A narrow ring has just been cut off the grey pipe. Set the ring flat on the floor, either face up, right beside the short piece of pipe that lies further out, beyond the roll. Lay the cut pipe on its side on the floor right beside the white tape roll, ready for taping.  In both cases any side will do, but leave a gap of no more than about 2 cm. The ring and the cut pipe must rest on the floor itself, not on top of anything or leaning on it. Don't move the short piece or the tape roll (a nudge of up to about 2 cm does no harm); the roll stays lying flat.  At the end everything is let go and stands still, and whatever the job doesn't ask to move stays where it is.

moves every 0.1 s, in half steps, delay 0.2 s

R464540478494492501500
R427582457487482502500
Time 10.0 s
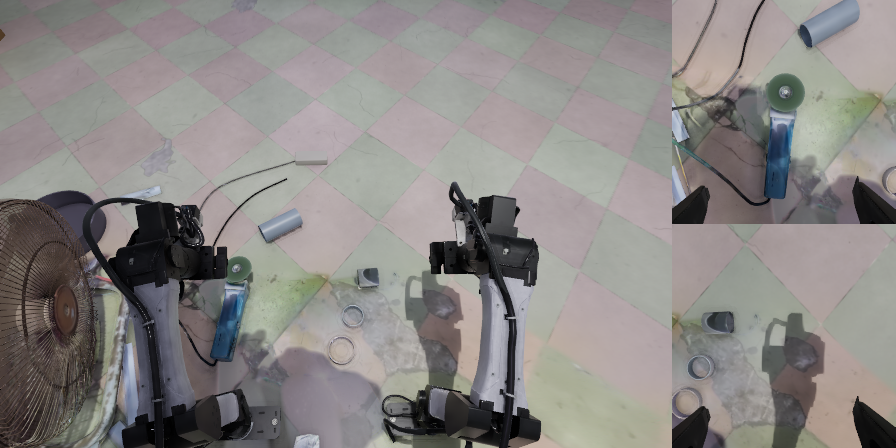C556 R564676345497588547600501504092 L428676343500588547600499502092

R408604449490480500500
R413602456498486498500
R422600464501492496500
R425604467501496496500
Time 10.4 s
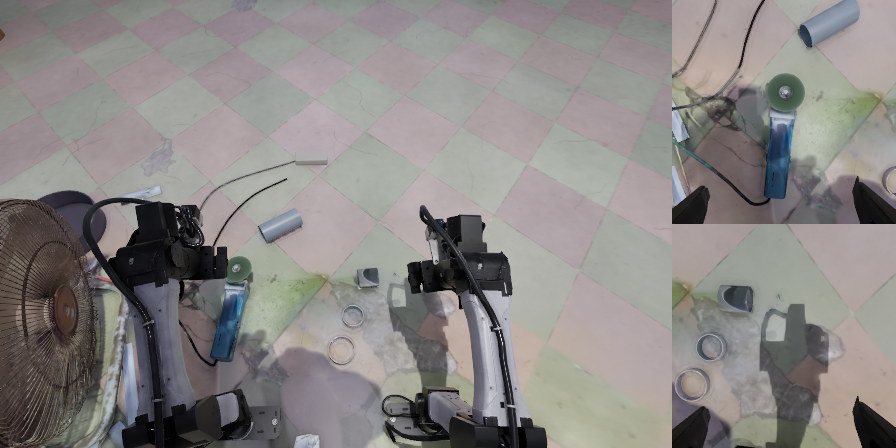C556 R550692338490590541598503518092 L428676343500588547600499502092

R429604469501498496500
R431604468501500496500
R433604468501500494500
R435604471501502494500
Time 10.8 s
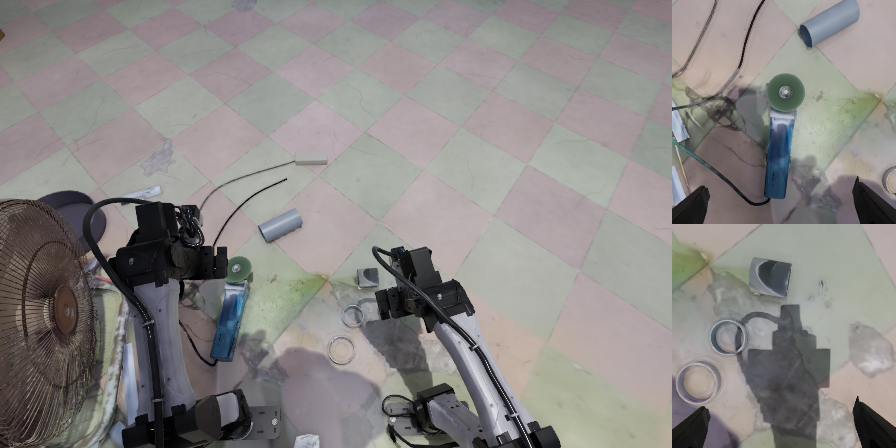C556 R534711332487591540596501528092 L428676343500588547600499502092

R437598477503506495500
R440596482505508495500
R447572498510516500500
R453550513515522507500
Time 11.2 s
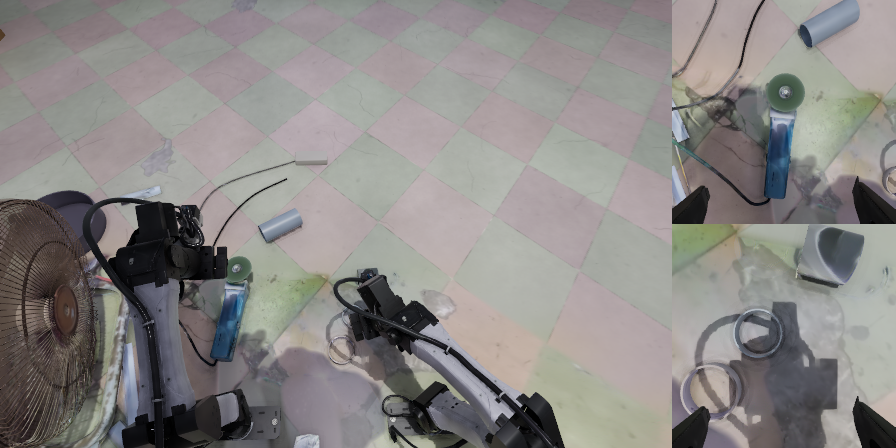C556 R520727328485590540594500534092 L428676343500588547600499502092

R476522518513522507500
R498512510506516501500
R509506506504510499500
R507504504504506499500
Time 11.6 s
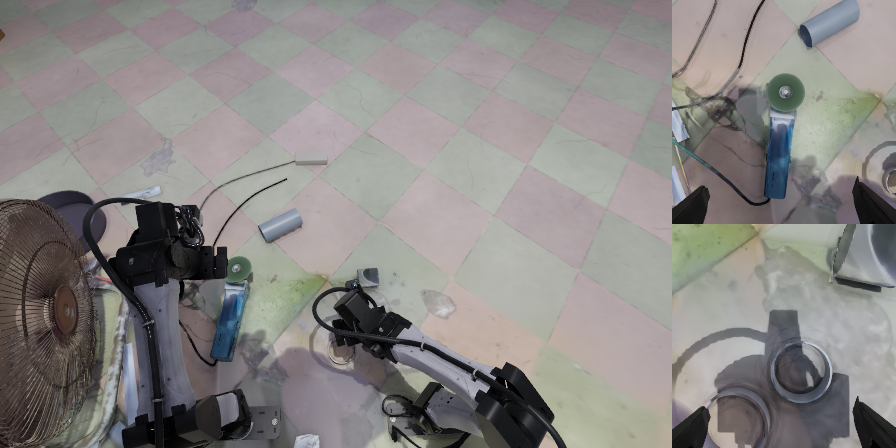C556 R513733329485588546596502528092 L428676343500588547600499502092

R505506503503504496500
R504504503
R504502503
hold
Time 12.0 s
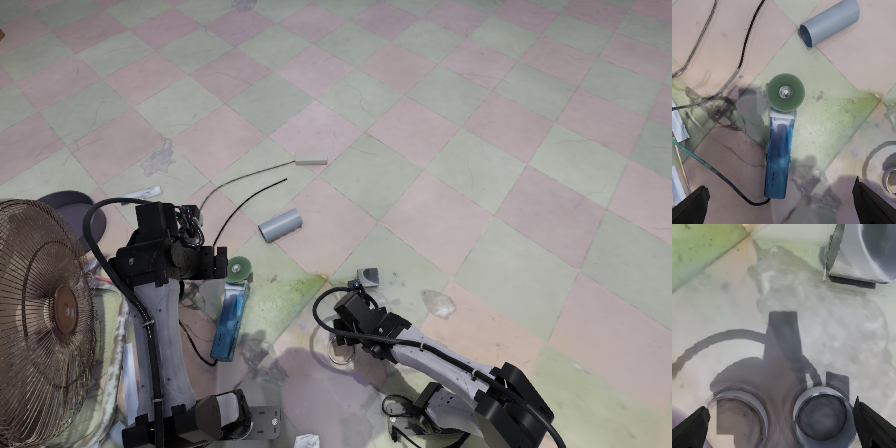C556 R514734329486587547597501526092 L428676343500588547600499502092

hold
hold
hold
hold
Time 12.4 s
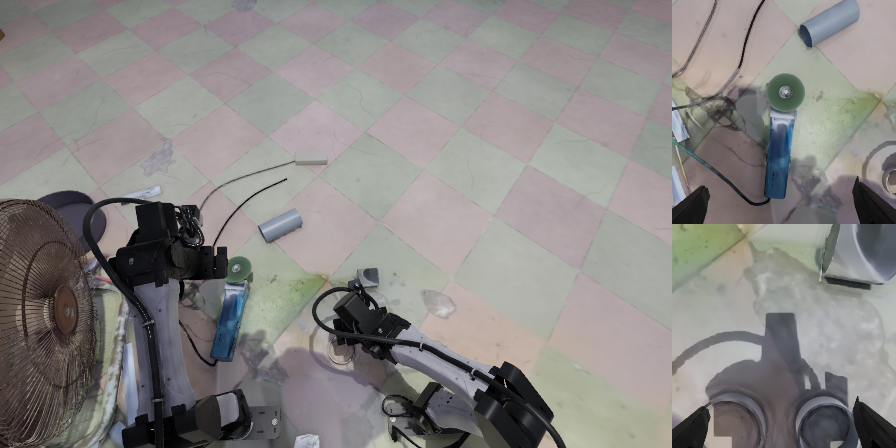C556 R514734329487587547597500525092 L428676343500588547600499502092

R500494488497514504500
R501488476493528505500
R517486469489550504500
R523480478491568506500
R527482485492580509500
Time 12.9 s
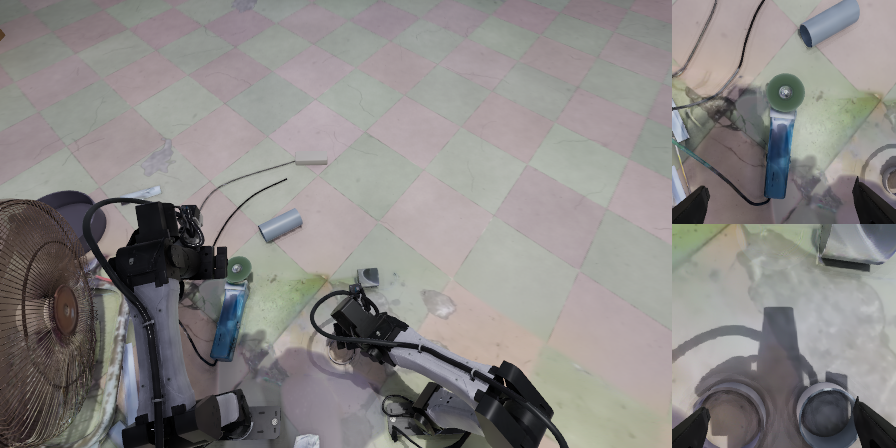C556 R516735324494590543599499517092 L428676343500588547600499502092

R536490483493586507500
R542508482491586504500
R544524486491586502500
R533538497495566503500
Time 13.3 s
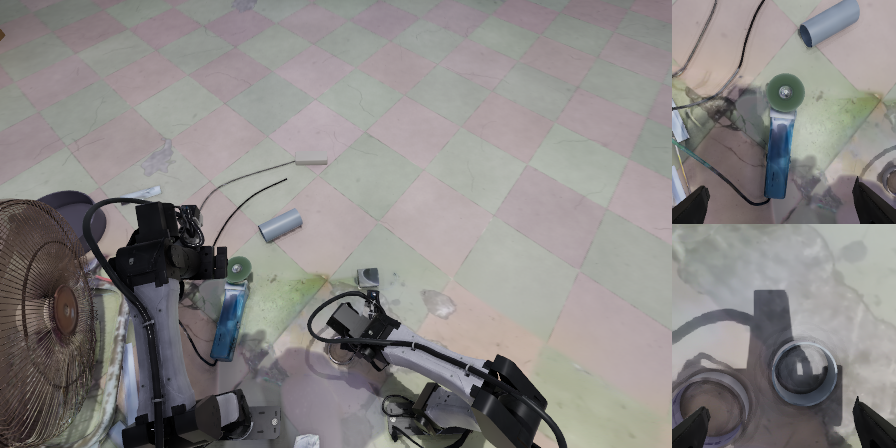C556 R524736318512593534597495478092 L428676343500588547600499502092

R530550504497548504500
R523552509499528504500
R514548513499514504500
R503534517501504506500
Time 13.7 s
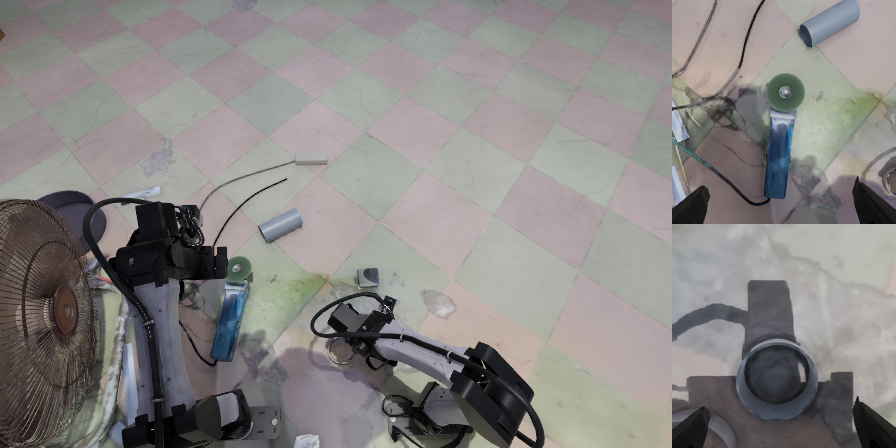C556 R528744319519594528588496453092 L428676343500588547600499502092

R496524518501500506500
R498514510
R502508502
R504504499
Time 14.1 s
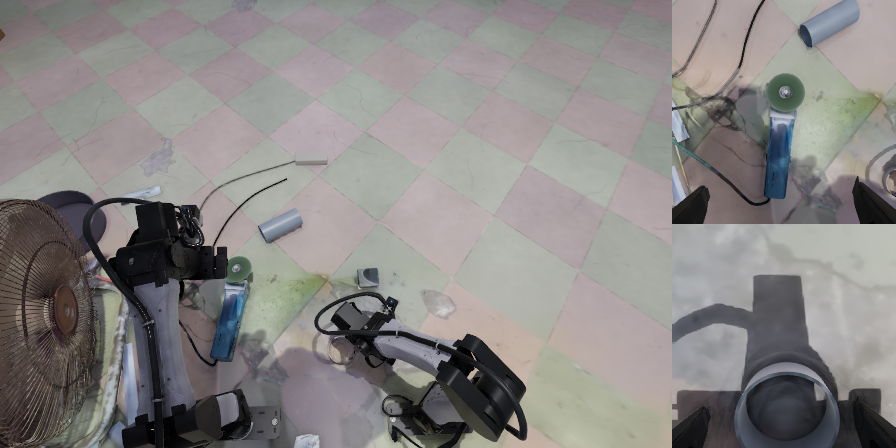C556 R527749322516594531587501450092 L428676343500588547600499502092

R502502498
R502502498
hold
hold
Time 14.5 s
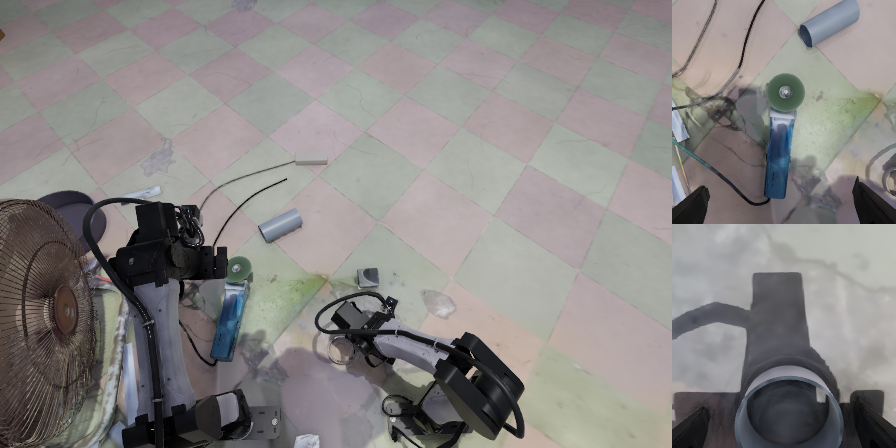C556 R527749322516594530587501451092 L428676343500588547600499502092

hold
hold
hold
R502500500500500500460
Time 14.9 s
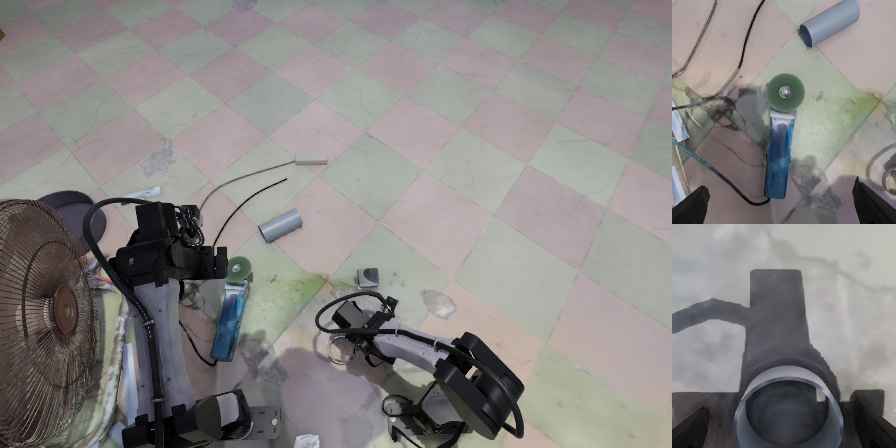C556 R527749322516594529587500451092 L428676343500588547600499502092

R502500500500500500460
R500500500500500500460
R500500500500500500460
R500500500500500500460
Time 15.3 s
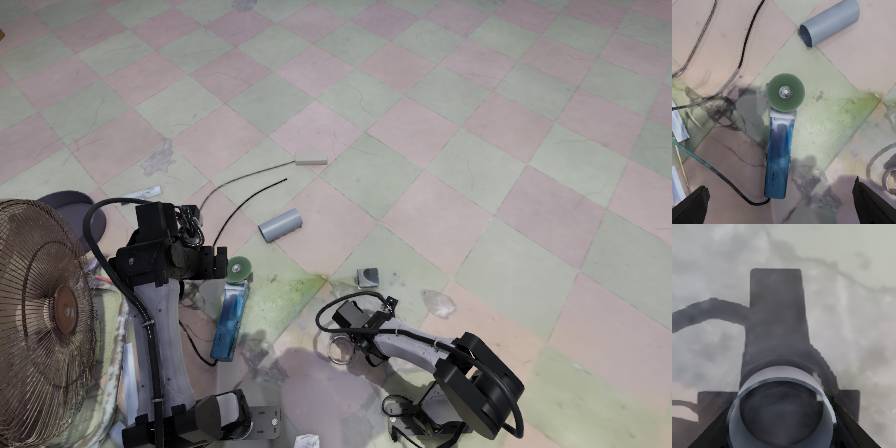C556 R527749322516594529587500451060 L428676343500588547600499502092

R500500500500500500460
R485466513505500505490
R470432529510502510490
R462412556511502508490
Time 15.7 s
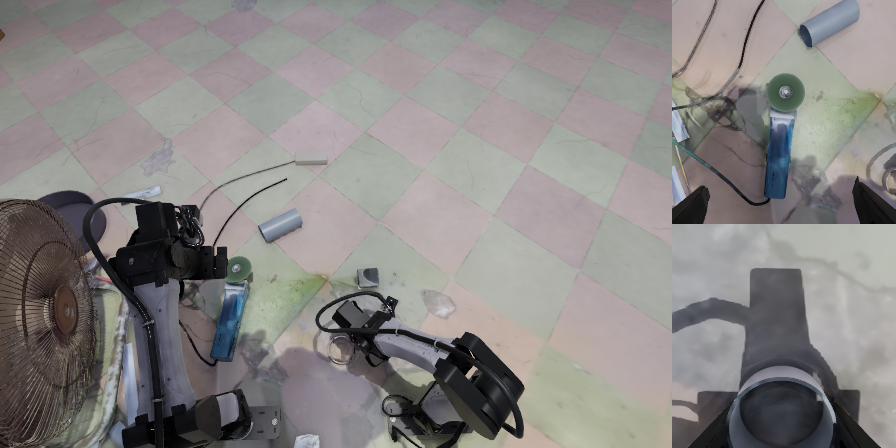C556 R527749322517594529587500451060 L428676343500588547600499502092

R462404578509504508490
R471436592504498501490
R477470595497490495490
R477496583497482495490
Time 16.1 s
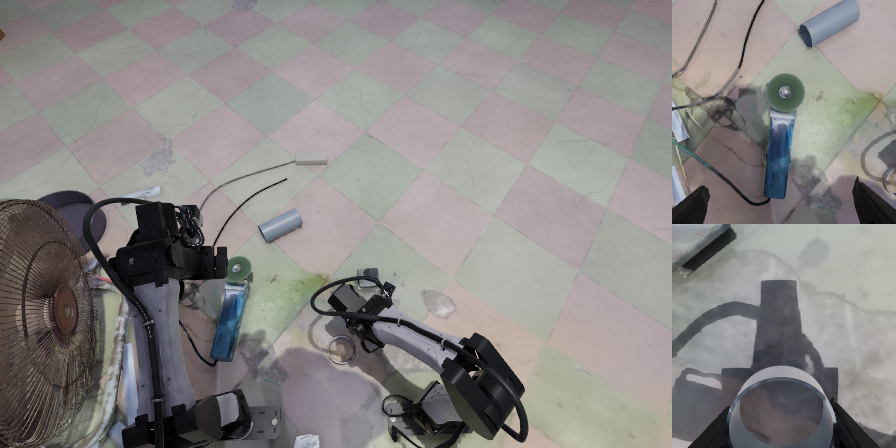C556 R523737332515594531586503449060 L428676343500588547600499502092

R473500572500478500490
R476494548502482502490
R480488531504488503490
R484486519504494503490
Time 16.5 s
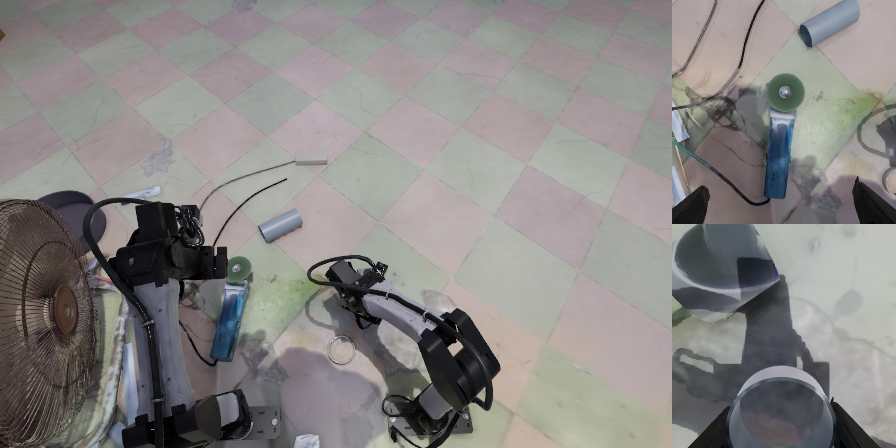C556 R521739342517594528589498455060 L428676343500588547600499502092

R487486516505498505490
R487486516505498505490
R487486516505498505490
R489488514
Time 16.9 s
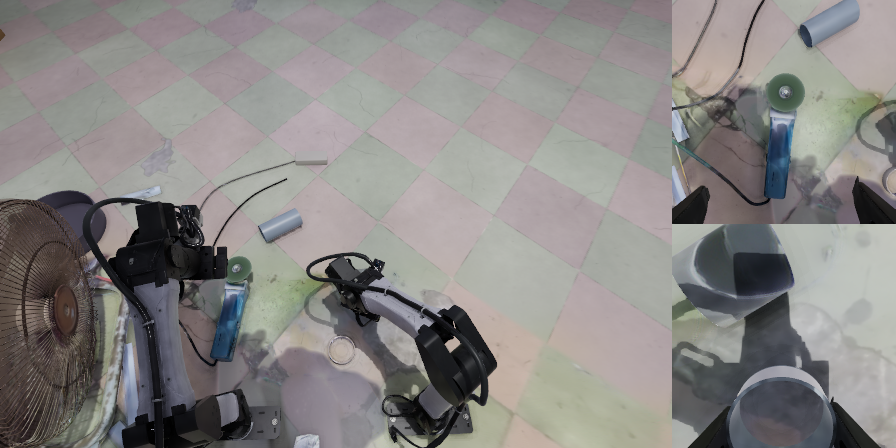C556 R520738343516595529590498457060 L428676343500588547600499502092

R494492509
R497498504
hold
hold
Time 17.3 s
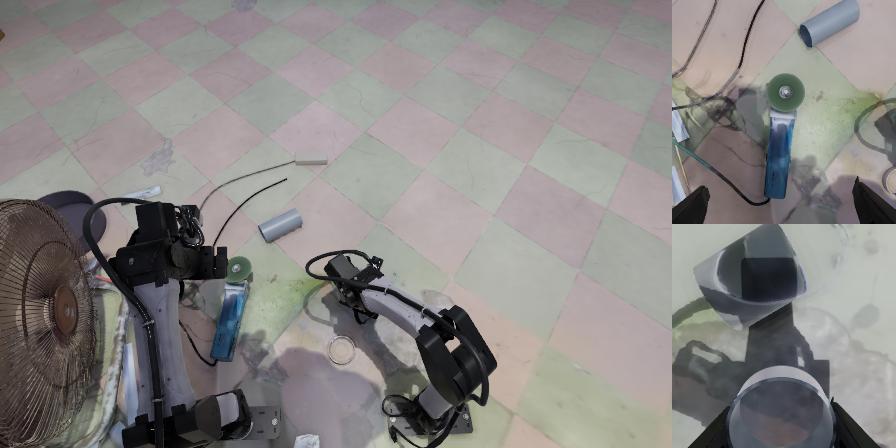C556 R519737344514594530591500458060 L428676343500588547600499502092

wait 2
R510524502496502497490
R522550500493504495490
R524562505493502495490
R522564500491500494490
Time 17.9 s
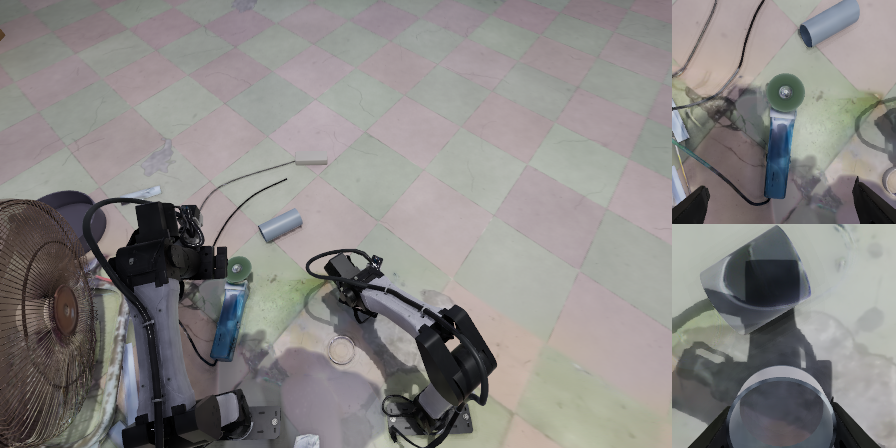C556 R519738347513594532590502457060 L428676343500588547600499502092

R515554497493498495490
R513544496495496495490
R512536492495496497490
R512532492495498497490
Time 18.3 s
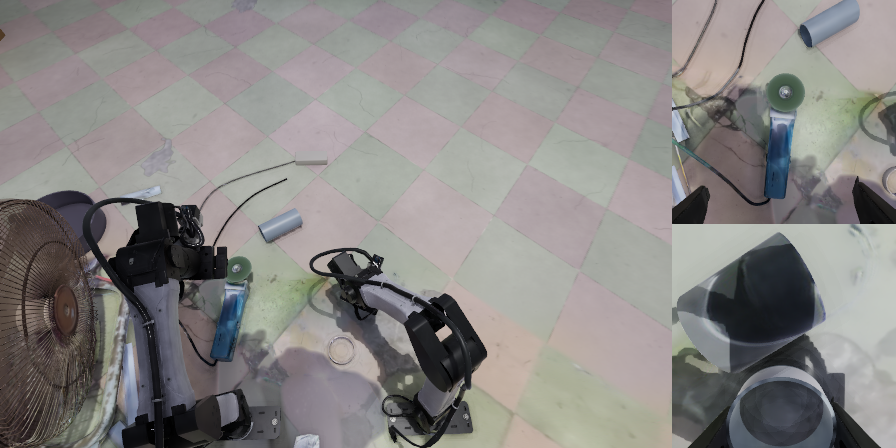C556 R520745350513594533590503456060 L428676343500588547600499502092

R511528486493498495490
R512526482491498494490
R512522480493498495490
R512520482493498495490
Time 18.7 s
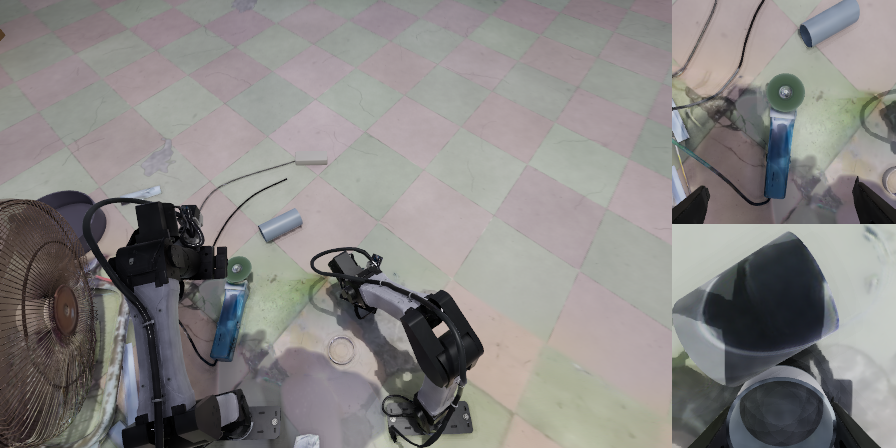C556 R520746352512594533590503457060 L428676343500588547600499502092

R512518482493500496490
R512518480493500496490
R511516484495500497490
R508512489
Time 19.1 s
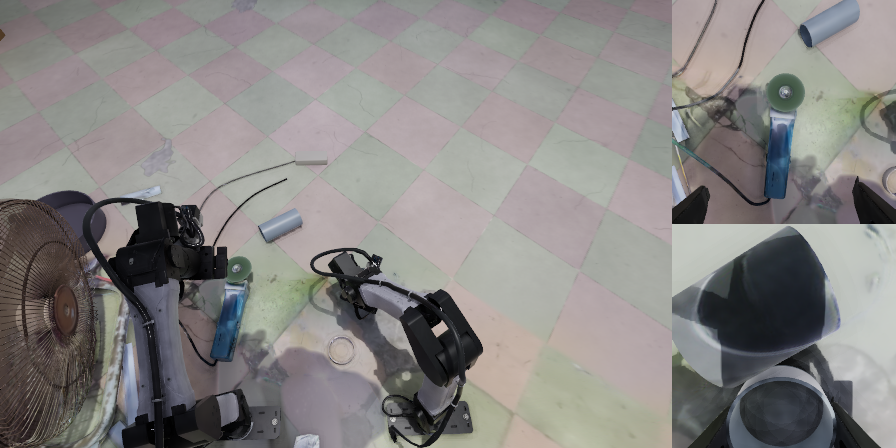C556 R520747351513594532590502457060 L428676343500588547600499502092

R503506495
hold
hold
hold
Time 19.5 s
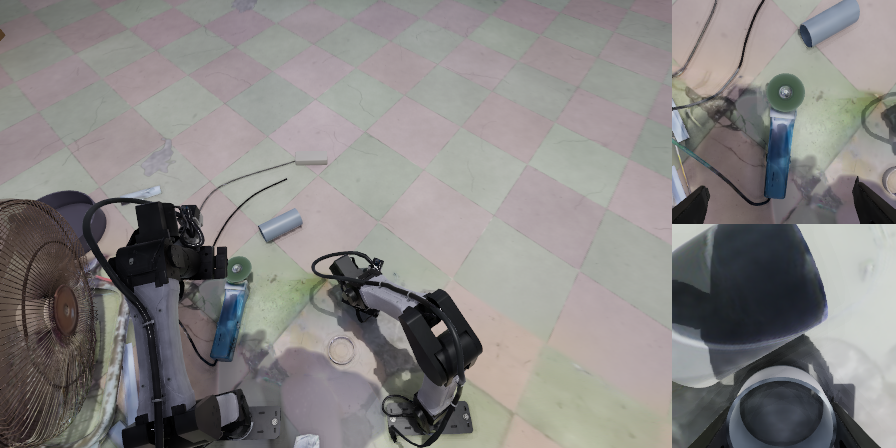C556 R521749349514594530590500457060 L428676343500588547600499502092

R500500500500500500527 L508542522493508496500
R500500500500500500527 L513584546485516495500
R500500500500500500522 L521614580487530493500
L529618600494544491500
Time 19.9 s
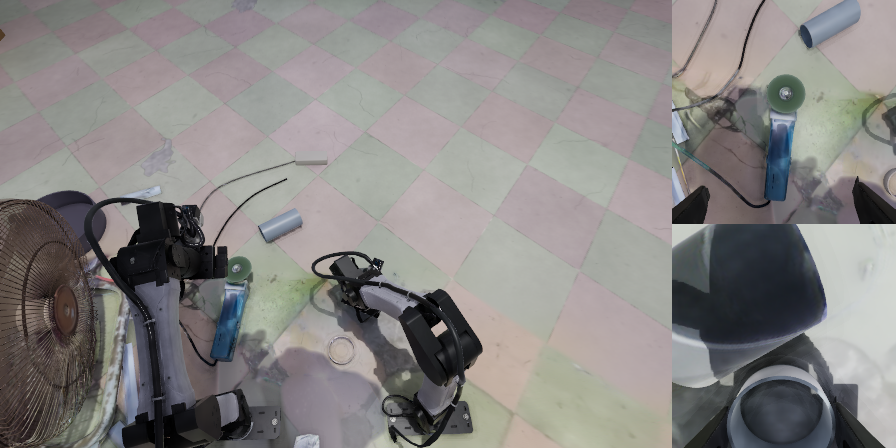C556 R521749349514594530590500457085 L428681346500589545600499501092

R487466505505498503500 L537606611504556489500
R473432511511498506500 L541598619511566488500
R472390507515498509500 L547594624515574487500
R469354510522498515500 L552594625517580487500
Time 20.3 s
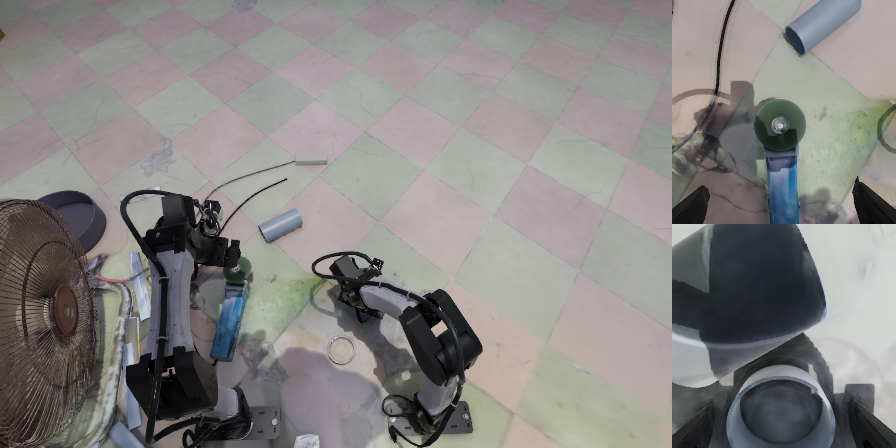C556 R522748348515595528590498457086 L429700366512589544598497480092

R495332505526496513500 L554586629521582488500
R523330496523494509500 L553568641529582487500
R562336496522486504500 L556558640533580488500
R589344506522480500500 L557556632535576491500
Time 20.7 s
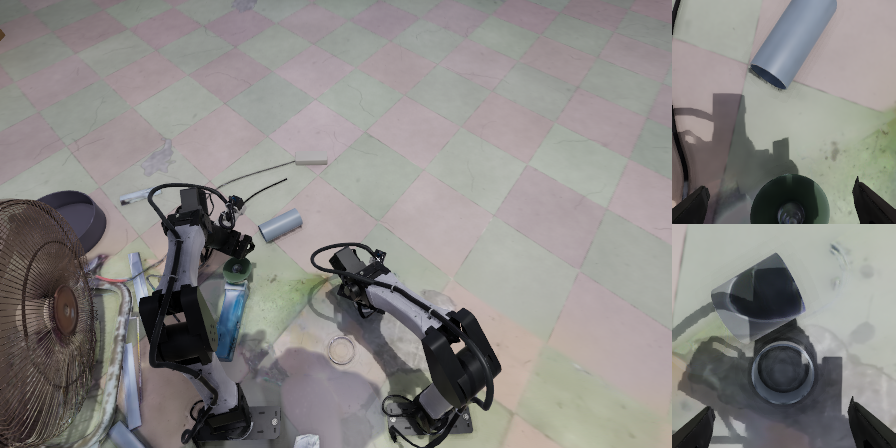C556 R522727346511593534591503460086 L434720387532586539584492447092

R606352509523470496500 L556544599531568490500
R606356509522462492500 L553532570524558491500
R599364506516452489500 L541506539518540491500
R591368502515446487500 L530488524516526493500
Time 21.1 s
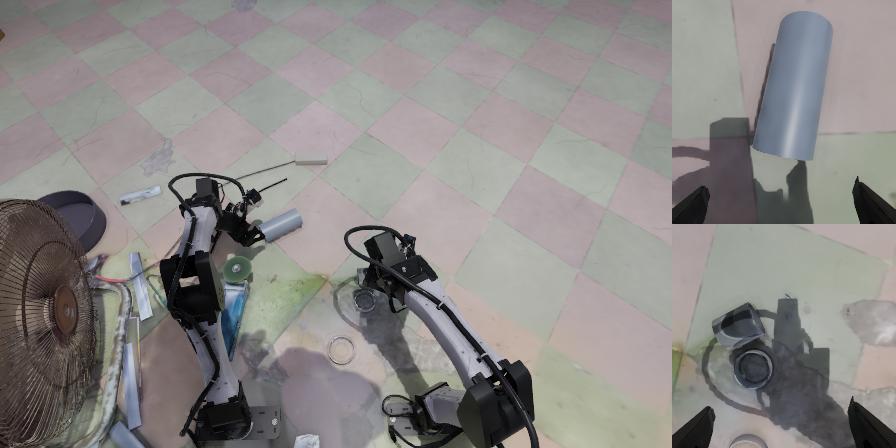C556 R541706347510590543593506465086 L440732404547582534563496422092

R559394489506436489500 L522480513512516492500
R531416478502426492500 L518482510510512492500
R504444482503440496500 L517490507507508493500
R487460493506458499500 L517490507505506493500
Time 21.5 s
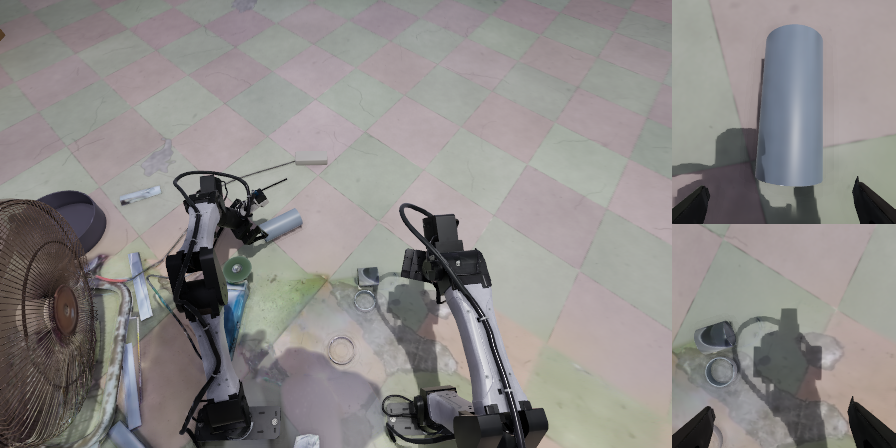C556 R557690345504589545599501489086 L442732406551579534556500417092

R482474496506474501500 L513494505503504495500
R488476498506486501500 L509496504
R490476498505492503500 L506500501
R492476498505496503500
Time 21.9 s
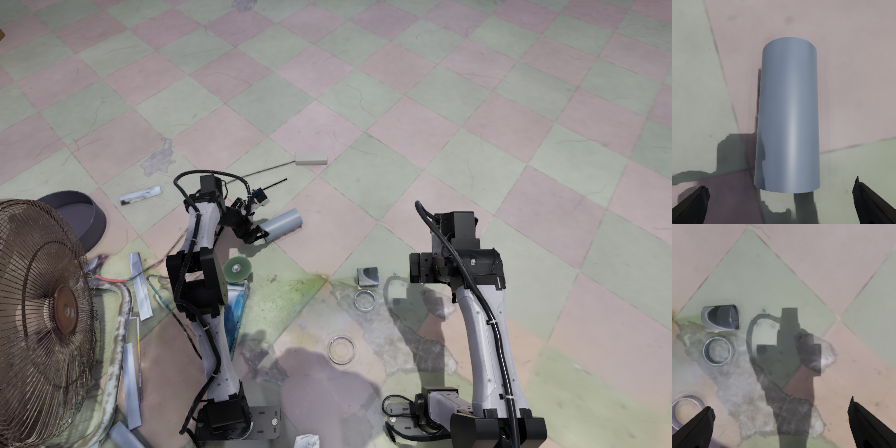C556 R556689345499589545600500502086 L443731406553578534554500416092

R494480499505498503500
R498488498
R499492496
R500494498
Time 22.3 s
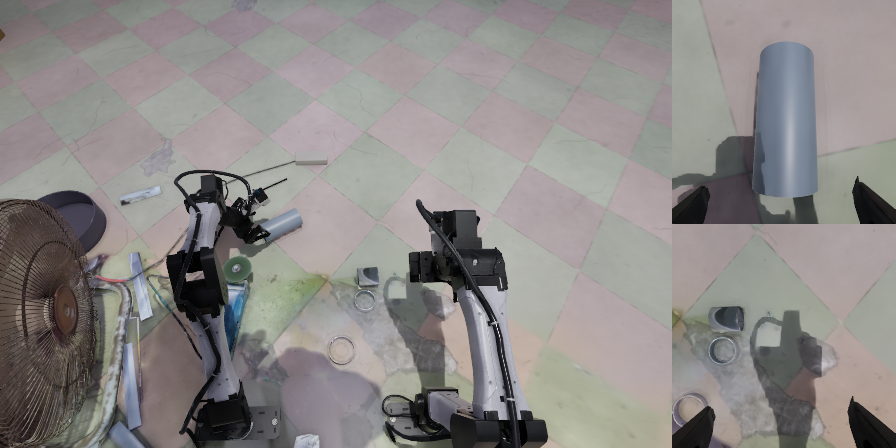C556 R555687345497588547600501504086 L443731406554577534554499416092

R500496498
hold
hold
hold
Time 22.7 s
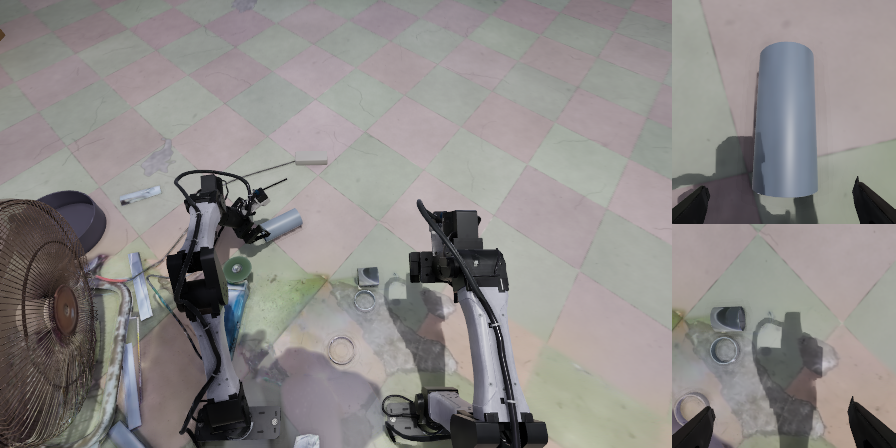C556 R555686344497588547600501504086 L443731406554577534554499416092

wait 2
L523524507496504499500
L547546511494506499500
L555556519496504499500
L549550522
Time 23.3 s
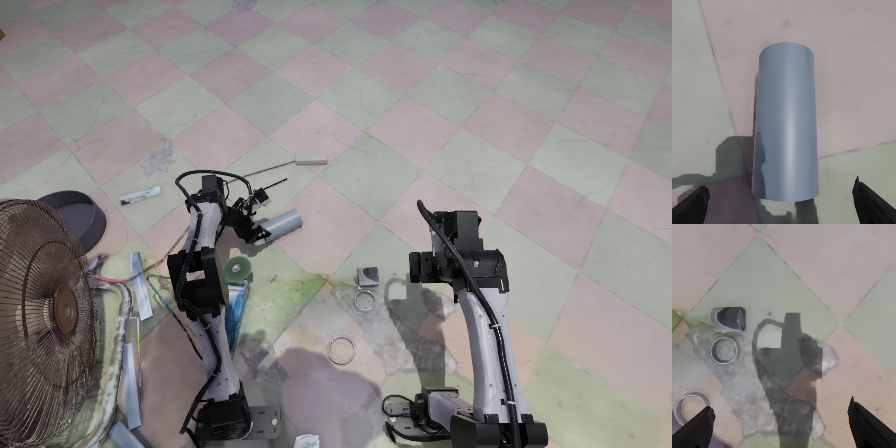C556 R555686344497588547600501504086 L446734408555577532552499415092

L529538518
L516536513496494501500
L507528514497494504500
L503518515499494504500
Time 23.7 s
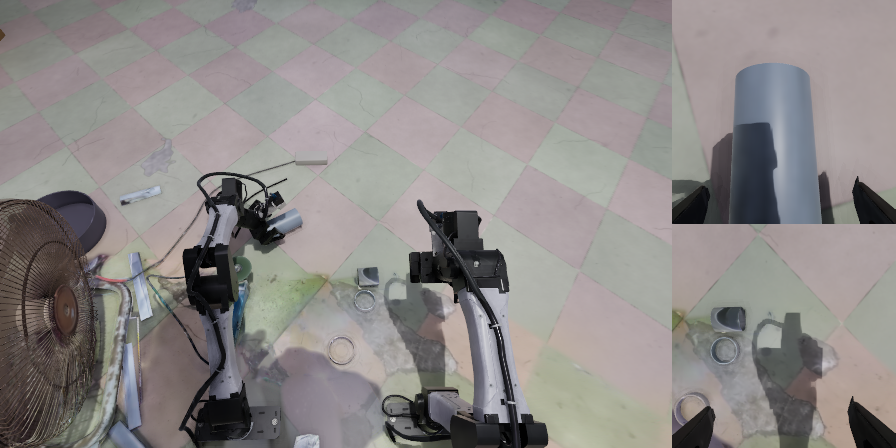C556 R555686344497588547600501504086 L454742411556577531550499413092

L500508510500494502500
L495502507500494502500
L493498505
L493498503
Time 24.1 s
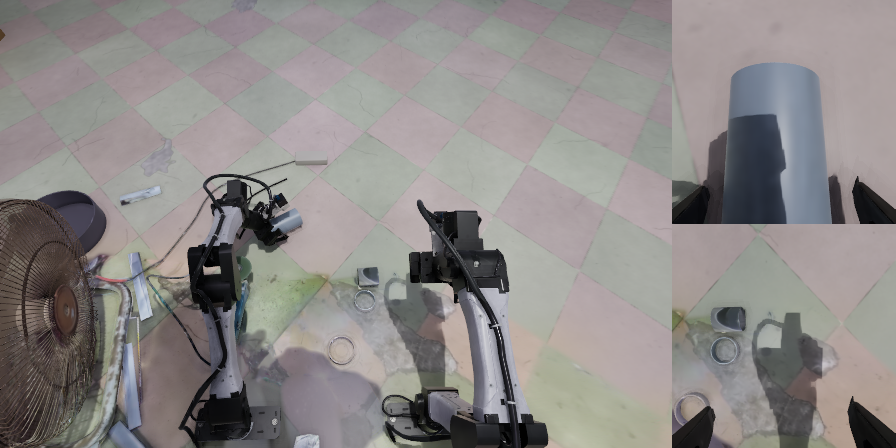C556 R555686344497588547600501504086 L456744413556577532551499414092

L493498503
L493498503
L493498503
L495498503
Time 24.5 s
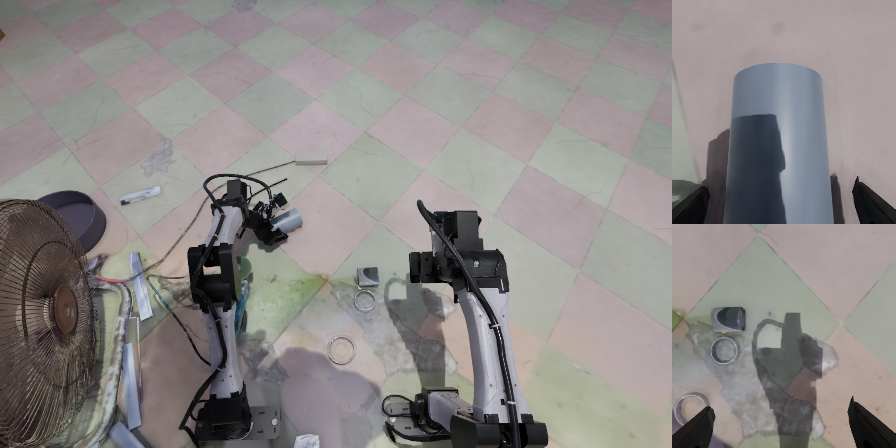C556 R555686344497588547600501504086 L455744413555577532552499414092

L497496504
L498496502
L498496502
L500496502
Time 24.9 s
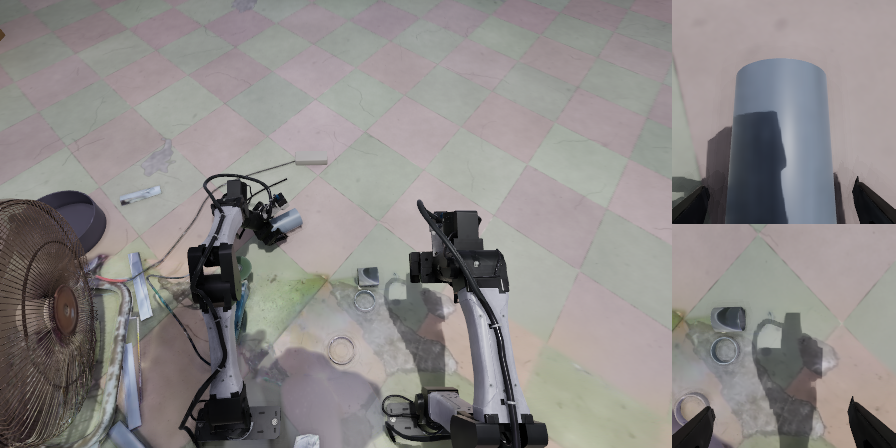C556 R555686344497588547600501504086 L455745413554578532552499415092

L500496502
L500496502
L500496502
L500496502
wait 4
L500500500500500500460
L500500500500500500460
L498500500500500500460
L500500500500500500460
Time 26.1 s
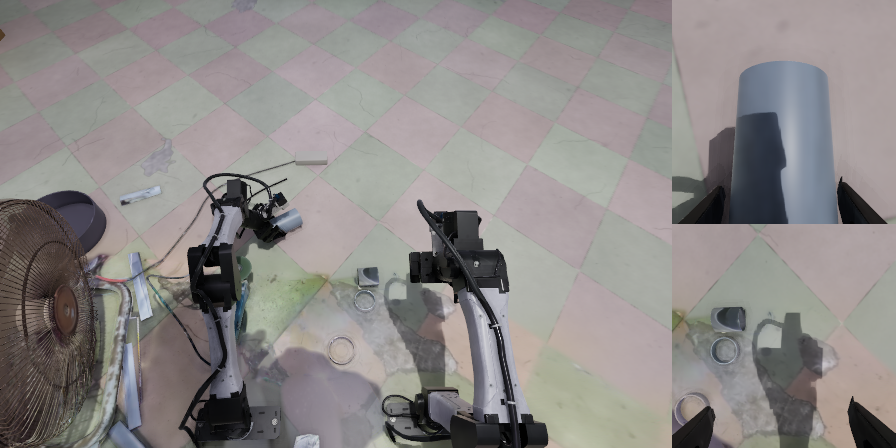C556 R555686344497588547600501504086 L455744413554578533552499415060

L500500500500500500460
L500500500500500500460
L495470487
L491438474
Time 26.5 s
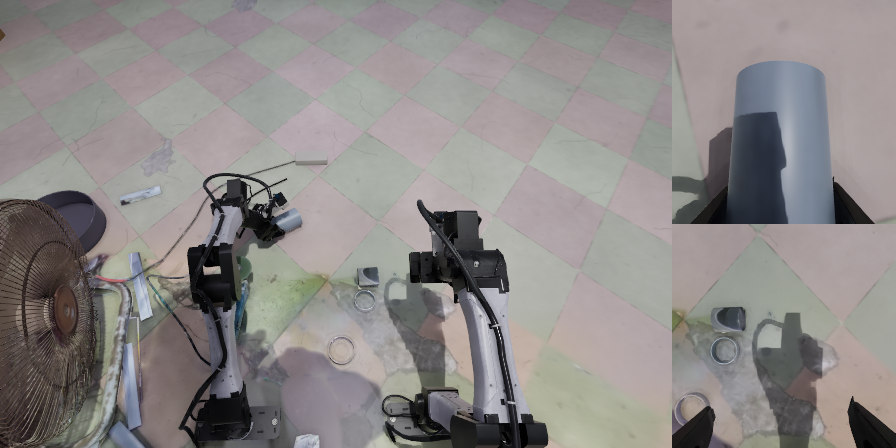C556 R555686344497588547600501504086 L455744413554578533552499415060

L506424430496502499490
L519412394496504499490
L541424367496506497490
L555446360498506498490
L572474357498506498490
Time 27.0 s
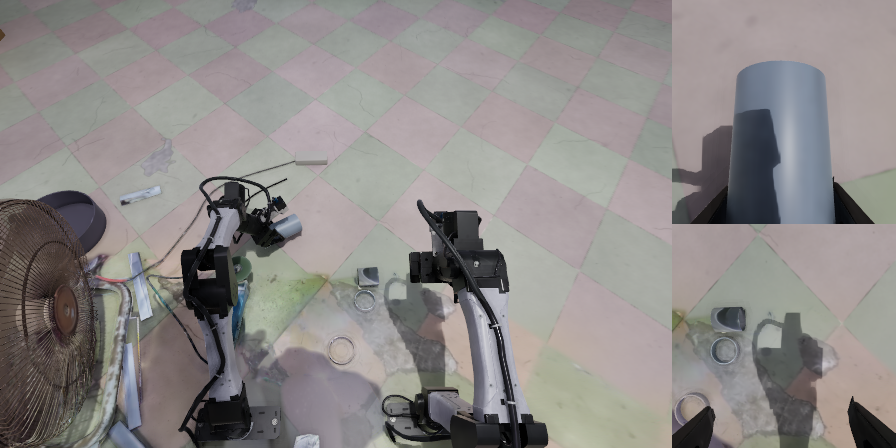C556 R555686344497588547600501504086 L456736399554579528552494415060

L579488359496504497490
L575492362496502497490
L570490363
L568490363496500497490
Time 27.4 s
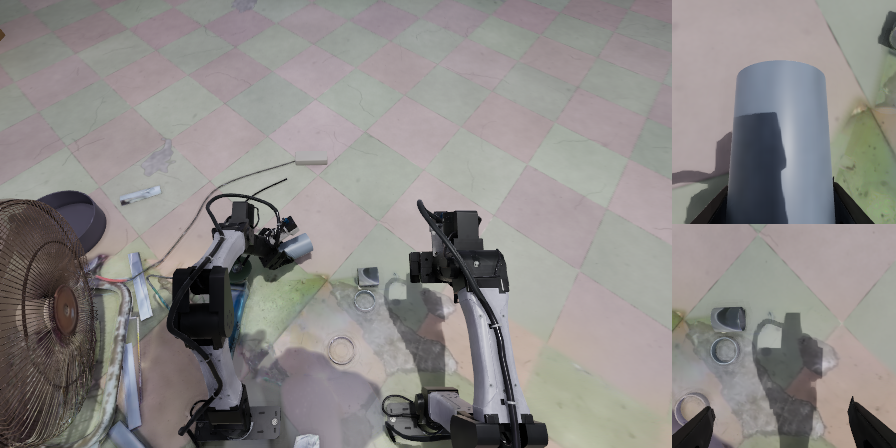C556 R555686344497588547600501504086 L469734377556578526548494413060

L567494360
L564498362495500497490
L562502364495500497490
L556508375493496496490
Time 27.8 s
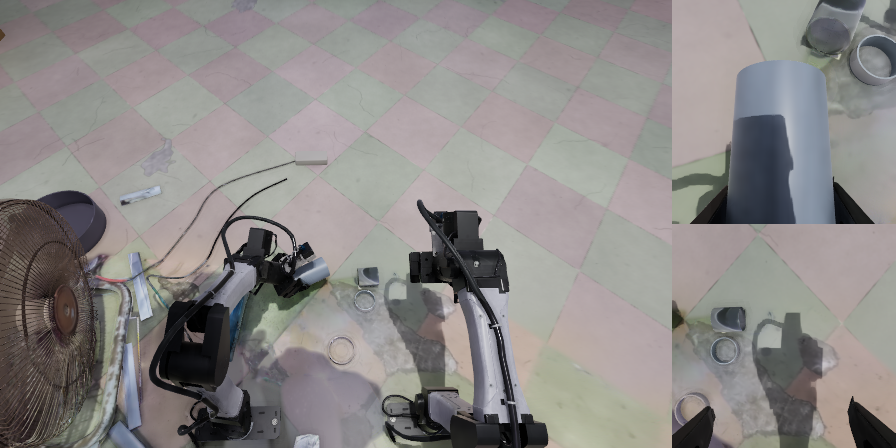C556 R555686344497588547600501504086 L481732355558578525546494411060

L548514381492492498490
L531518415492484498490
L518520442492478500490
L502518472492480500490
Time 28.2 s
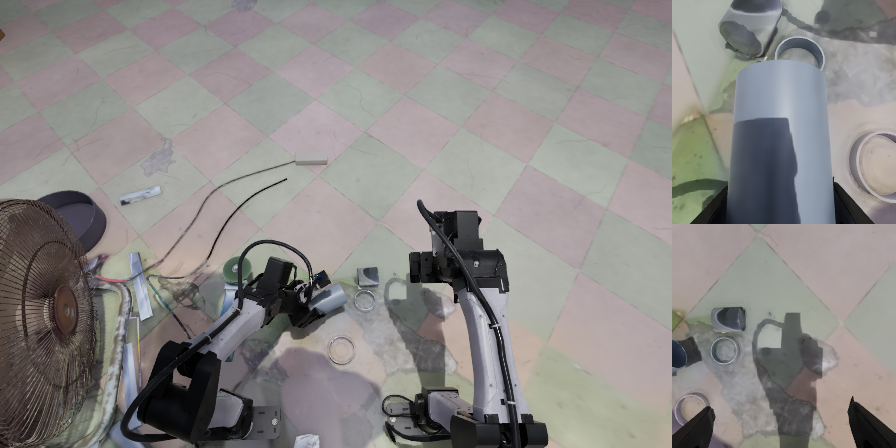C556 R555686344497588547600501504086 L492732336560576524545493411060

L494516480493486503490
L490510488496490501490
L493508486
L493508486
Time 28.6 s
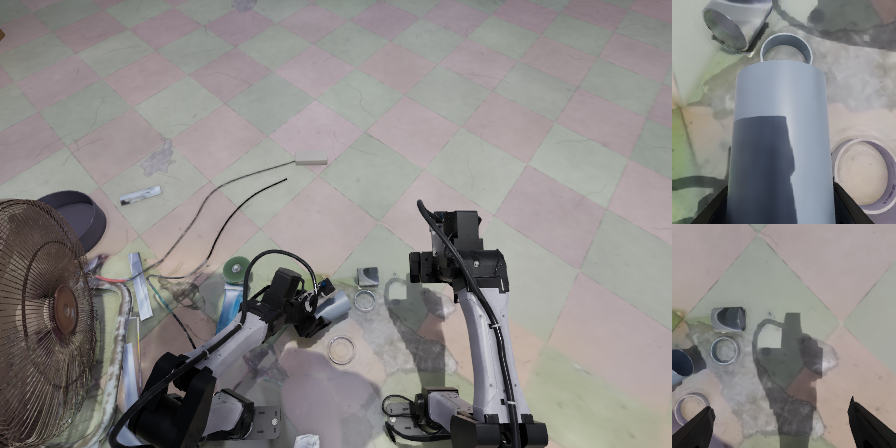C556 R555686344497588547600501504086 L492734335558577526551491414060

L493508484
L496506489
L499502494
hold
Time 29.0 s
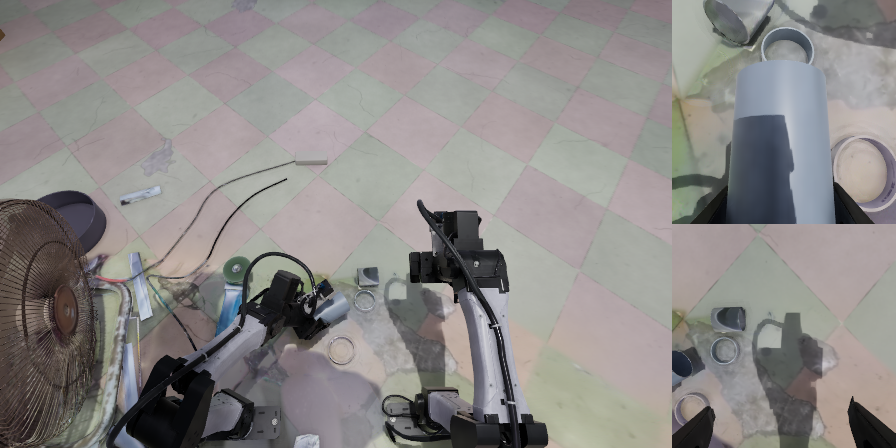C556 R555686344497588547600501504086 L491734334558577526552490415060

hold
hold
hold
L504530482495504503490
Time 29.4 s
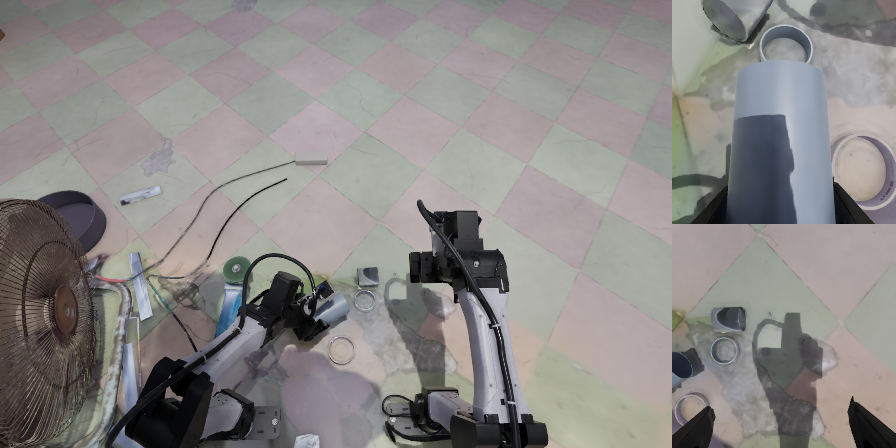C556 R555686344497588547600501504086 L492735333558577527552491415060

L507558465493504507490
L509564467493502505490
L506556481493498505490
L503536496496496501490
L504524503498496502490
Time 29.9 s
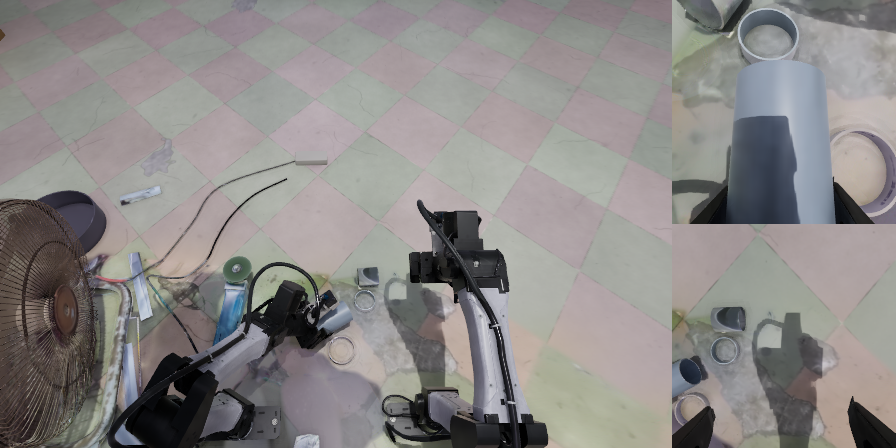C556 R555686344497588547600501504086 L494741330558577526550491414060

L500520502
L498518498495498503490
L496518497495498503490
L497516495495498503490
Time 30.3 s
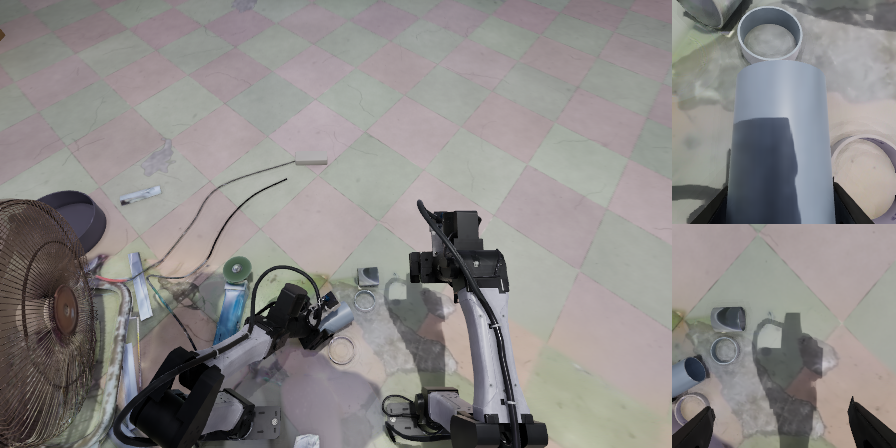C556 R555686344497588547600501504086 L494742330559576528551492414060

L496516497495498503490
L496514497495500503490
L498512498
L498506500
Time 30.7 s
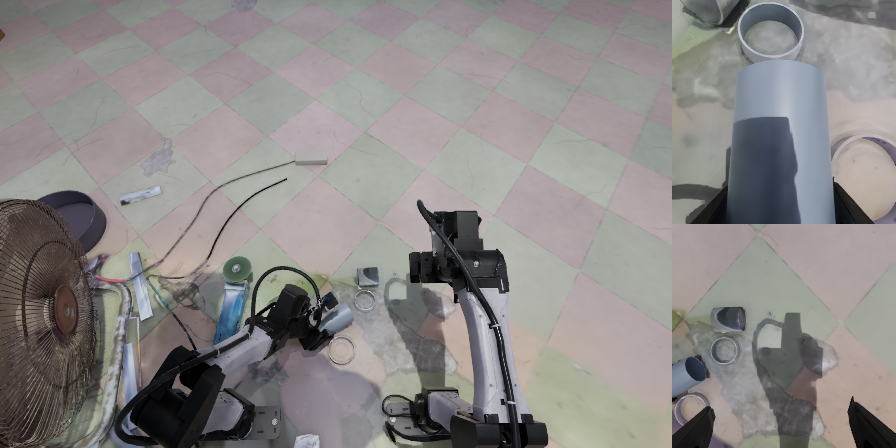C556 R555686344497588547600501504086 L494743330558577527552491415060

hold
hold
L500500500500500500532
L500500500500500500532
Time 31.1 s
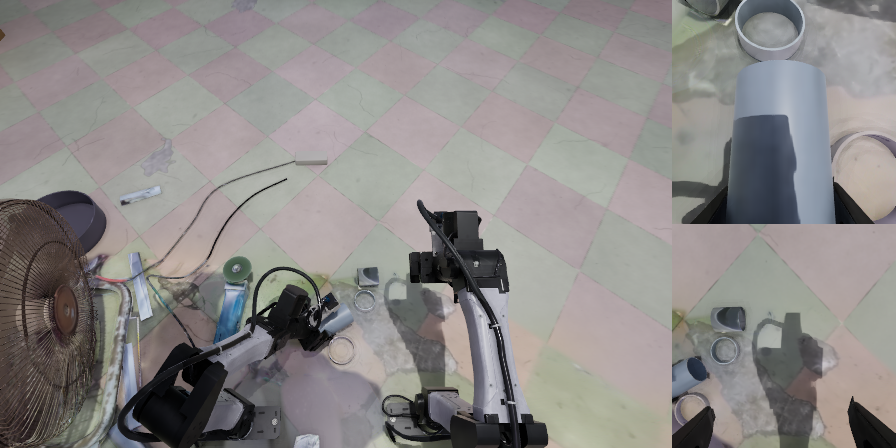C556 R555686344497588547600501504086 L494744330558577527552491415060

L500500500500500500525
hold
hold
hold
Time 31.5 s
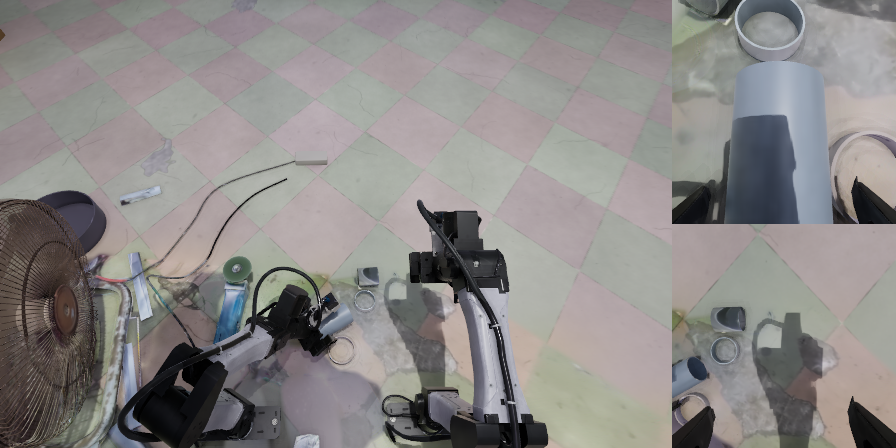C556 R555686344497588547600501504086 L494744330558577527552491415090

hold
L496472507505498497500
L491446515511496494500
L484418517514496493500
L481396523518496491500
L478388518516500491500
L474384507516502493500
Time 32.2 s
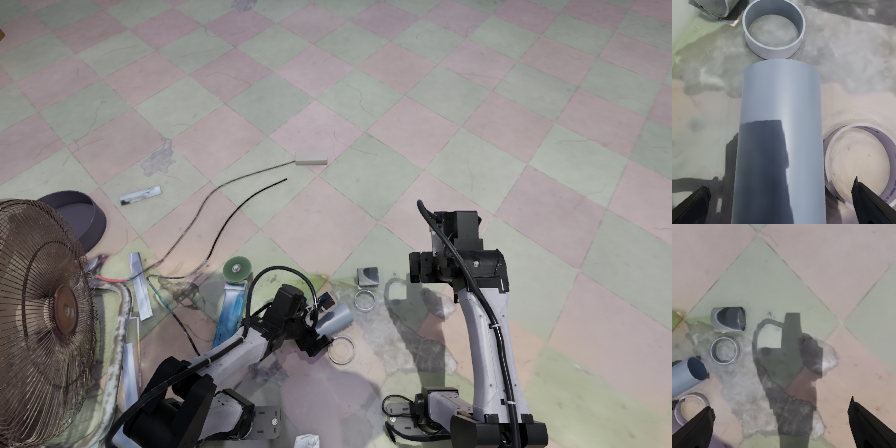C556 R555686344497588547600501504086 L490738329557577529554491416090

L474406487505508497500
L476428469498512500500
L490452480500510498500
L502462498507508493500
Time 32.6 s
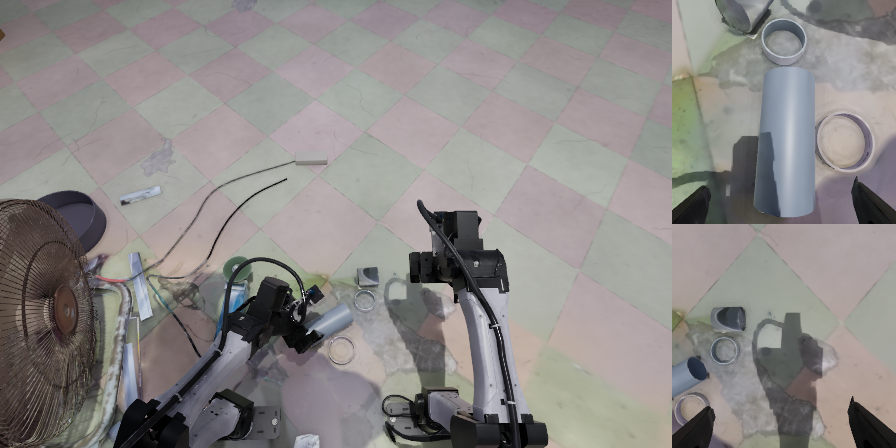C556 R555686344497588547600501504086 L484727325555580526555490417090

L507466507510506492500
L507470507507504493500
L507470505507504493500
L507470505507504493500
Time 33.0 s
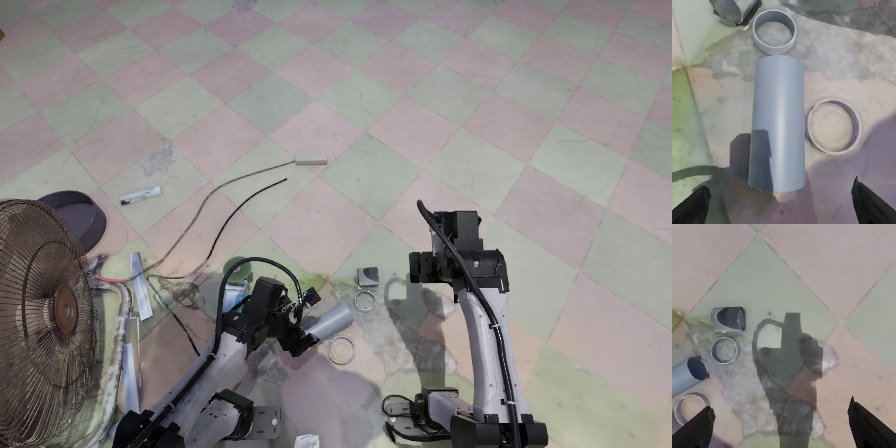C556 R555686344497588547600501504086 L483725324555580525553490416090

L505476505505502495500
L504486503
L502496500
L500498500
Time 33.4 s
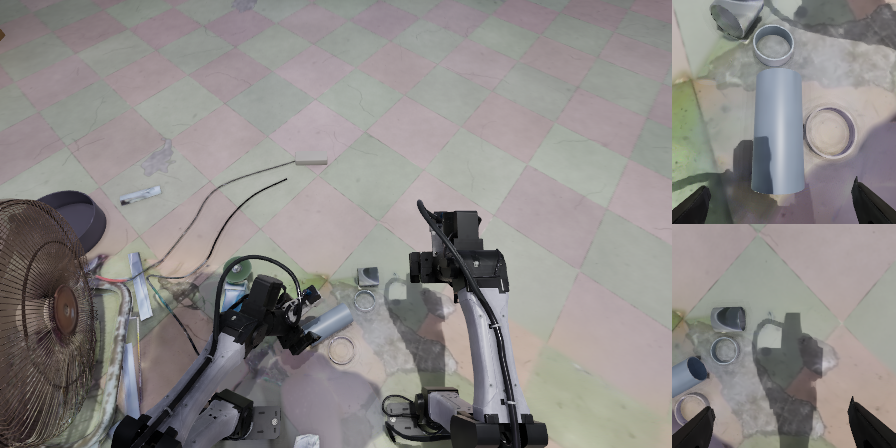C556 R555686344497588547600501504086 L484722325558577526552491415090

hold
hold
hold
hold
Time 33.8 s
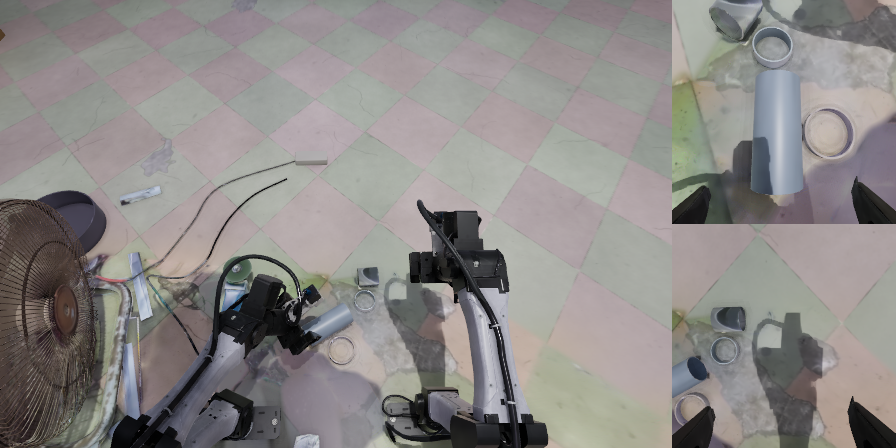C556 R555686344497588547600501504086 L484722325558577526551490415090

hold
hold
hold
hold
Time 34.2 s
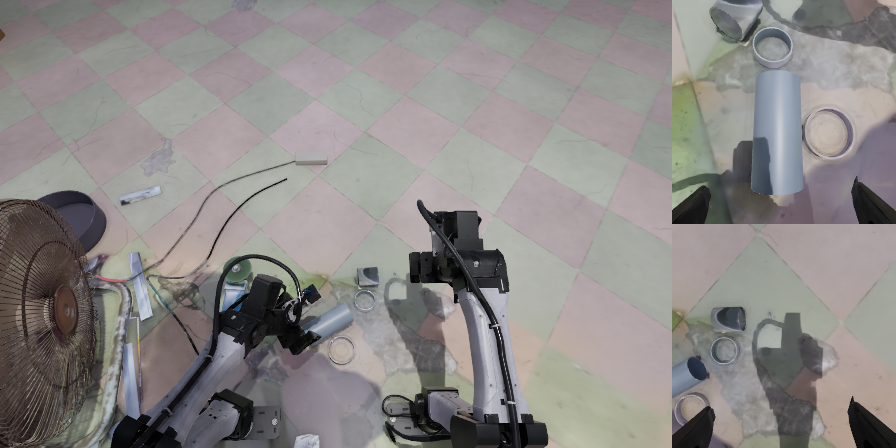C556 R555686344497588547600501504086 L484722325558577526551490415090

hold
hold
hold
hold
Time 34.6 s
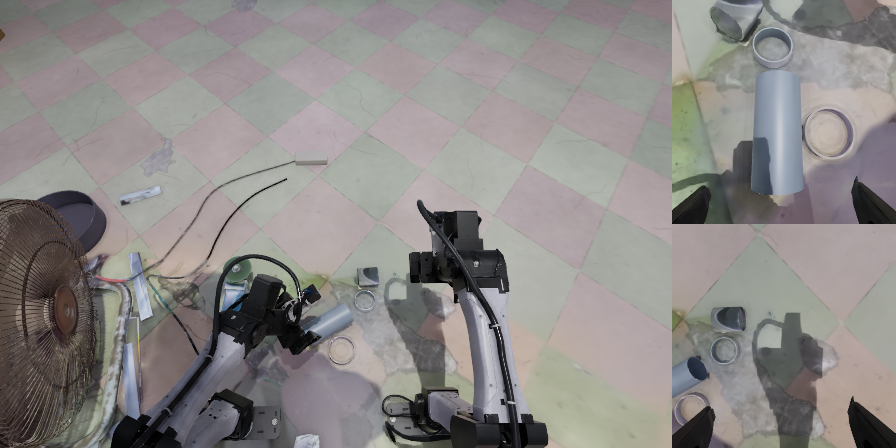C556 R555686344497588547600501504086 L484722325558577526551490415090

done
